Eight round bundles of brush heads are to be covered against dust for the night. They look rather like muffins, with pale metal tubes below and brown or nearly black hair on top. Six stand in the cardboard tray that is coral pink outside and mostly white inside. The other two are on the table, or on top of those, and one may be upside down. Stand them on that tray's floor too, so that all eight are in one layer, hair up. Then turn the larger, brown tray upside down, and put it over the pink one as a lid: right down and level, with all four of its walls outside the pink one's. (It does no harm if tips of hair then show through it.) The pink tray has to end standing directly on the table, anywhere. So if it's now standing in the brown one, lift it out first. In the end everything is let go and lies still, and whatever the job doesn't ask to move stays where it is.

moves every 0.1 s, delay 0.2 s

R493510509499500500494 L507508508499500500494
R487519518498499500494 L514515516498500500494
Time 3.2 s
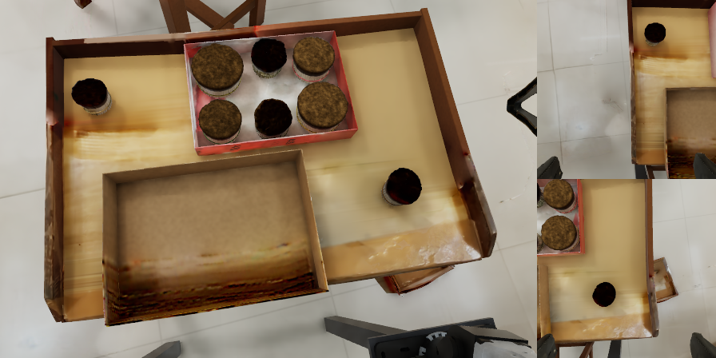C573 R576583300496589546599499510093 L418581278492587549599501515094

R477534531496499500487 L525527528497499499487
R472544542496500500487 L529534538497498499487
R470548548496501499487 L530537544497496500487
R470547551498502499487 L529536547498494500487
R470544552499502499487 L528535547499493500487
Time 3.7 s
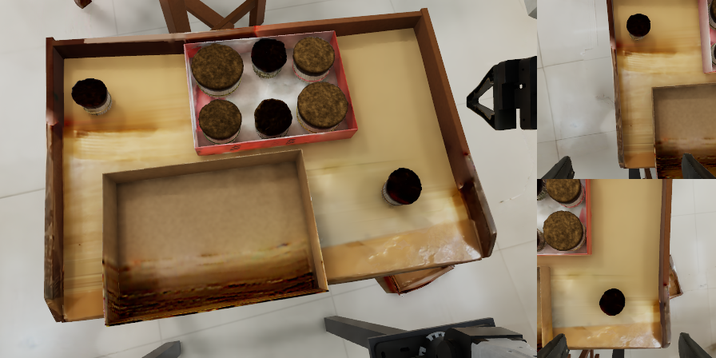C573 R567597309494592538599500515073 L429593287496591542600500509073

R469544552500502500487 L528535547500493500487
R469545551499502500487 L529535546500493500487
R468545551499501500487 L531536547500494500487
R467543552499501500487 L532536547499494500487
R466539554500501500487 L532533548500495500487
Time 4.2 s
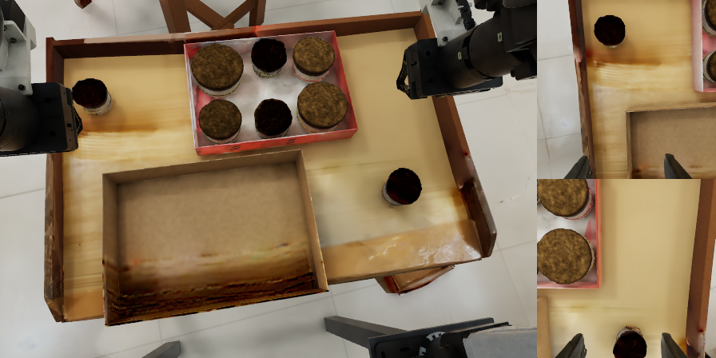C573 R554619327496595530599499516048 L443609303495593535599501512048

R468534550501501500487 L533529549501495500487
R471532544500501500487 L533528548501495499487
R478525532500501500487 L534530547500495499487
R484519525500501500487 L534532546499496499488
R491509514500501500492 L531531541499496500493
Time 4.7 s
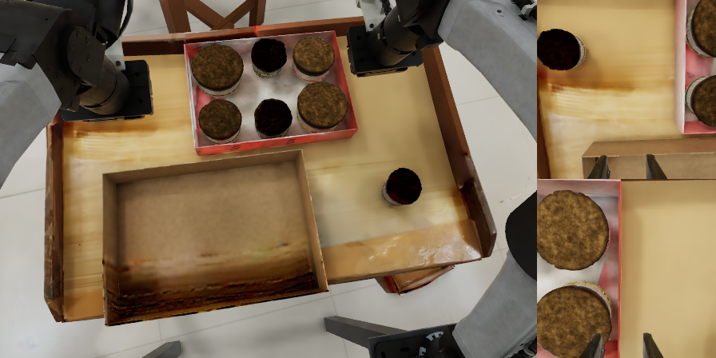C573 R542635344496596527598500518024 L457626320496595530599500514023

R495502509 L529529536498497500500
R497499504 L521521526498497501500
R497500502 L515516519498497501500
R497501501 L506509507498497501500
R498501501 L501505500498498502500
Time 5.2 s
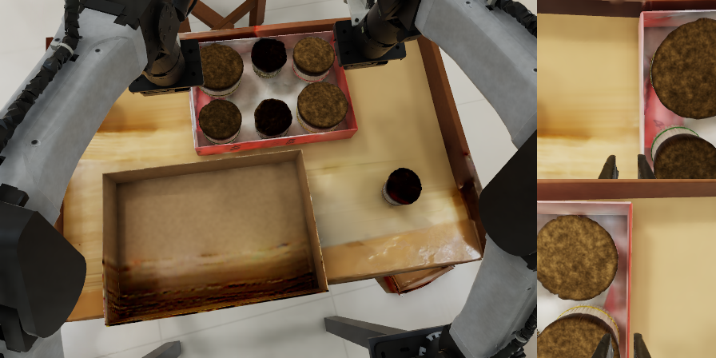C573 R540638347495596527599500517017 L469637335497596528599499515017

R498501501 L499502497498498502500
R499502500 L499502498
R500502499 L499502498
R500502498 L499502499
L500502499
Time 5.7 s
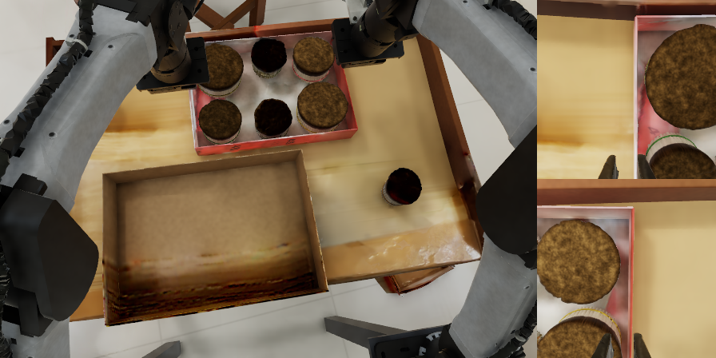C573 R539638348496596527599500517017 L469638336497596527599499517017

L500503499
L500502499
hold
hold
hold
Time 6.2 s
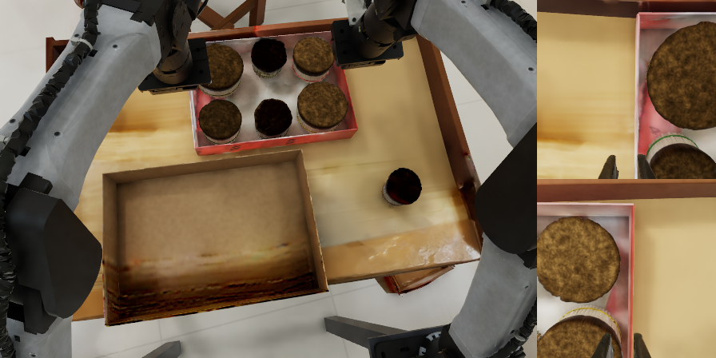C573 R539638348496596527599500517017 L469639335495596526599501517017

hold
R503506502 L504505504
R505513503 L508510507
R505516503 L508512507
R506519503 L507512504
R505518501 L504508502
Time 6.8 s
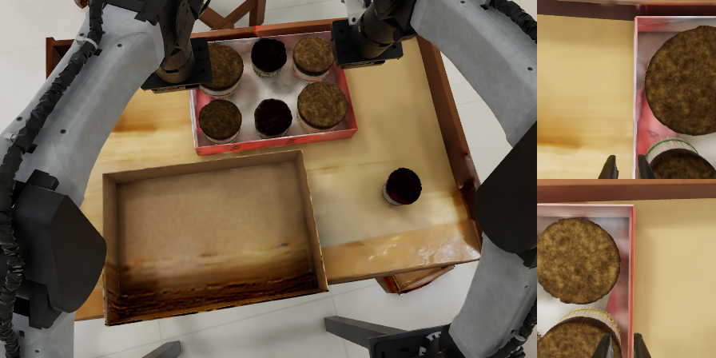C573 R539639348496596527599500517016 L470641337495596526599501517017

R504515502 L502504504
R504513501 L501506504
R504513501 L501508502
R505517500 L500514501
R505520500 L500519500
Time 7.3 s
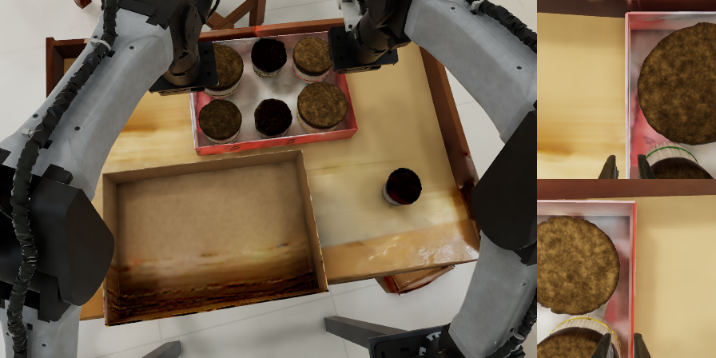C573 R539643348496596527599500517016 L471643337495596526599501517017

R505522501 L500519500
R504520501 L501517502
R504518502 L501515502
R504513501 L501511502
R504512501 L500511501
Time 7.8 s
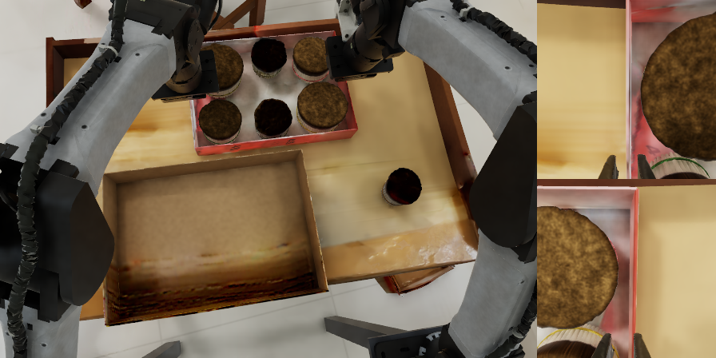C573 R539648348496596526599499517016 L471648337495597526598501517017

R505513500 L500512500
R505515500 L500514500
R505516499 L500514499
R505513500 L500511500
R505510500 L500509499
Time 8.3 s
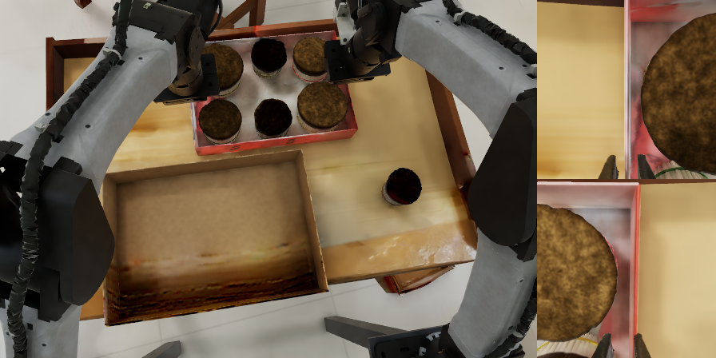C573 R539651348496596527599499517016 L471650337495596526598501517017

R505507500 L500507500
R505506499 L500507499
R505506499 L500507499
R504505499 L500507498
R502503500 L500506498
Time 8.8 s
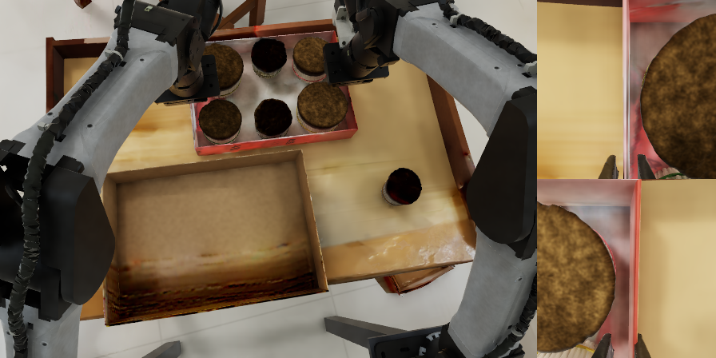C573 R540652348496596527599499517016 L471651338495596527598500517017

L500504499
hold
R499501499
hold
hold
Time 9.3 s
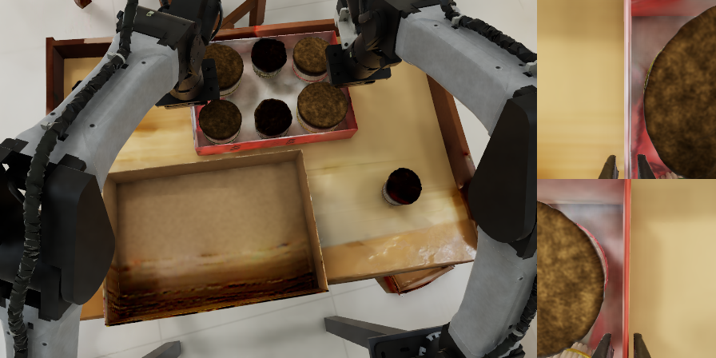C573 R541653349496596527599499517016 L471653337495596526598500517017

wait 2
R500500499500500500494 L499500500500500500494
R500500499500500500494 L499500500500500500494
R500500499500500500492 L500500500500500500492
R500499500500500500493 L500499500500500500493
R500499500501500500495 L500499500500500500495
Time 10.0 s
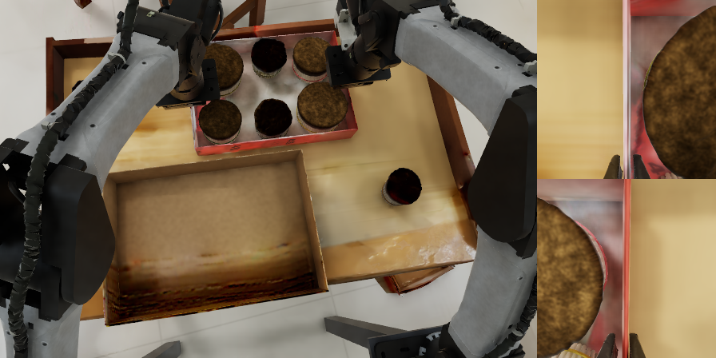C573 R541653348496596527599499517007 L471653337495596526599500517007

hold
hold
hold
R501499497501499499504 L499499497500500500504
R502499494 L500498493
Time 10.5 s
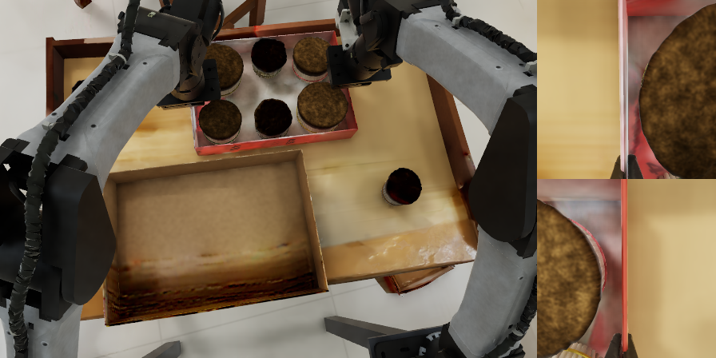C573 R541653348495596526599501515003 L472653337495596526599500517004

R503498491 L500498490
R503498488 L501498487
R504498485499499498500 L501498484
R504497483498499497500 L502497483
R504497483497498497500 L502497483497499501500
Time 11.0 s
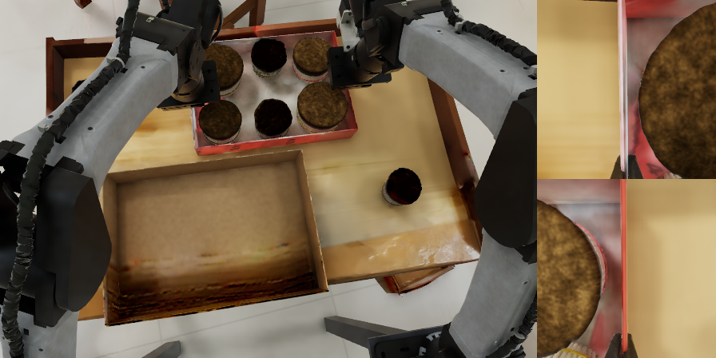C573 R541653348494595530599502515003 L472653337496595530599499516004

R505497480496499497500 L502497481496499501500
R505496478496499496500 L502497479496500501500
R505496477495499496500 L502497478496500501500
R505496479495499496500 L502497480496500501500
R504496482495499496500 L502496483496500501500
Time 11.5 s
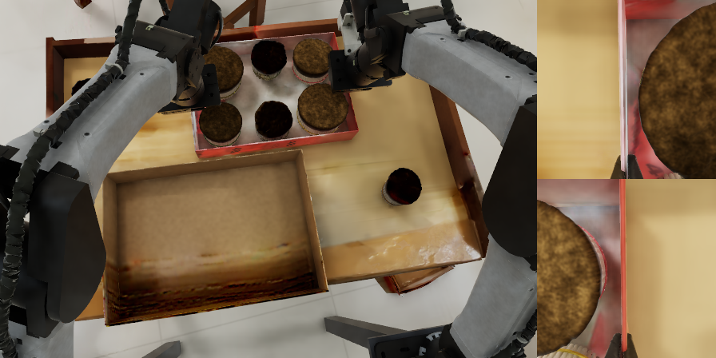C573 R541653347493594532599502516003 L472653335496595531599499517004

R504496482494499496500 L501496484495500501500
R504496482494499496500 L501496485495500501500
R504496482494499496500 L501496485495500501500
R504496483495499496500 L501496485495500501500
R504497484495499496500 L501497486496500501500
R503497487496499497500 L500497489497500501500
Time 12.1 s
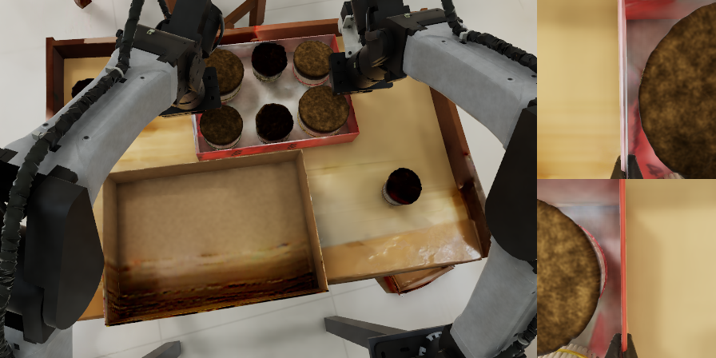C573 R541653346493595531599502516003 L472653334496595530599499517004

R502497493498499498500 L499497494
R501497497 L498497499
R500497501 L498497503
R500497502 L498497504
R500497503 L498497504
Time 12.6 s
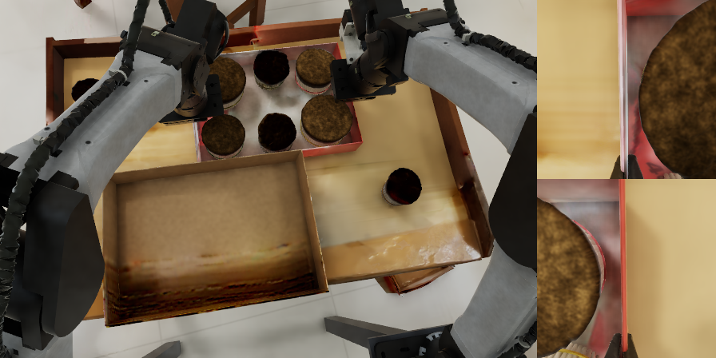C573 R542653342496596527599500515003 L473653330495597526599500517004

R500497503 L498497504
R500497503 L498497504
R500498503 L498497504
R500498503 L499497504
R500498503 L499497503
R500498503 L500498503
R500498503 L500498503
R500498503 L500498503
R500498503 L500498503
R500498502 L499498503
R500498502 L499498502
R500498503 L499498502
R499498503 L500498501
R499498503 L500498502
R499498503501500500514 L499499502501500500514
R500498503501500500510 L499498502501500500509
R499499504501502501506 L501499501500500500505
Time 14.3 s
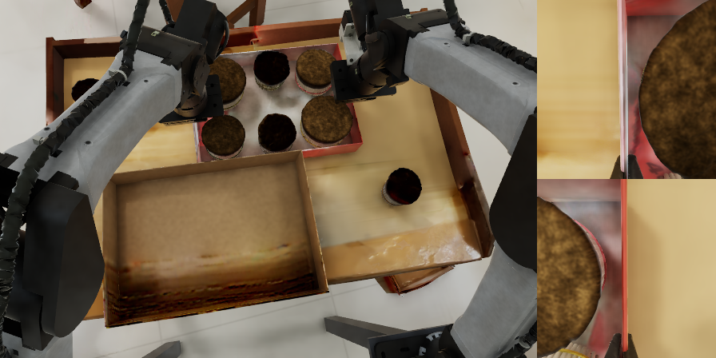C573 R542653341496596526598499518007 L473653330495596526599501517008

R497503505501504504500 L505501500
R496506505500505504500 L505501500499501497500
R496506504500504504500 L505501500499500497500
R496506504499504504500 L505501500499501497500
R497495503499503503500 L505490500500501497500
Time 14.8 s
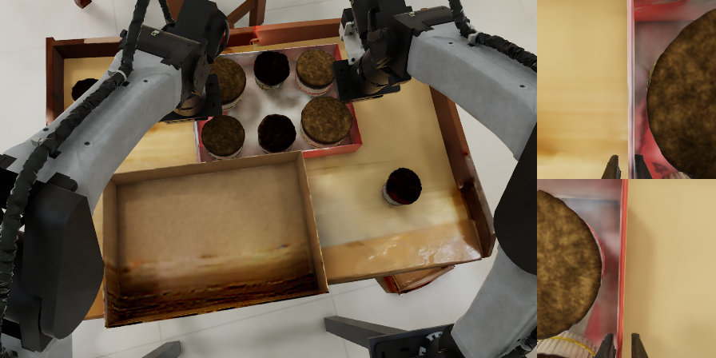C573 R543651341498596528598497519014 L472652330492596527599503517013

R498483502 L504480500
R500469497 L502465500
R503459491497499500500 L500453500
R510466475495497499500 L486460497501499499500
R516473461495495499500 L471474494502498500500
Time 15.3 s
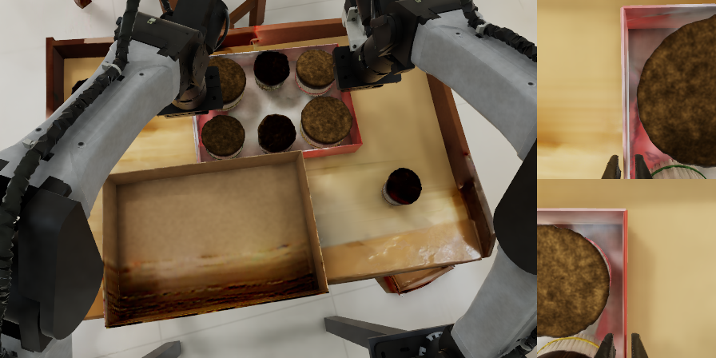C573 R542644344496595529599499516014 L473644332495596528599501516013

R521482452495494499500 L459490491501498501500
R524493449494493498500 L453502492501498502500
R523499450494492498500 L456507498503498501500
R521502452494492498500 L460507501506499501500
R521501452495491499500 L461504504508500500500
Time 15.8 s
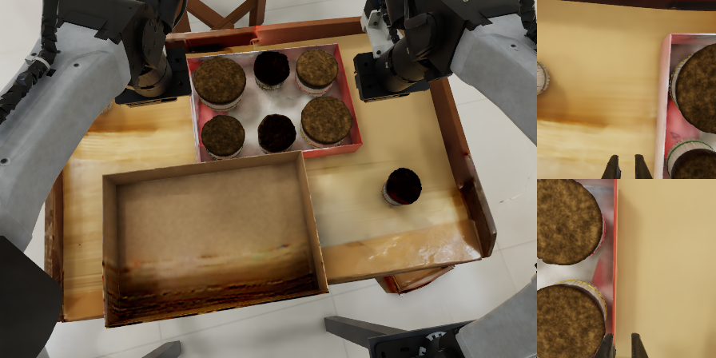C573 R548636330496596526598499520014 L459636328492595529598502520013

R521499453495491499500 L460501505509500500500
R521499453496491499500 L460499507509500500500
R520500453495491499500 L460500507509500500500
R519502451495491499500 L461502506509500500500
R518502454494491499500 L464503505508500500500
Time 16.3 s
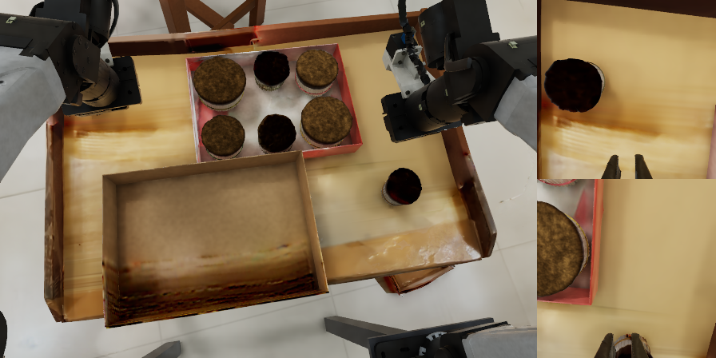C573 R557635314495597522596498527014 L441636327490593535597502524013

R513503463495492500500 L475503505507501500500
R511503468495493500500 L489501507506502500500
R509505470495493500500 L499501506504503499500
R509505470494494500500 L502502505503502499500
R508504472495494500500 L502502504503501499500
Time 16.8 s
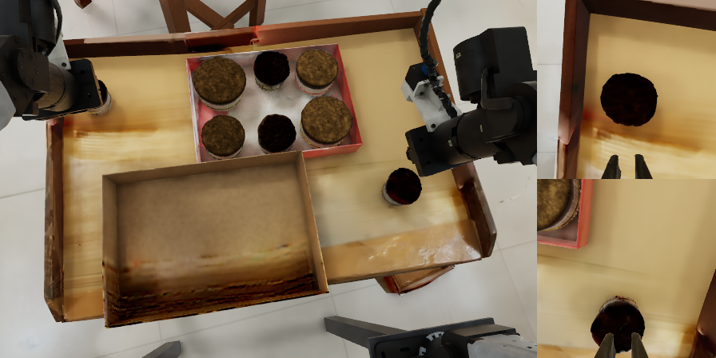C573 R563635303495598520594498533014 L431636327488591540597501525013

R506504475495495500500 L503502504
R505505476495495500500 L502503503
R504505478495496500500 L502502502
R504505479495496500500 L501501502
R504505479495497500500 L501499502
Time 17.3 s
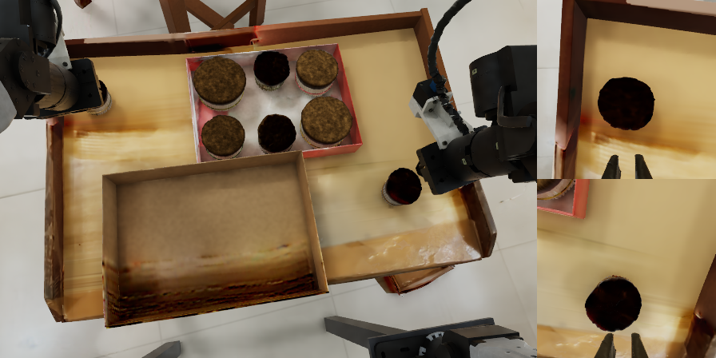C573 R565634297495598519593498536014 L431637328489591541597501525013

R504505480496497501500
R503505482496497501500
R501505485496497501500
R500505487496497501500
R499505488496498501500
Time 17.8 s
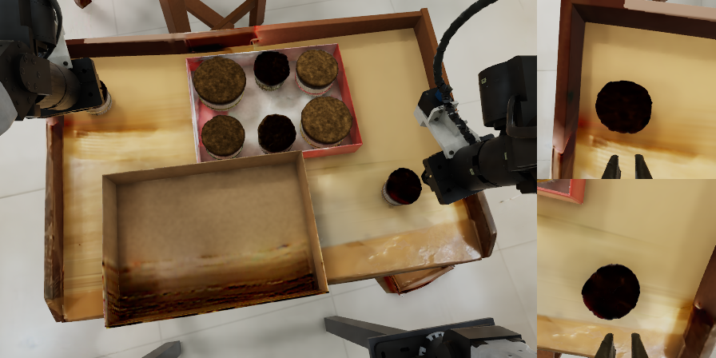C573 R567634295495598518593498537014 L431637328489590542597500525013

R499505488496498501500
R500505488496498501500
R500504489496498500500
R500502493
R499500497
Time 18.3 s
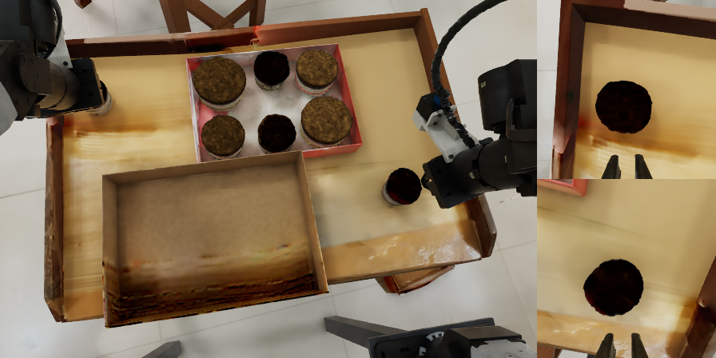C573 R567635293494599516592499539014 L431637328489590542597500525013

R499500498
hold
hold
hold
hold
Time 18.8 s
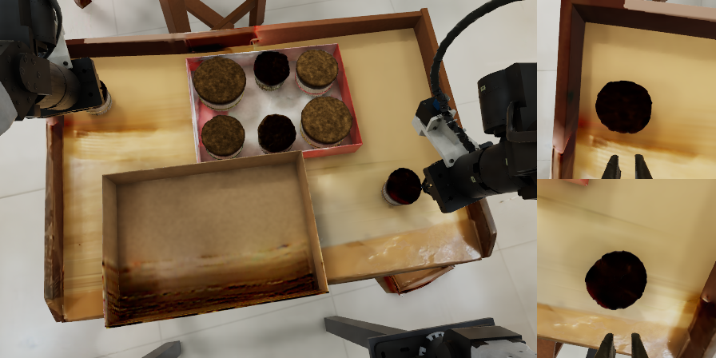C573 R567635292494599514592500539014 L431637328489590542597500525013

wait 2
R498505503500500500540 L499504503499500500540
R496509506500500500540 L497507507499500500540
R494513509500501500540 L496510511499500500540
R492516512500501500523 L496513515499501500523
R492520513500501500514 L496516518499501500514
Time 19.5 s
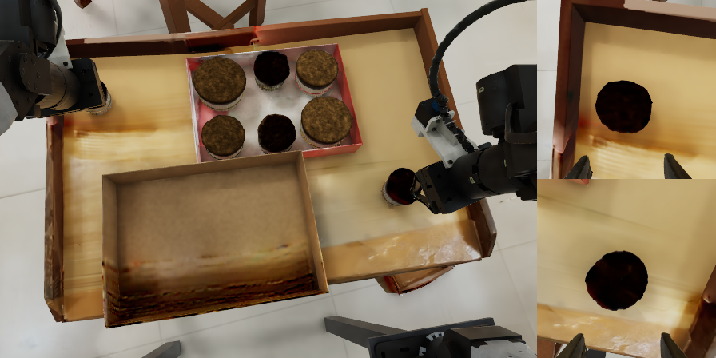C573 R566637292494599514592500540061 L431637329489590542597500525061

R493522513 L495517519
R495526512 L494518519
R496529511 L493519521
R497530511 L494521519
R498527511 L495522517
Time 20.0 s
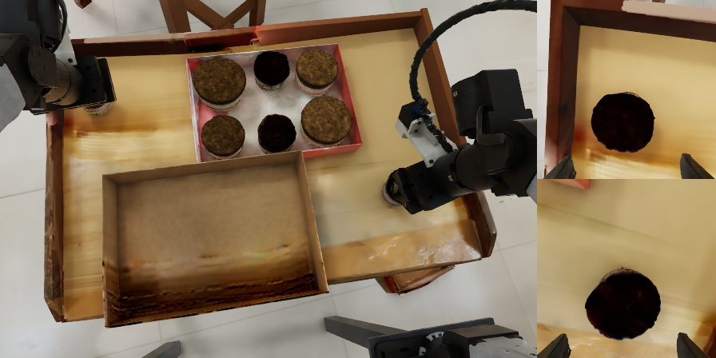C573 R564645294494599513592501540075 L430641332490591541597500524075

R498522512503501500500 L496521515
R498515511503501500500 L496517513
R498509509503501500500 L496518511
R499505507 L496519509
R499504505 L497521507
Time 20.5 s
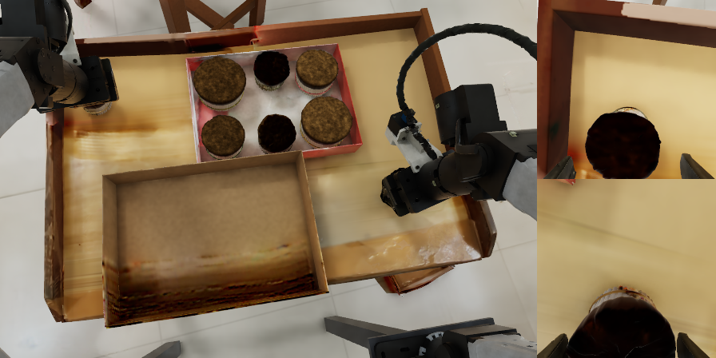C573 R564652295494599514592500540075 L430645335490590542597500524075

R499504504 L497523506
R499504503 L497524504
R499504502 L497525504
R500503501 L497522503
L497519504
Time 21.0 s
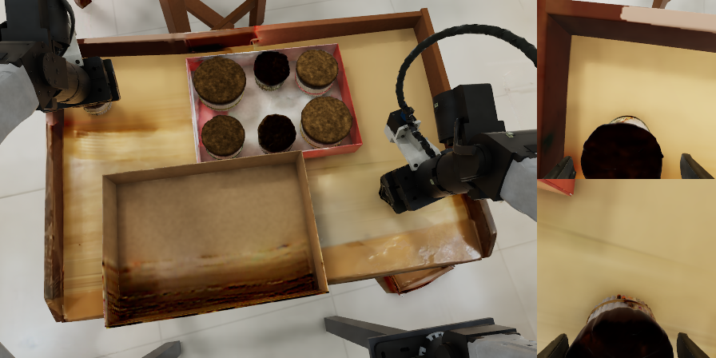C573 R563653296494599515592500540075 L429648336490590543597500524075

L497517503
L497515503
L497516503
L497516502
L498514501
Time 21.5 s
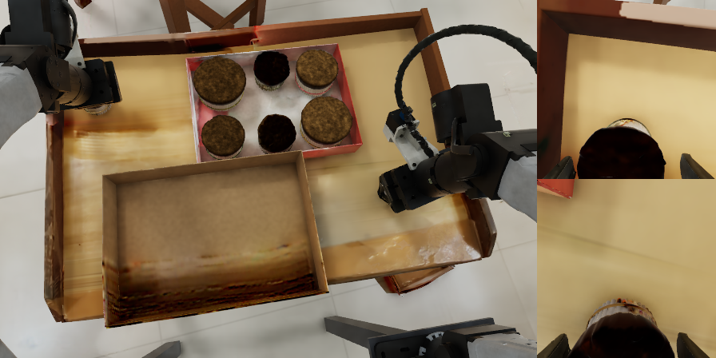C573 R563653297494599515592500539075 L429650337490590543597500524075

L499507501
hold
hold
hold
hold
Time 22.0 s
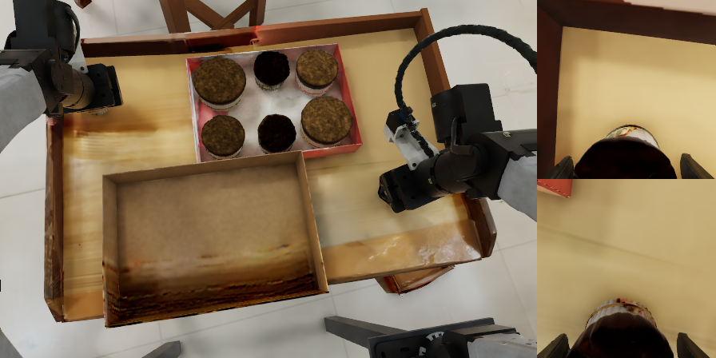C573 R563653297494599515592500539075 L429653337490590542597500524075

hold
R500500499500500500494 L500500500500500500494
R500500500500500500494 L500500500500500500494
R500499500500500500487 L500500500500500500487
R500499500500500500487 L500500500500500500487
R500499500500500500487 L500500500500500500487
R500499500500500500487 L500500500500500500487
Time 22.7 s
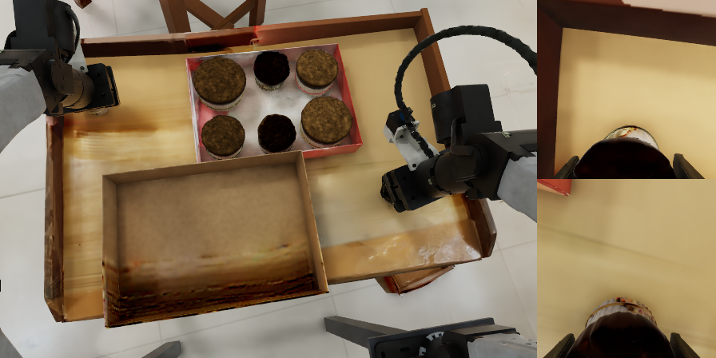C573 R563653296494599515592500539059 L429653337490590542597500524059

R500499500500500500487 L500499500500500500487
R500499500500500500487 L500499500500500500487
R500499500500500500487 L500500500500500500487
R500499500500500500487 L500500500500500500487
R500499500500500500494 L500500500500500500487
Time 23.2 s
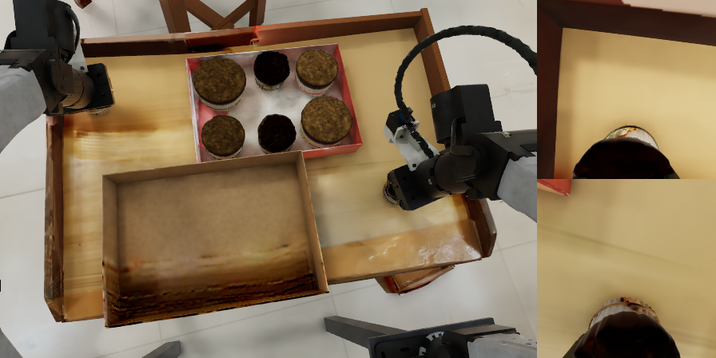C573 R563653296494599515592500539046 L429653337490590542597500524040

R500499501500500500494 L500500500500500500494
R500499501500500500494 L500499500500500500494
R500475501500500500504 L500479500500500500494
R500451501 L500458500500500500504
R491436510 L507442501
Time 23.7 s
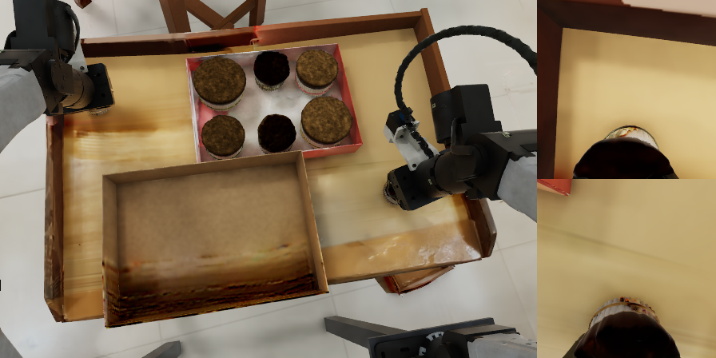C573 R563653296494599514592500539046 L429653337490590542597500524040

R483432517 L515430503
R474457518 L527441502502499500500
R471482517497501500500 L536457499
R470502518495502499500 L542473497500497500500
R478505515496503499500 L531482495500496500500
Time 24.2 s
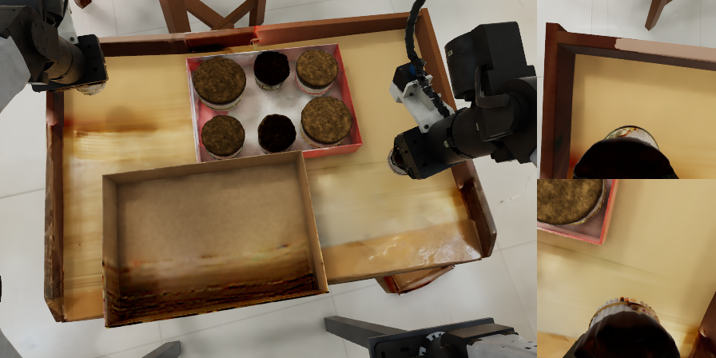C573 R555632304493598518591499541046 L434638341491590542597499523040

R477499522500503500500 L514485497501495501500
R474494528502503500500 L501488498501495501500
R468495534502502500500 L495487500501495502500
R474497527 L496487501502496502500
R475499525 L496487502502496501500
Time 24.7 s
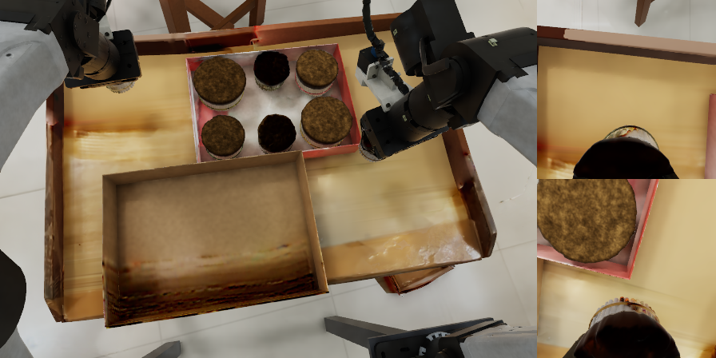C573 R544633312494599514591500541046 L443636339491591540597499522040

R475498525 L497489501502497501500
R469497531 L498490502502498501500
R474498525 L498492501
R475499523 L499494500
R475499524 L500495500
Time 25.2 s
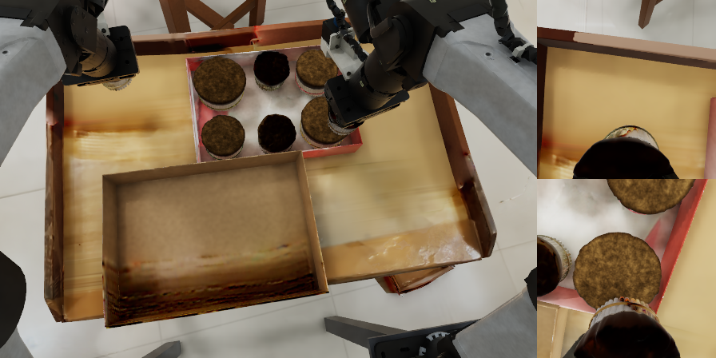C573 R533634323494599514591500541046 L442634340489591541597500525040

R472498528 L500495500
R475500524 L501495500
R481503517 L501495501
R486505513 L501496501
R488506512 L501496501
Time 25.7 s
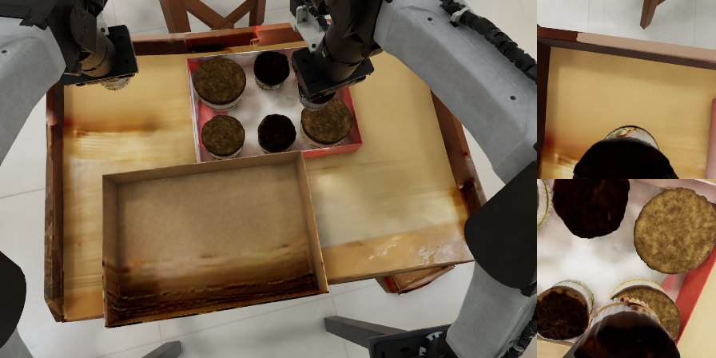C573 R523634332493599514591500540046 L442634339489591540597501525040

R488506511 L501496500
R490506509 L501497500
R491504508 L500498500
R492504508
R492503509
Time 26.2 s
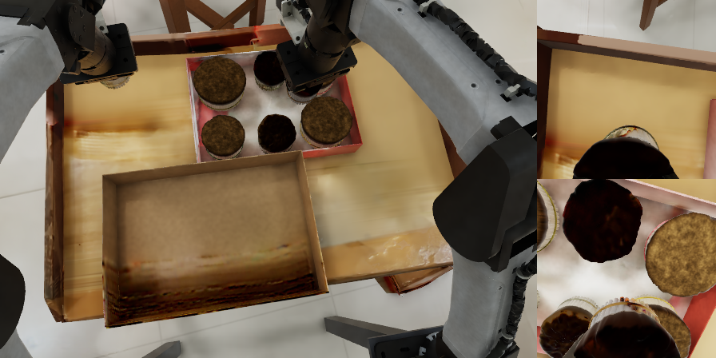C573 R519636335494599513592500540046 L442633340489590541597500525040

R492504509 L501502500
R493504508 L501502500
R495503505
R496502504
R497501503
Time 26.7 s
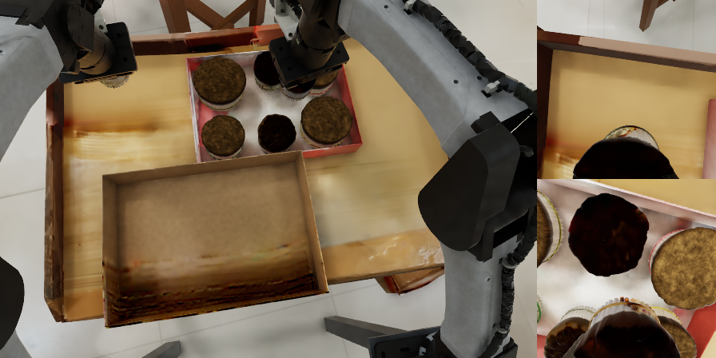C573 R517637337494599513592500540046 L442633340489590542597500525040

R497500504
R497501504
R497501504
R498501503
R499501502
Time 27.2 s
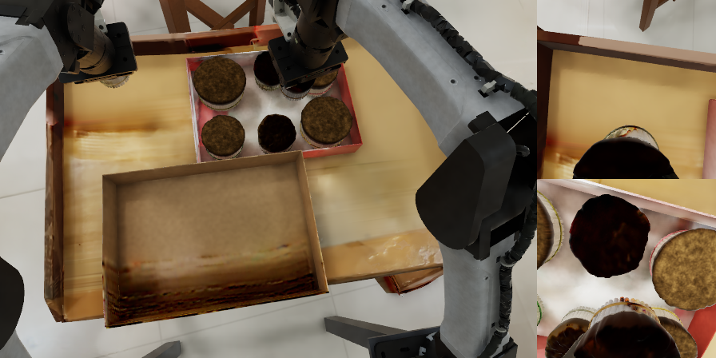C573 R516637337494599513592500540046 L442633340489590542597500525040

R499500502
R499500502
R499500502
hold
hold
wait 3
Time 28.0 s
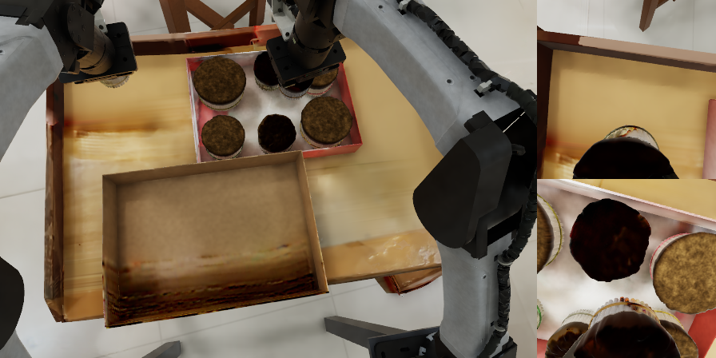C573 R516637338495599514592499539046 L442633340489590542597500525040

hold
R499512499
R498522498
R499530496
R500522496
R499515500
R499512502
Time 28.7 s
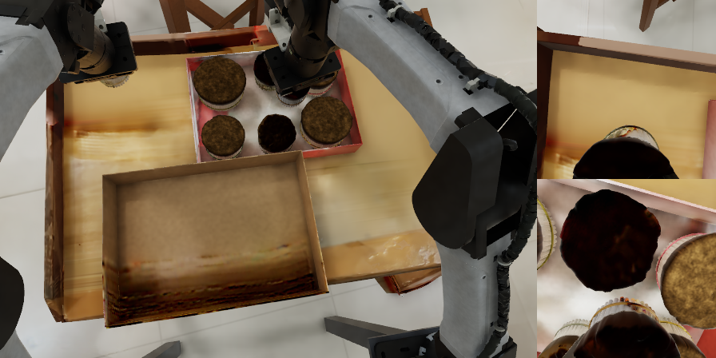C573 R516645337495599512592499540046 L442633340489590542597500525040

R501515500
R502515497
R501512498
R501512498
R502512497
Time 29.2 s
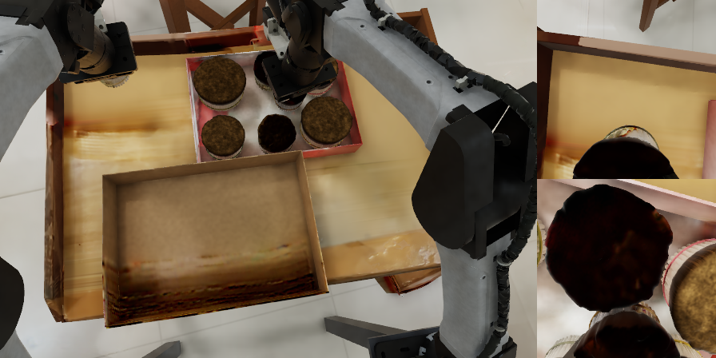C573 R515649338494599515592500540046 L442633340489590542597500525040

R502514496
R503513495
R502509496
R503508496
R503507495
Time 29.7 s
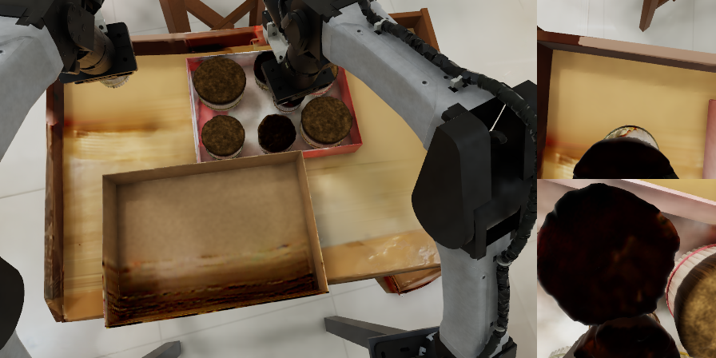C573 R515651338494599516592500540046 L442633340489590542597500525040

R503507495
R503507495
R503505495
R502503497
R501502498
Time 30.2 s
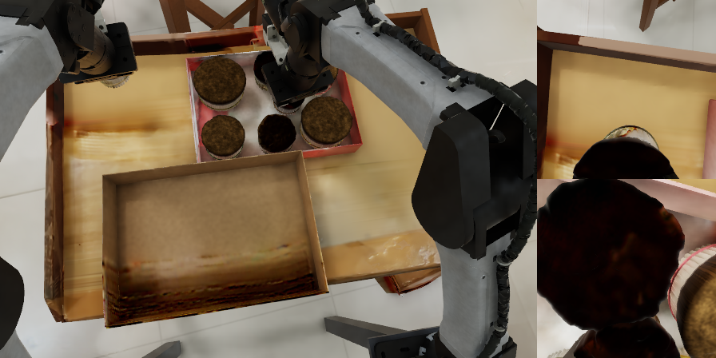C573 R515652338494599515592500539046 L442633340489590542597500525040

hold
hold
R500500500500500500514
R500500500500500500510
R500500500500500500506
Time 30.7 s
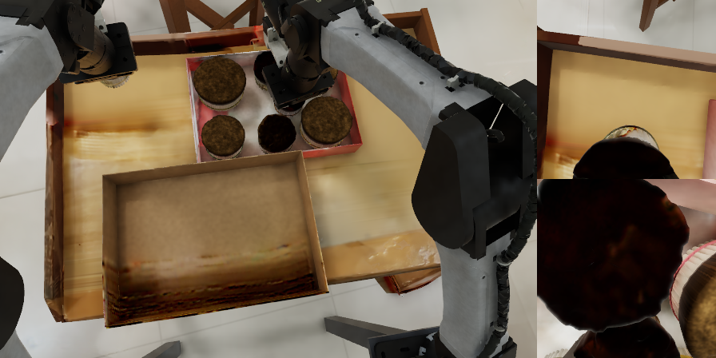C573 R515653337494599514592499539049 L442633340489590542597500525040

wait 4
R500486500
R500471500
R502450495502497501500
R503433492505494502500
R511438469512482504500 L512501499
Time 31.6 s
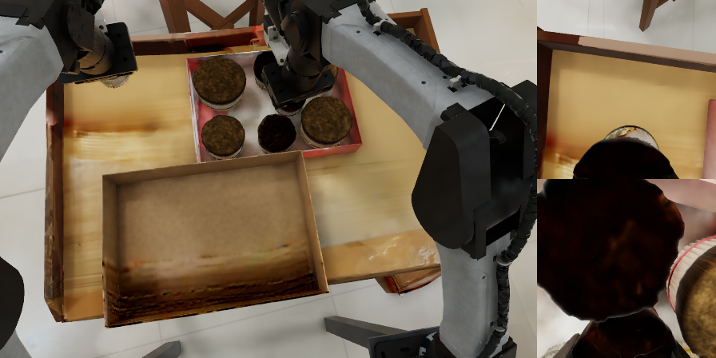C573 R515649338494599514592499539056 L442633340489590542597500525040

R517440453520471507500 L525501497
R519451442527462510500 L543502495
R513460450532456513500 L558502493
R506471460535453516500 L563503492499497501500
R505478461536452515500 L560503492499495501500
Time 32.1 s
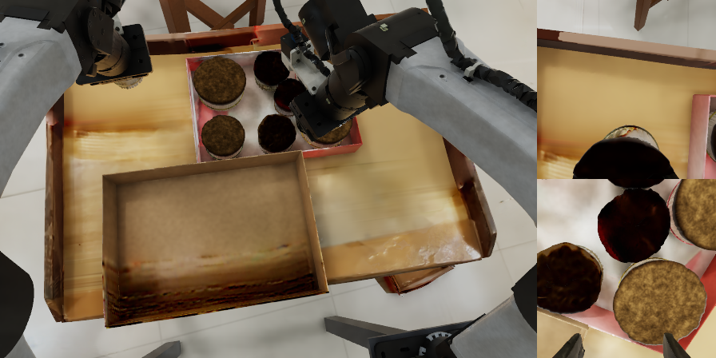C573 R526635314486596524577495564056 L454633339491590543597499523040

R506482460536451515500 L555502494499494502500
R505484458537451516500 L553500493500493502500
R501492462534454515500 L553500492500493503500
R498501465531458513500 L553501491499493503500
R494503475525465510500 L548503491499493503500
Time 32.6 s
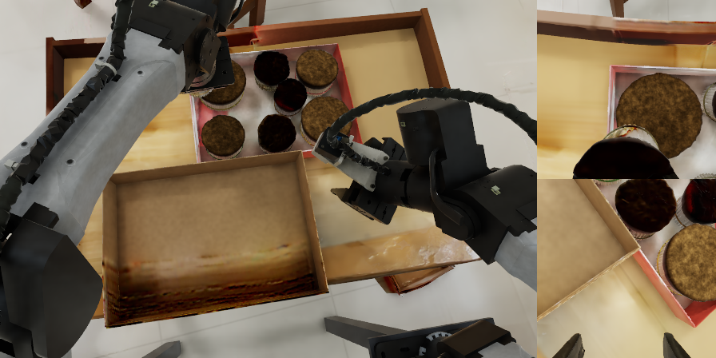C573 R535637292455581538537479590056 L482634337492590543598498522040

R493501482521472509500 L541505490498493503500
R490491493517480508500 L521511490498494504500
R490486499514487507500 L507515493498494505500
R490484502511491506500 L495512494498495505500
R493486503508494505500 L491509498498495505500
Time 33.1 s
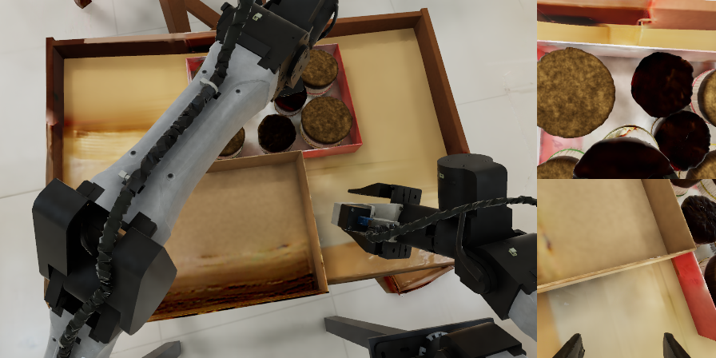C573 R536643284440572535513465593056 L502636334493590543597497523040

R494489501506496504500 L490507498499496505500
R495490501504496504500 L491506498499497504500
R496492501503497503500 L492504499499498504500
R498494500502498502500 L492503499499498504500
R499496501 L493502500500498503500
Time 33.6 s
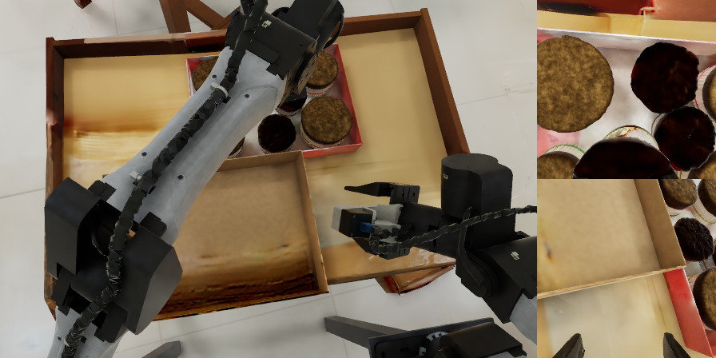C573 R534640284436568536510460591056 L501638334490590542597499525040

R500497501 L495501500
L497500501
L498501500
hold
hold
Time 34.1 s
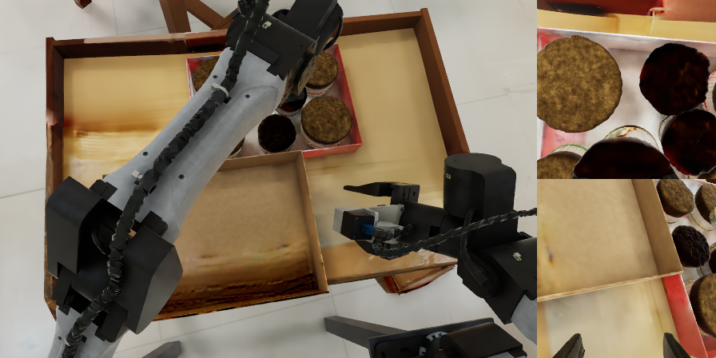C573 R534639284435567536509459591056 L500638334487590542596501527040

hold
R500500501500501500494 L499513501
R500500501500501500494 L499522502
R500500501500501500487 L500528503
R500500501500501500487 L502517506
R500500501500501500487 L504512507503500498500
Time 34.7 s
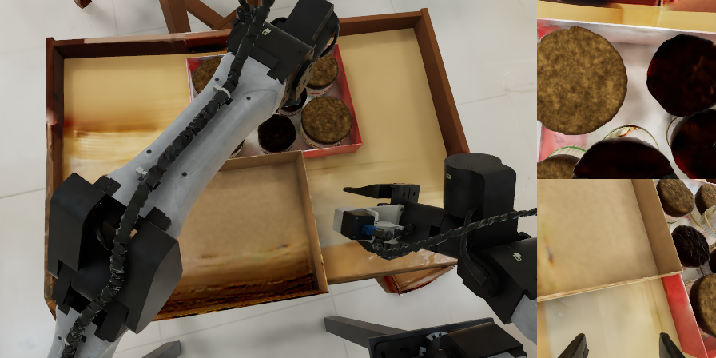C573 R534639284435567536509459591046 L498644333485591539596504527040

R500500501500501500487 L504511506502501498500
R501500501500500500487 L503513504
R501500500500500500487 L503513503
R500500500500500500487 L503513503
R500500500500500500488 L503512503
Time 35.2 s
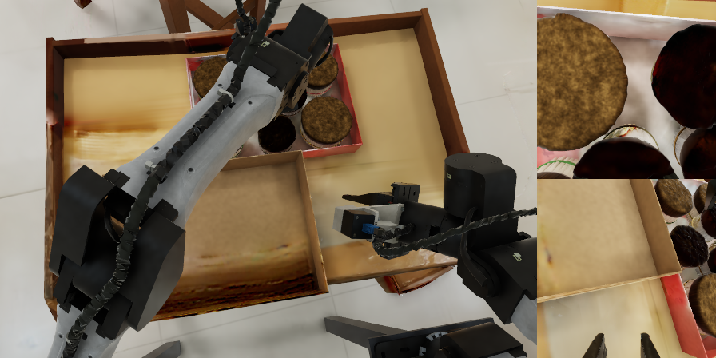C573 R534639284435566537510459591021 L499648334486590540596503528040

R500500500500500500491 L503512502
R500500500500500500493 L503512502
R500500500500500500495 L503509502
L503505502
L503503502
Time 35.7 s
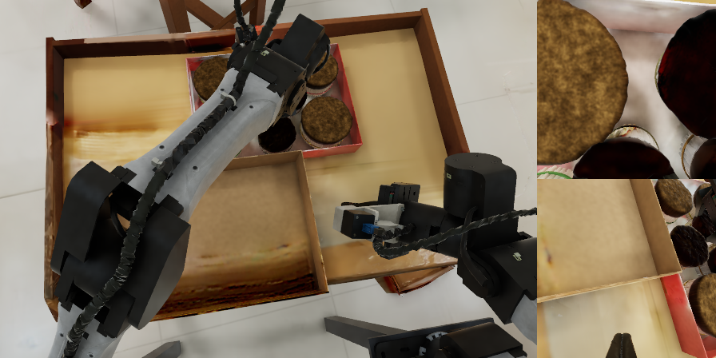C573 R534639284435566537510459591000 L499652334486590540596503528040

L503503502
L503504502
L503504502
L503503502
L503503502
L503503502
L503503502501501499514
L503503502501501499510
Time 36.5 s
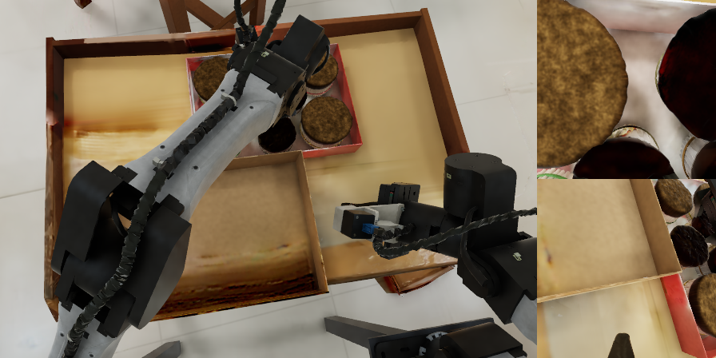C573 R534639284435566537510459591000 L499652334486590541596503528040

L503503501501501499506
L502501499
hold
L501499498
L501499498
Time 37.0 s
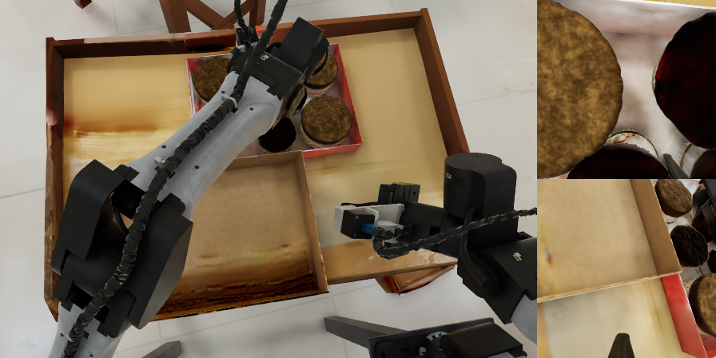C573 R534639284435566537510459591000 L499653335487590542596501528050

L501485498
L501472498
L497451494500503500500
L493435491501505500500
L477441474504514503500
L464443462509522503500
L454452454513529503500
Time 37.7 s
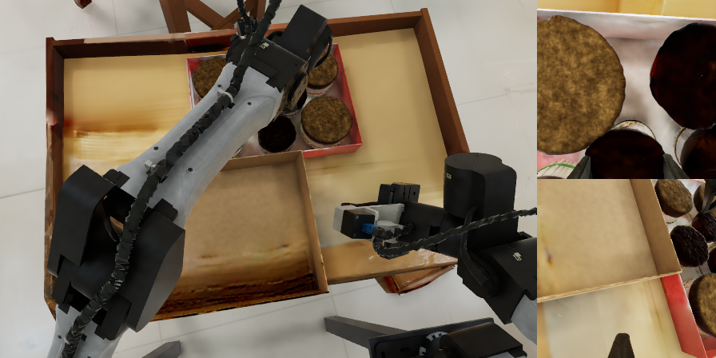C573 R534639284435566537510459591000 L498645332487590541597504522050

L458457465518533501500
L465465474520536500500
L468472474520538501500
L468475472520539501500
L468475470520539502500
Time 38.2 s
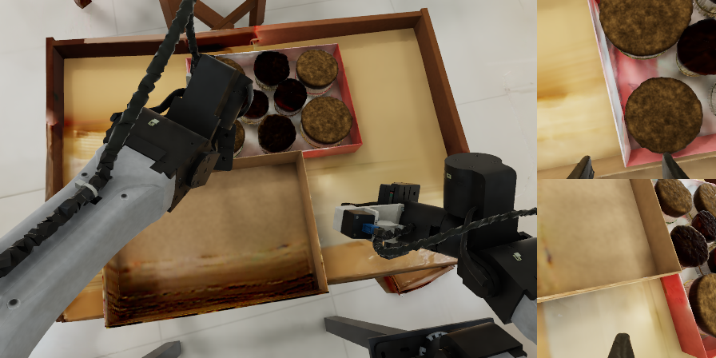C573 R534639284435566537510459591000 L475637308498587549599510487050

L469474469521540502500
L470476467520541503500
L470480463520542503500
L471484460519543504500
L473494457518545505500
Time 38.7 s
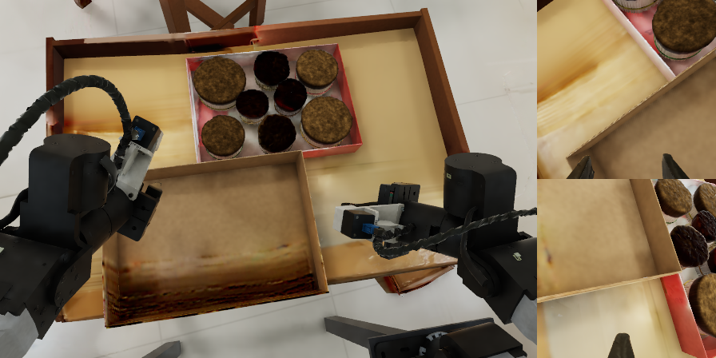C573 R534639284435566537510459591000 L455634290517578560586518452050

L476503454516546505500
L483512455514544504500
L491515456513542503500
L501511465512537501500
L505506473512531500500
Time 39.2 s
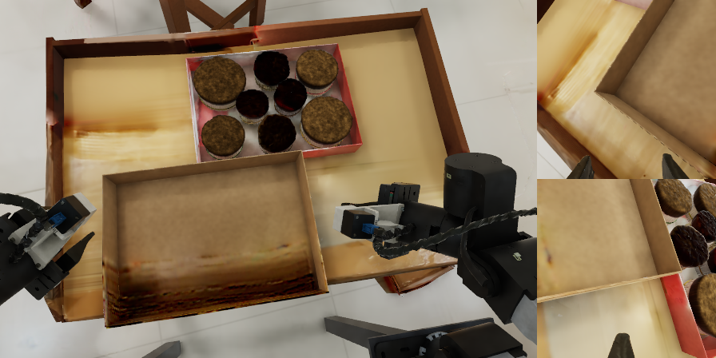C573 R534639284435566537510459591000 L436638274535572560561531427050

L511498484510523499500
L513492492509516498500
L512488498508510498500
L509488500506505497500
L507489501504503496500
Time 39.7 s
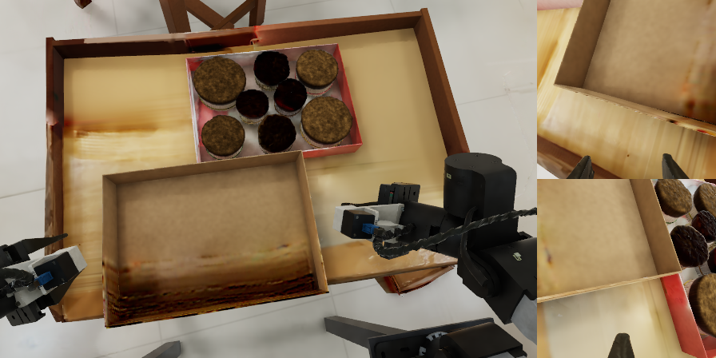C573 R534639284435566537510459591000 L435642267547570554540538417050

L507489501503502495500
L505490501503501496500
L503492502502500498500
L500494502
L500497501
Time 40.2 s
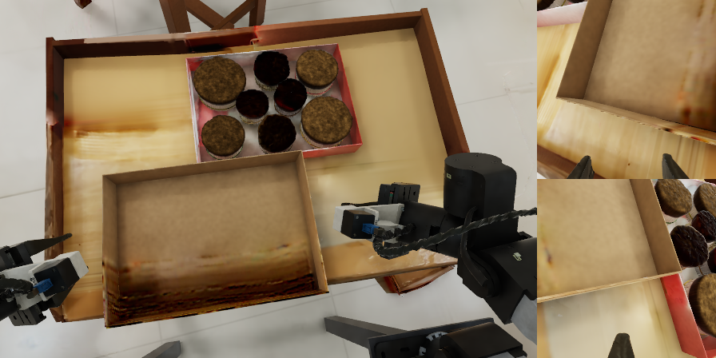C573 R534639284435566537510459591000 L437640267550567555539539417050

hold
hold
hold
R497508498 L501508500499500500491
R493515497 L503516501499500500491
R491522496 L505523501499500500482
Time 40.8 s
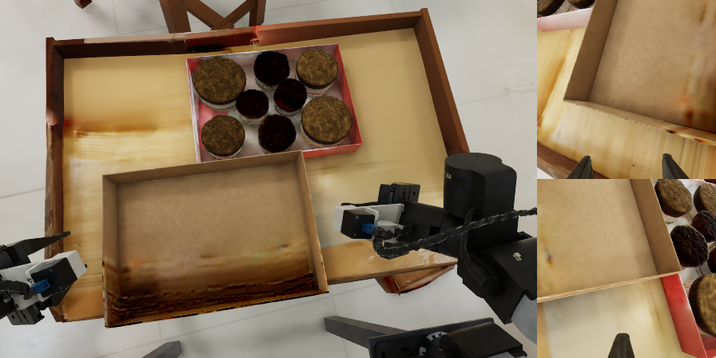C573 R534639285435566537510459591000 L437639268550566556539540417046

R490527494499502499500 L506528500499500499482
R493520498 L504521501500500500482
R494515500501503499500 L502518502501500501483
R495512502501503500500 L503515503501501502485
R495514500 L504516501500501501489
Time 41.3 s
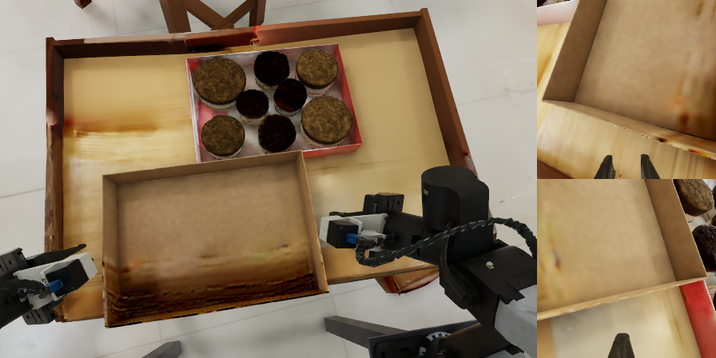C573 R530646283435566537510459591000 L439645268551566556540539417014

R496515498 L504516500499501501494
R495512498 L504514500
R494510498 L506513500
R494509498 L507512499
R495509498 L506512499
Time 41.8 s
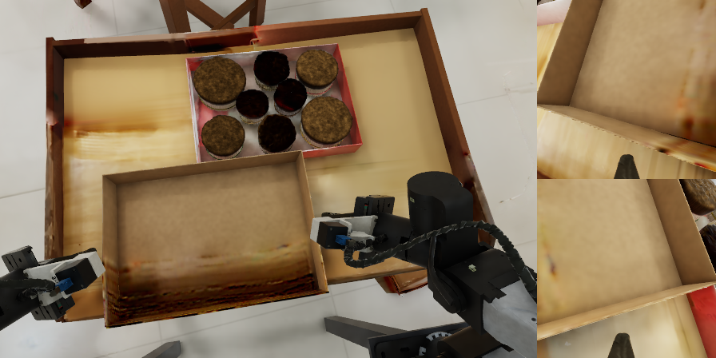C573 R528649283435566537510459591000 L441648268552565555538540417000

R498508498 L503510499
R500507498 L500509499
R501507497 L498508498
R502508496 L499508497
R502508496 L499509497
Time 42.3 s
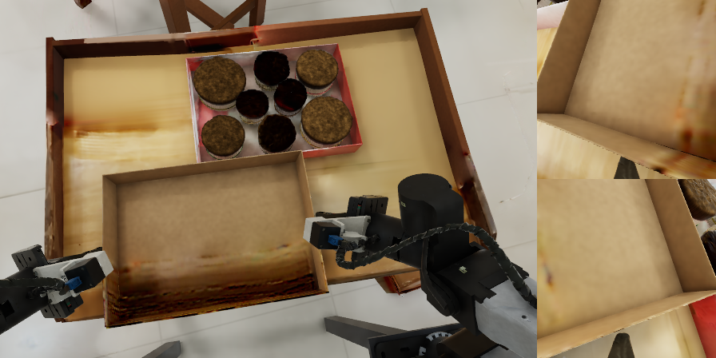C573 R526649283435565539511458590000 L442649269553564555538540417000

R502507496 L499509497
R500503498 L499507497
L499505499
L500503499
hold
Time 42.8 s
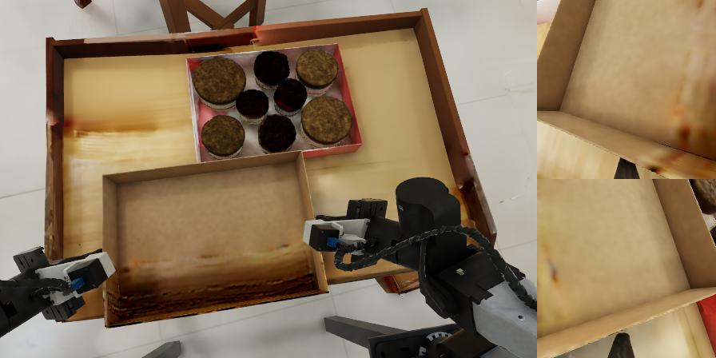C573 R526651282435566538511459591000 L442651268551566555538540417000

hold
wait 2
R498500500 L502500500
R496500499 L504499501
R495500499 L506500501
R495500500 L506499501
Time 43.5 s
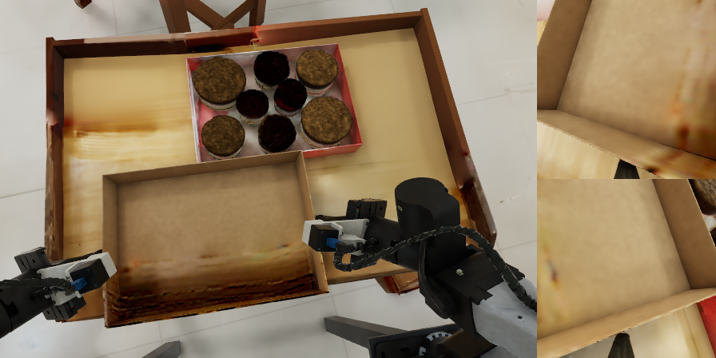C573 R526651282435566538511459591000 L443652268551567554538539416000

R496500501 L503498502
R496499501 L503497501
R491494498501497504500 L509496498501502495500
R486489496501494506500 L514494496501503493500
R486489496501494506500 L514494496501503493500
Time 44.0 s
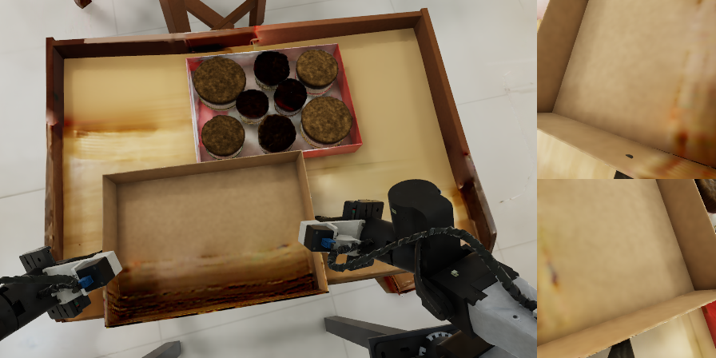C573 R525652282437567538512459591000 L443652268550568554538539416000

R482486495502492508500 L518493494501505491500
R479483494502490509500 L522492493500506489500
R477481493502489510500 L524491492500507488500
R477481493502489510500 L524491492501507488500
R474480492502488511500 L526490492501507487500
R472478491503487512500 L528489491501508486500
R470476490503486513500 L530488490501509484500
R468474489503484514500 L532488489501509483500
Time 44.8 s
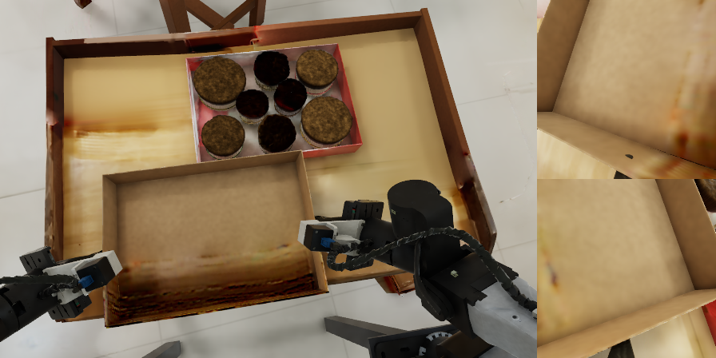C573 R525652282437568539512460591000 L443652268549568555539539417000

R467473488503484515500 L533487488501510483500
R467473488503484515500 L533488488500510483500
R468473488503484515500 L533487488500510483500
R468473488503484515500 L533487488500509483500
R468473489503484515500 L533487488500509483500
R468473488503484515500 L533488488500510483500
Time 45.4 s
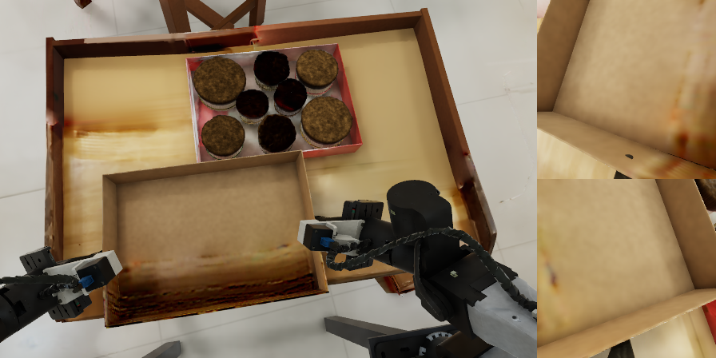C573 R525652282438568539513460591000 L443652268549568555539539417000

R468473488504483515500 L533488488501510482500
R468473488503483515500 L533487488501510482500
R468473488503484515500 L533487488501510482500
R475456488503481518500 L537467490502512479500
R483438488502479521500 L540447492503514476500
R489421490500477524500 L543428497504516472500
R483431489501477522500 L538438497504514474500
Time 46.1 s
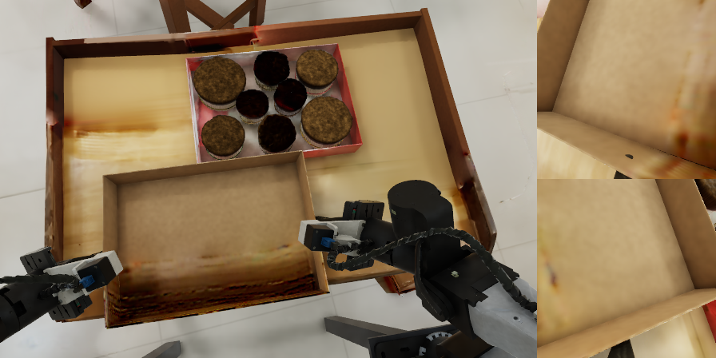C573 R527650282436567538513461591000 L445650268552567553538537416000

R486437484498477521500 L537438496502514473500
R489442485493477522500 L536436500501515472500
R492433491491477525500 L536425510501516469500
R489428501489478528500 L532423519499515467500
R488432503486479529500 L529428522496513466500
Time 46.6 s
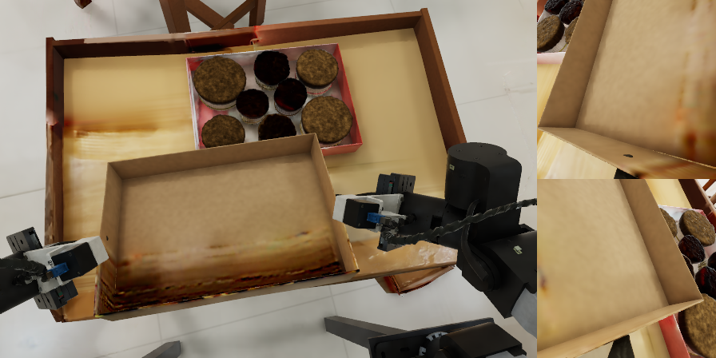C573 R530629289424556533513463592000 L449630274566558549536534413000

R487442501481483528500 L527436520491509467500
R487447500477487528500 L526442518487506467500
R487453496474491526500 L525450513483503469500
R487457495472494525500 L524455511480501469500
R486462493471496524500 L524461507479499470500
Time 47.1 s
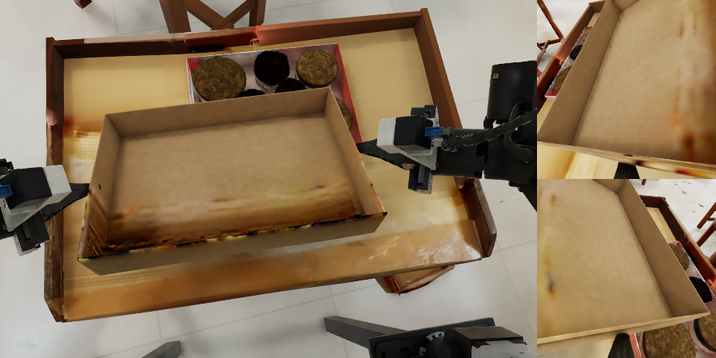C573 R532613300413545520512481597000 L451614286580545540537516409000

R486465492470498523500 L523463506478499471500
R486468492469499521500 L523466505477498472500
R486469493468500521500 L523467506477498473500
R486469493468500520500 L523468504477498474500
R486471493468501520500 L523469504477498475500
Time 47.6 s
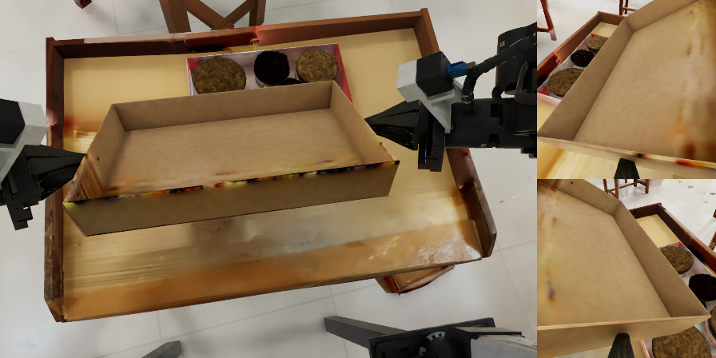C573 R533609305410540515521511597000 L452610292584540538547484413000

R485471493468501519500 L523470505477499475500
R486472494468501519500 L523471504477499475500
R486472495468501518500 L524471504477499476500
R486472495468501518500 L524471504477499476500
R486473495468502518500 L524471504477499477500
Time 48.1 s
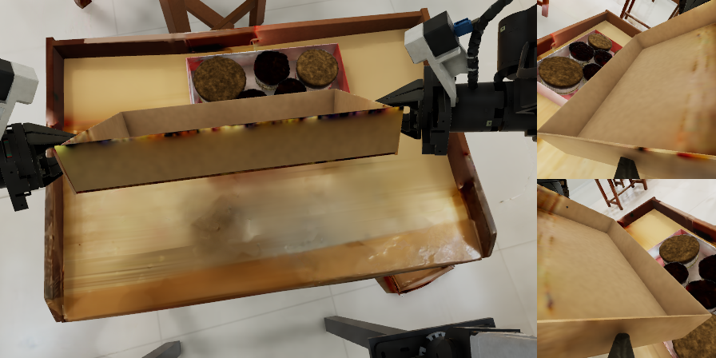C573 R533607309408538512529542586000 L453608296586537536551453428000

R485473495468502518500 L523472505477499477500
R485474495468502517500 L524474505477499478500
R485474496468502517500 L524474505478499478500
R486474496468502517500 L524474505478499478500
R486475495468502516500 L524473505479499479500
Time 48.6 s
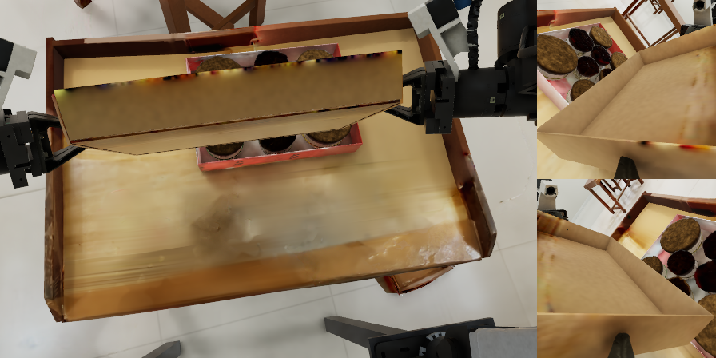C573 R534606313408537511535568564000 L454607299587536535549427453000

R485476495468502516500 L524474506479499479500
R485476495468502516500 L524474507479500480500
R485477495467503515500 L524475507479500480500
R486477497467503515500 L525476507479500481500
R486477498468504515500 L527477505479500481500
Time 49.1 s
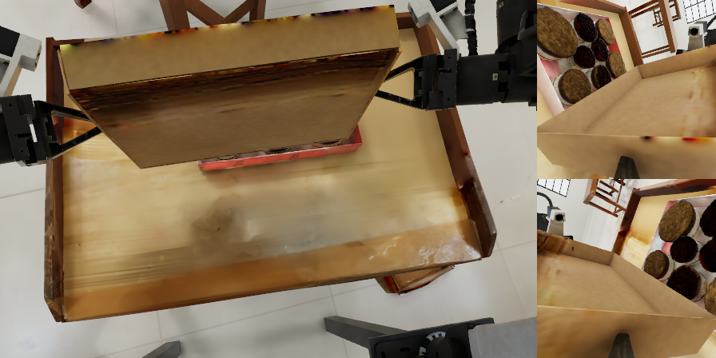C573 R535606316408537509538586535000 L455606304587535534543411483000

R487478498468504514500 L528477505479500481500
R486479498468504514500 L528478507479500482500
R485480499468504514500 L528478508479500483500
R485481499468504513500 L529479509479499484500
R485482498467504513500 L530480509479499485500
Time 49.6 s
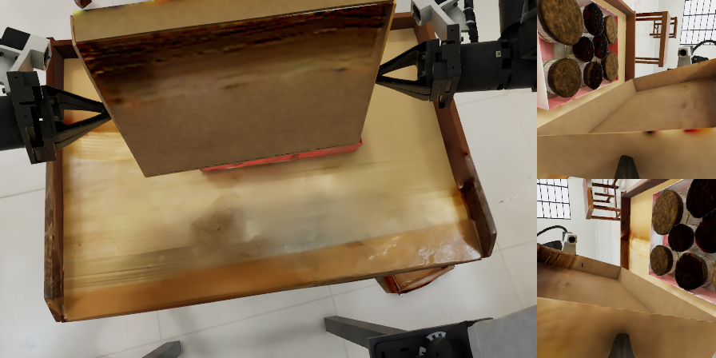C573 R537605321408537510538593502000 L456606307587535534532406515000

R485483499468505512500 L531482509479499486500
R485484499467505511500 L532484510479499487500
R485485499468505510500 L533486511479499488500
R484487501468505510500 L534486512480499488500
R484489500468505509500 L535486512480499489500
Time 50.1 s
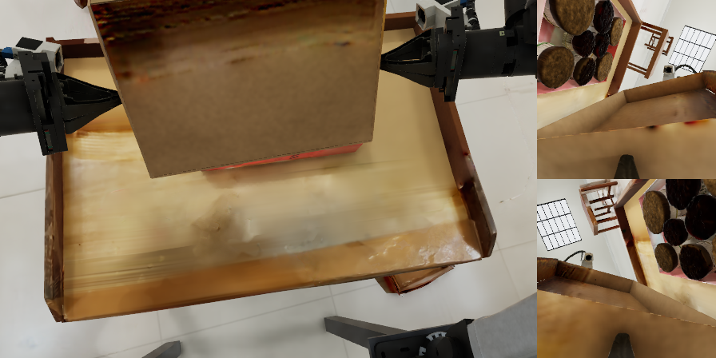C573 R539605327408537512532589469000 L459607312587536534518413546000

R483491499467505509500 L536486512481498489500
R483492499468505508500 L537486512481498490500
R482493498467506507500 L538486512482498490500
R481496497468506506500 L539487512482498491500
R480497496468506505500 L540488512483497492500
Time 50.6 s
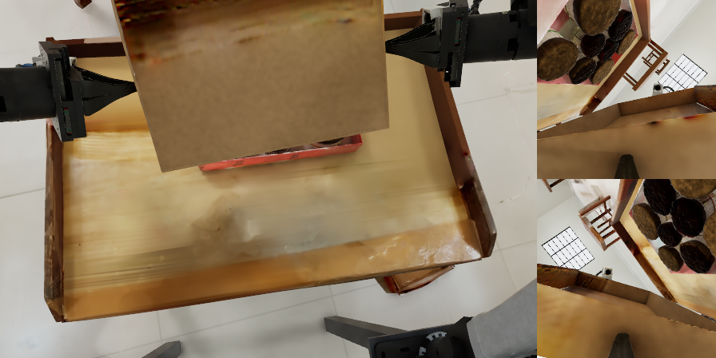C573 R542607333410541515525576440000 L462610318583542535505430572000

R478500496469506504500 L541490511483497494500
R477502496470506503500 L543491510484497495500
R475506494472506501500 L543493509485498497500
R472508492474506499500 L544497507485498498500
R468509490476504497500 L544499505486500499500
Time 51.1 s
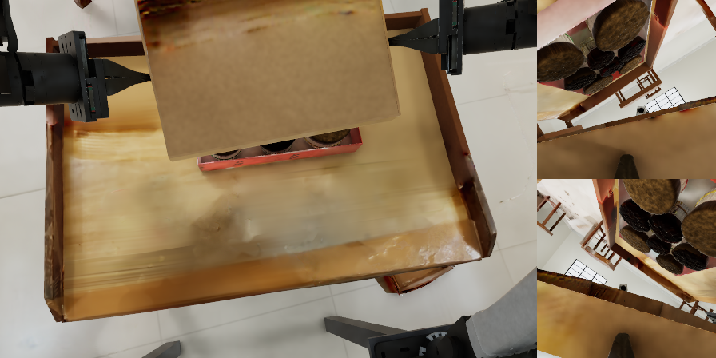C573 R545612338416552517516554417000 L465615324576554537491452587000

R465508489479501498500 L543500502488501500500
R463506488482499500500 L542497500490503499500
R462503486484497502500 L543494497493505497500
R461500484486496504500 L544490497496507496500
R460497483487495505500 L545488497497508494500
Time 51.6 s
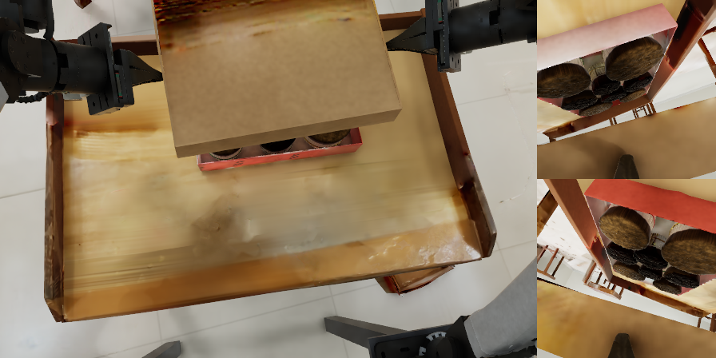C573 R547620341429568518511536407000 L466622327564569534483469594000

R460497482487495506500 L545486498498508494500
R459497482487494507500 L545486499499508493500
R458497481487494507500 L546485499499508492500
R458494479488493509500 L545483499501509491500
R457491476489492511500 L544480499503510490500
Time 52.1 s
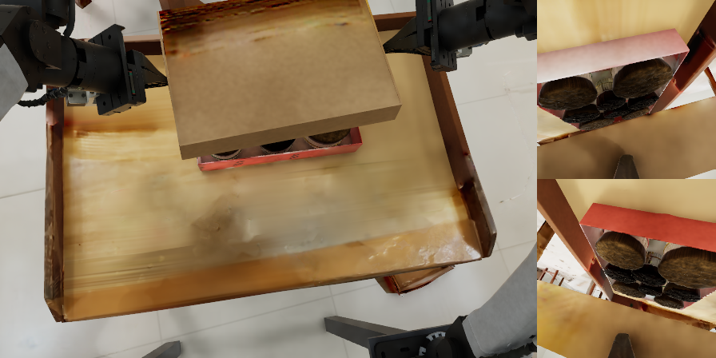C573 R548623343436575518508530405000 L467626327557576530481477595000

R457489476491491513500 L544477498505511488500
R456488476491490514500 L544476499506512488500
R457488476492490514500 L544475499506512487500
R457488476492490514500 L544475499506512487500
R456488476492490514500 L544475500506512487500
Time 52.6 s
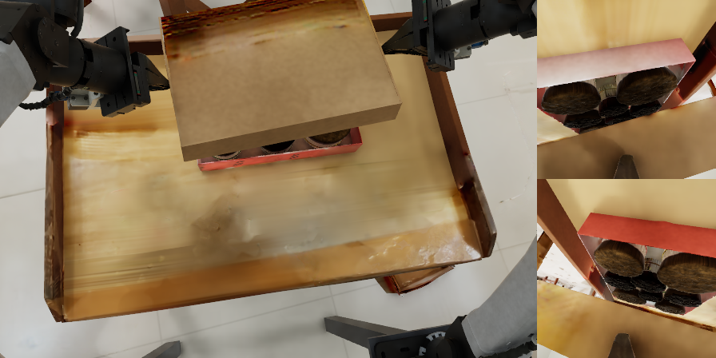C573 R548624343438577518507528404000 L467627327556578529480479596000

R457488476492490514500 L544475500507512487500
R458496471495491514500 L544481498509513488500
R459503466498493513500 L544487496512514489500
R459508462501494513500 L545493494515515490500
R460497467507494513500 L546491493518517490500
R459489476515494513500 L547483496524517491500
R459489480519493513500 L547477498528517491500
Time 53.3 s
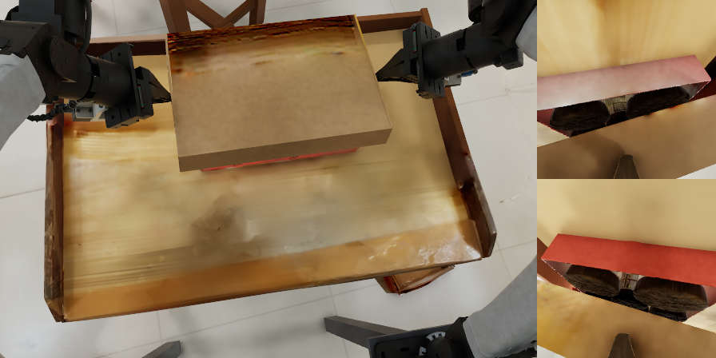C573 R549636335440578517504524403000 L466636324554580527481481596000

R458495485520492512500 L547477503530515492500
R457498492520491510500 L548477508531514493500
R455499502515490509500 L549479517526514493500
R454497507509490509500 L549479522521514493500
R453496506502489509500 L549481522513514492500
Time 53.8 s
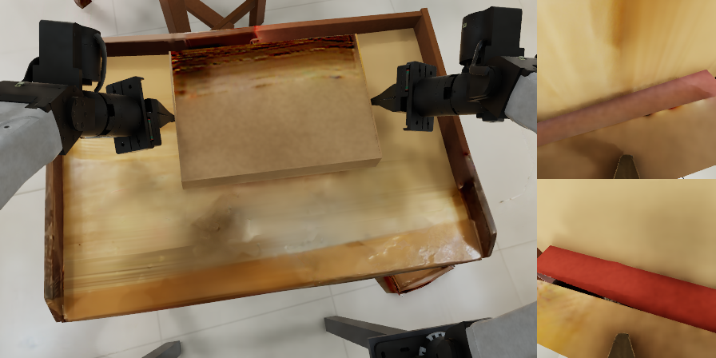C573 R549644331446576535501542409000 L466644322548579538484465592000

R453504499495488510500 L550489517506514491500
R454506493491488510500 L550491512503514490500
R454503489489487511500 L551489506500514489500
R454499485489487512500 L551486501499514488500
R454497483488487513500 L551485500499514488500
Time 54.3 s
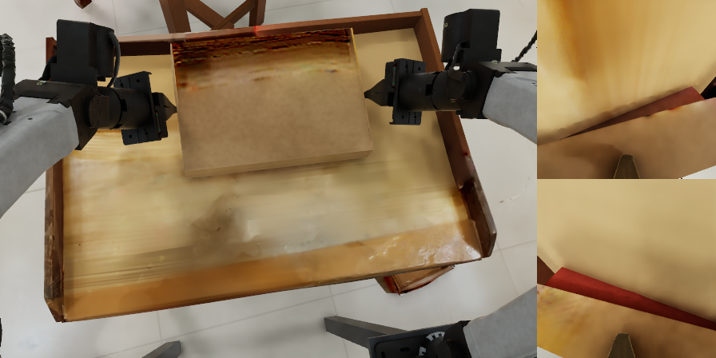C573 R549649338451579537500542409000 L466649328543581540485463592000

R454498481488487513500 L550486498498514487500
R454498481487487513500 L550488498497514487500
R453499481488487513500 L550489498497514487500
R453496481489487514500 L550487498499514487500
R453493480491487514500 L550484497501513486500
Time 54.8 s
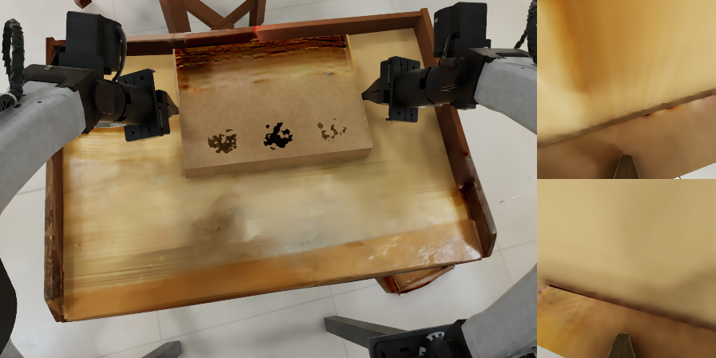C573 R549652338453583530500534406000 L466651329543584533485471594000

R453493480492487514500 L550484496502513486500
R453493479493488515500 L550484496502513486500
R453492480494488515500 L550484496502513486500
R453492481494488515500 L550484496502513486500
R453493480494487515500 L550484497503513486500
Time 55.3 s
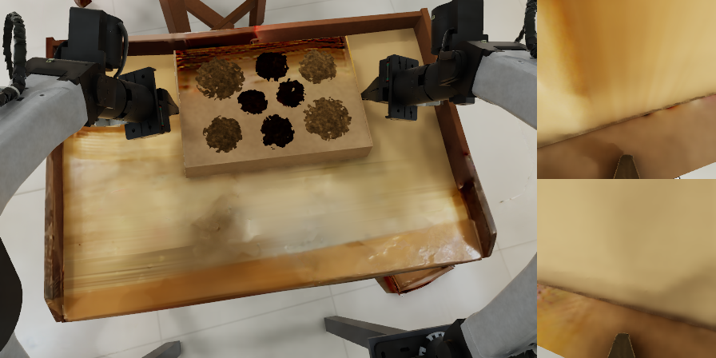C573 R549652339453584528500532405000 L466651329542585532485472595000

R453493480494487515500 L550484497503513486500
R453493480494487515500 L550484496503513486500
R462495482494489512500 L540487498502511489500
R470497485495491509500 L530491500502508492500
R479499488495493506500 L521494501501506494500
R487501491496495503500 L512496502501504497500
R496502493496497501500 L503498502500502499500
R504503495496499498500 L493499503500500502500
R511492495499495496500 L486489502502504505500
R519482496501491493500 L479479501504508508500
R521471499505486491500 L478469502507513511500
R522463501508483489500 L476461503509516513500
R520459499510481487500 L477455502510518514500
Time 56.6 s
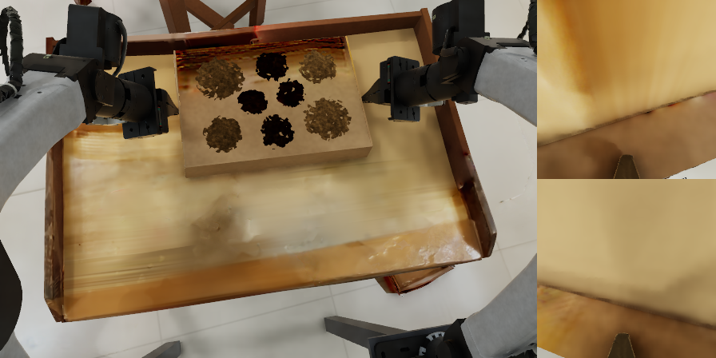C573 R551650338454585525507531405000 L465650328542586529492471595000

R518457496510479487500 L478451500511520515500
R514465495508484490500 L483461499509515511500
R511475495505490493500 L486473497506509508500
R509485494502494495500 L489484497504505506500
R507489495501497497500 L490487499503503504500
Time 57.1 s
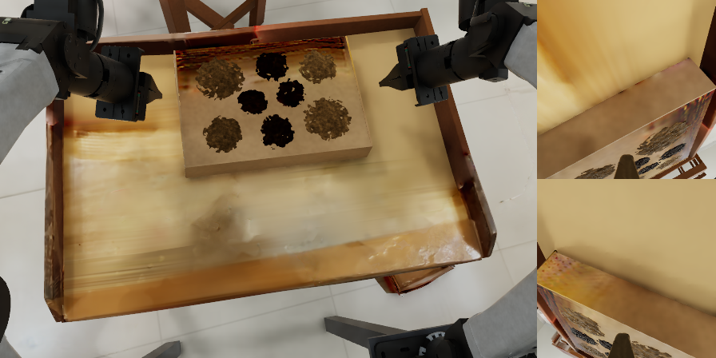C573 R555641339459587526528539412000 L460639329538588530513463592000

R506488498502498497500 L491486501503502504500
R506487499502498498500 L491486502504501503500
R505487500502499498500 L492486503504500503500
R504489501 L495487503504500502500
R502493501 L497492503
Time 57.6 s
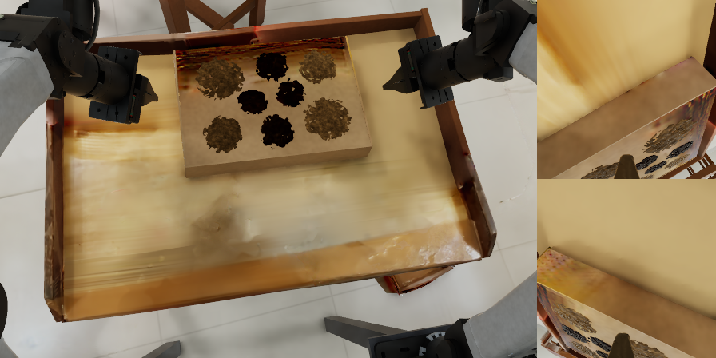C573 R557639338460588524531538413000 L458638328536589529516463591000

L500498502
hold
R500502500 L500503500
R500502501 L501503500
R500502501 L501502500
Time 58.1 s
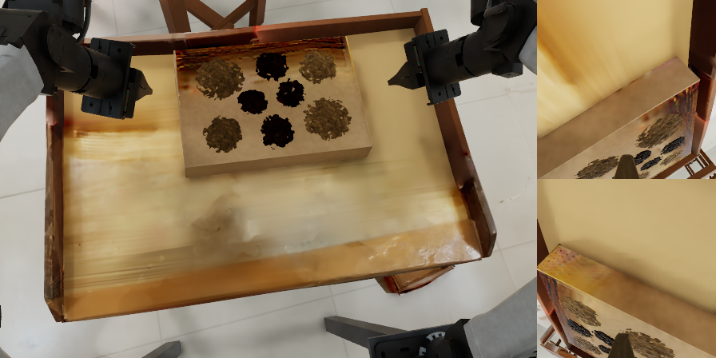C573 R557637338461588525532539413000 L458635329535588532517461590000

R500502501 L501502500
R500502501 L500502500
R500502501 L500502500
R500502501 L500502500
R500502501 L501502500
R500502500 L500502500
R500502500 L500502500
R500502500 L500502500
R500502500 L500502500
R500502500 L500502500
R500502500 L500502500
R506491501503494498540 L494491499502506503540
R513480501506487495540 L487480499504512506540
R518471501508481492540 L481470499506518509540
R520467498508478491540 L479466498508522510540
R518469494507476490533 L480469493507524511533
R517472490506475490514 L481472489505525512514
R510485489502480493500 L488482490503519509500
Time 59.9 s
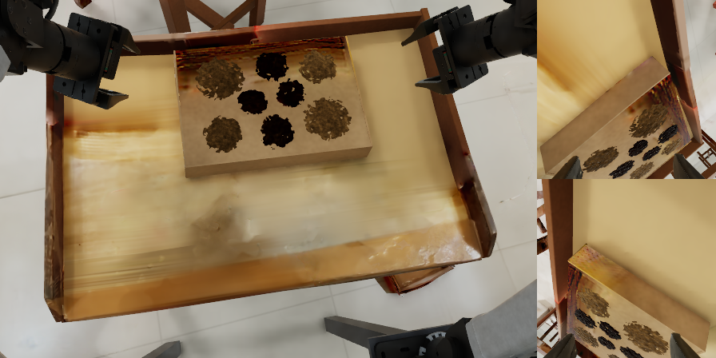C573 R564625341463588530548546425078 L451624331533588535535454582079

R504497489499486495500 L494492491500513506500
R499506489497492498500 L499505491498508503500
R497509491496495499500 L500507493497505502500
R498507494497496500500 L500505497498503501500
R497507494497497500500 L500505498
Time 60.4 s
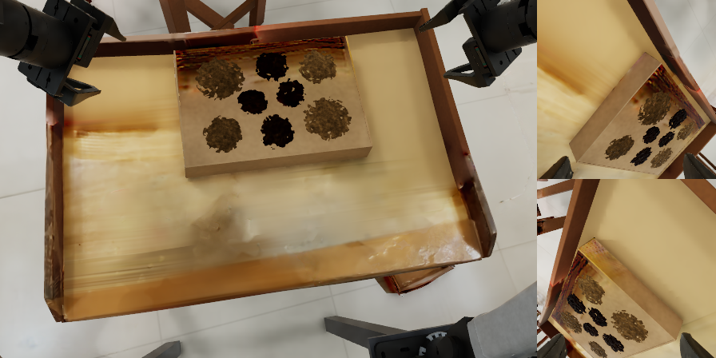C573 R567619340464589529561546436079 L448618329532589533549454574079

R498506496497498500500 L500504499
R498504497 L500503500
R499502498 L500500501
hold
hold
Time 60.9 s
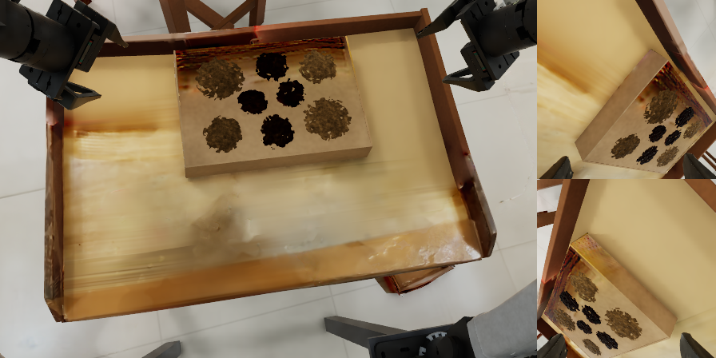C573 R567621339464590526563544436079 L448619328532589531551456574079

hold
hold
hold
hold
hold
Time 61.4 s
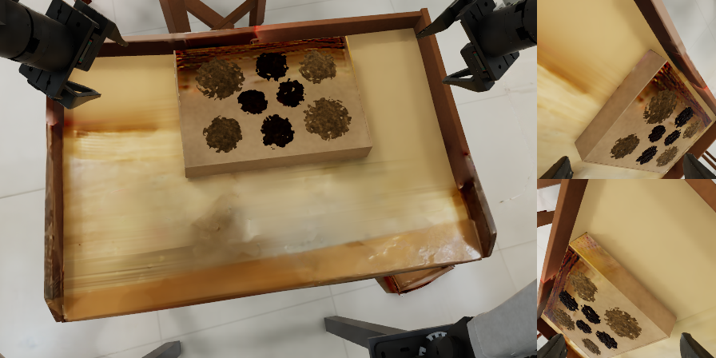C573 R567621339464590526563544436079 L448619329532589531551456574079

hold
hold
hold
hold
hold
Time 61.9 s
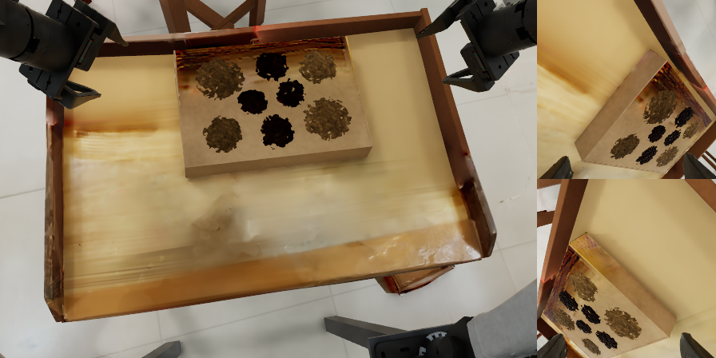C573 R567621339464590526563544436079 L448619329532589531551456574079

hold
hold
hold
hold
hold
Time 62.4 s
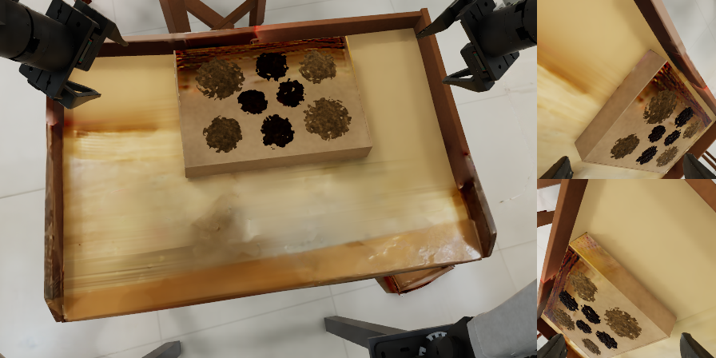C573 R567621339464590526563544436079 L448619329532589531551456574079

done
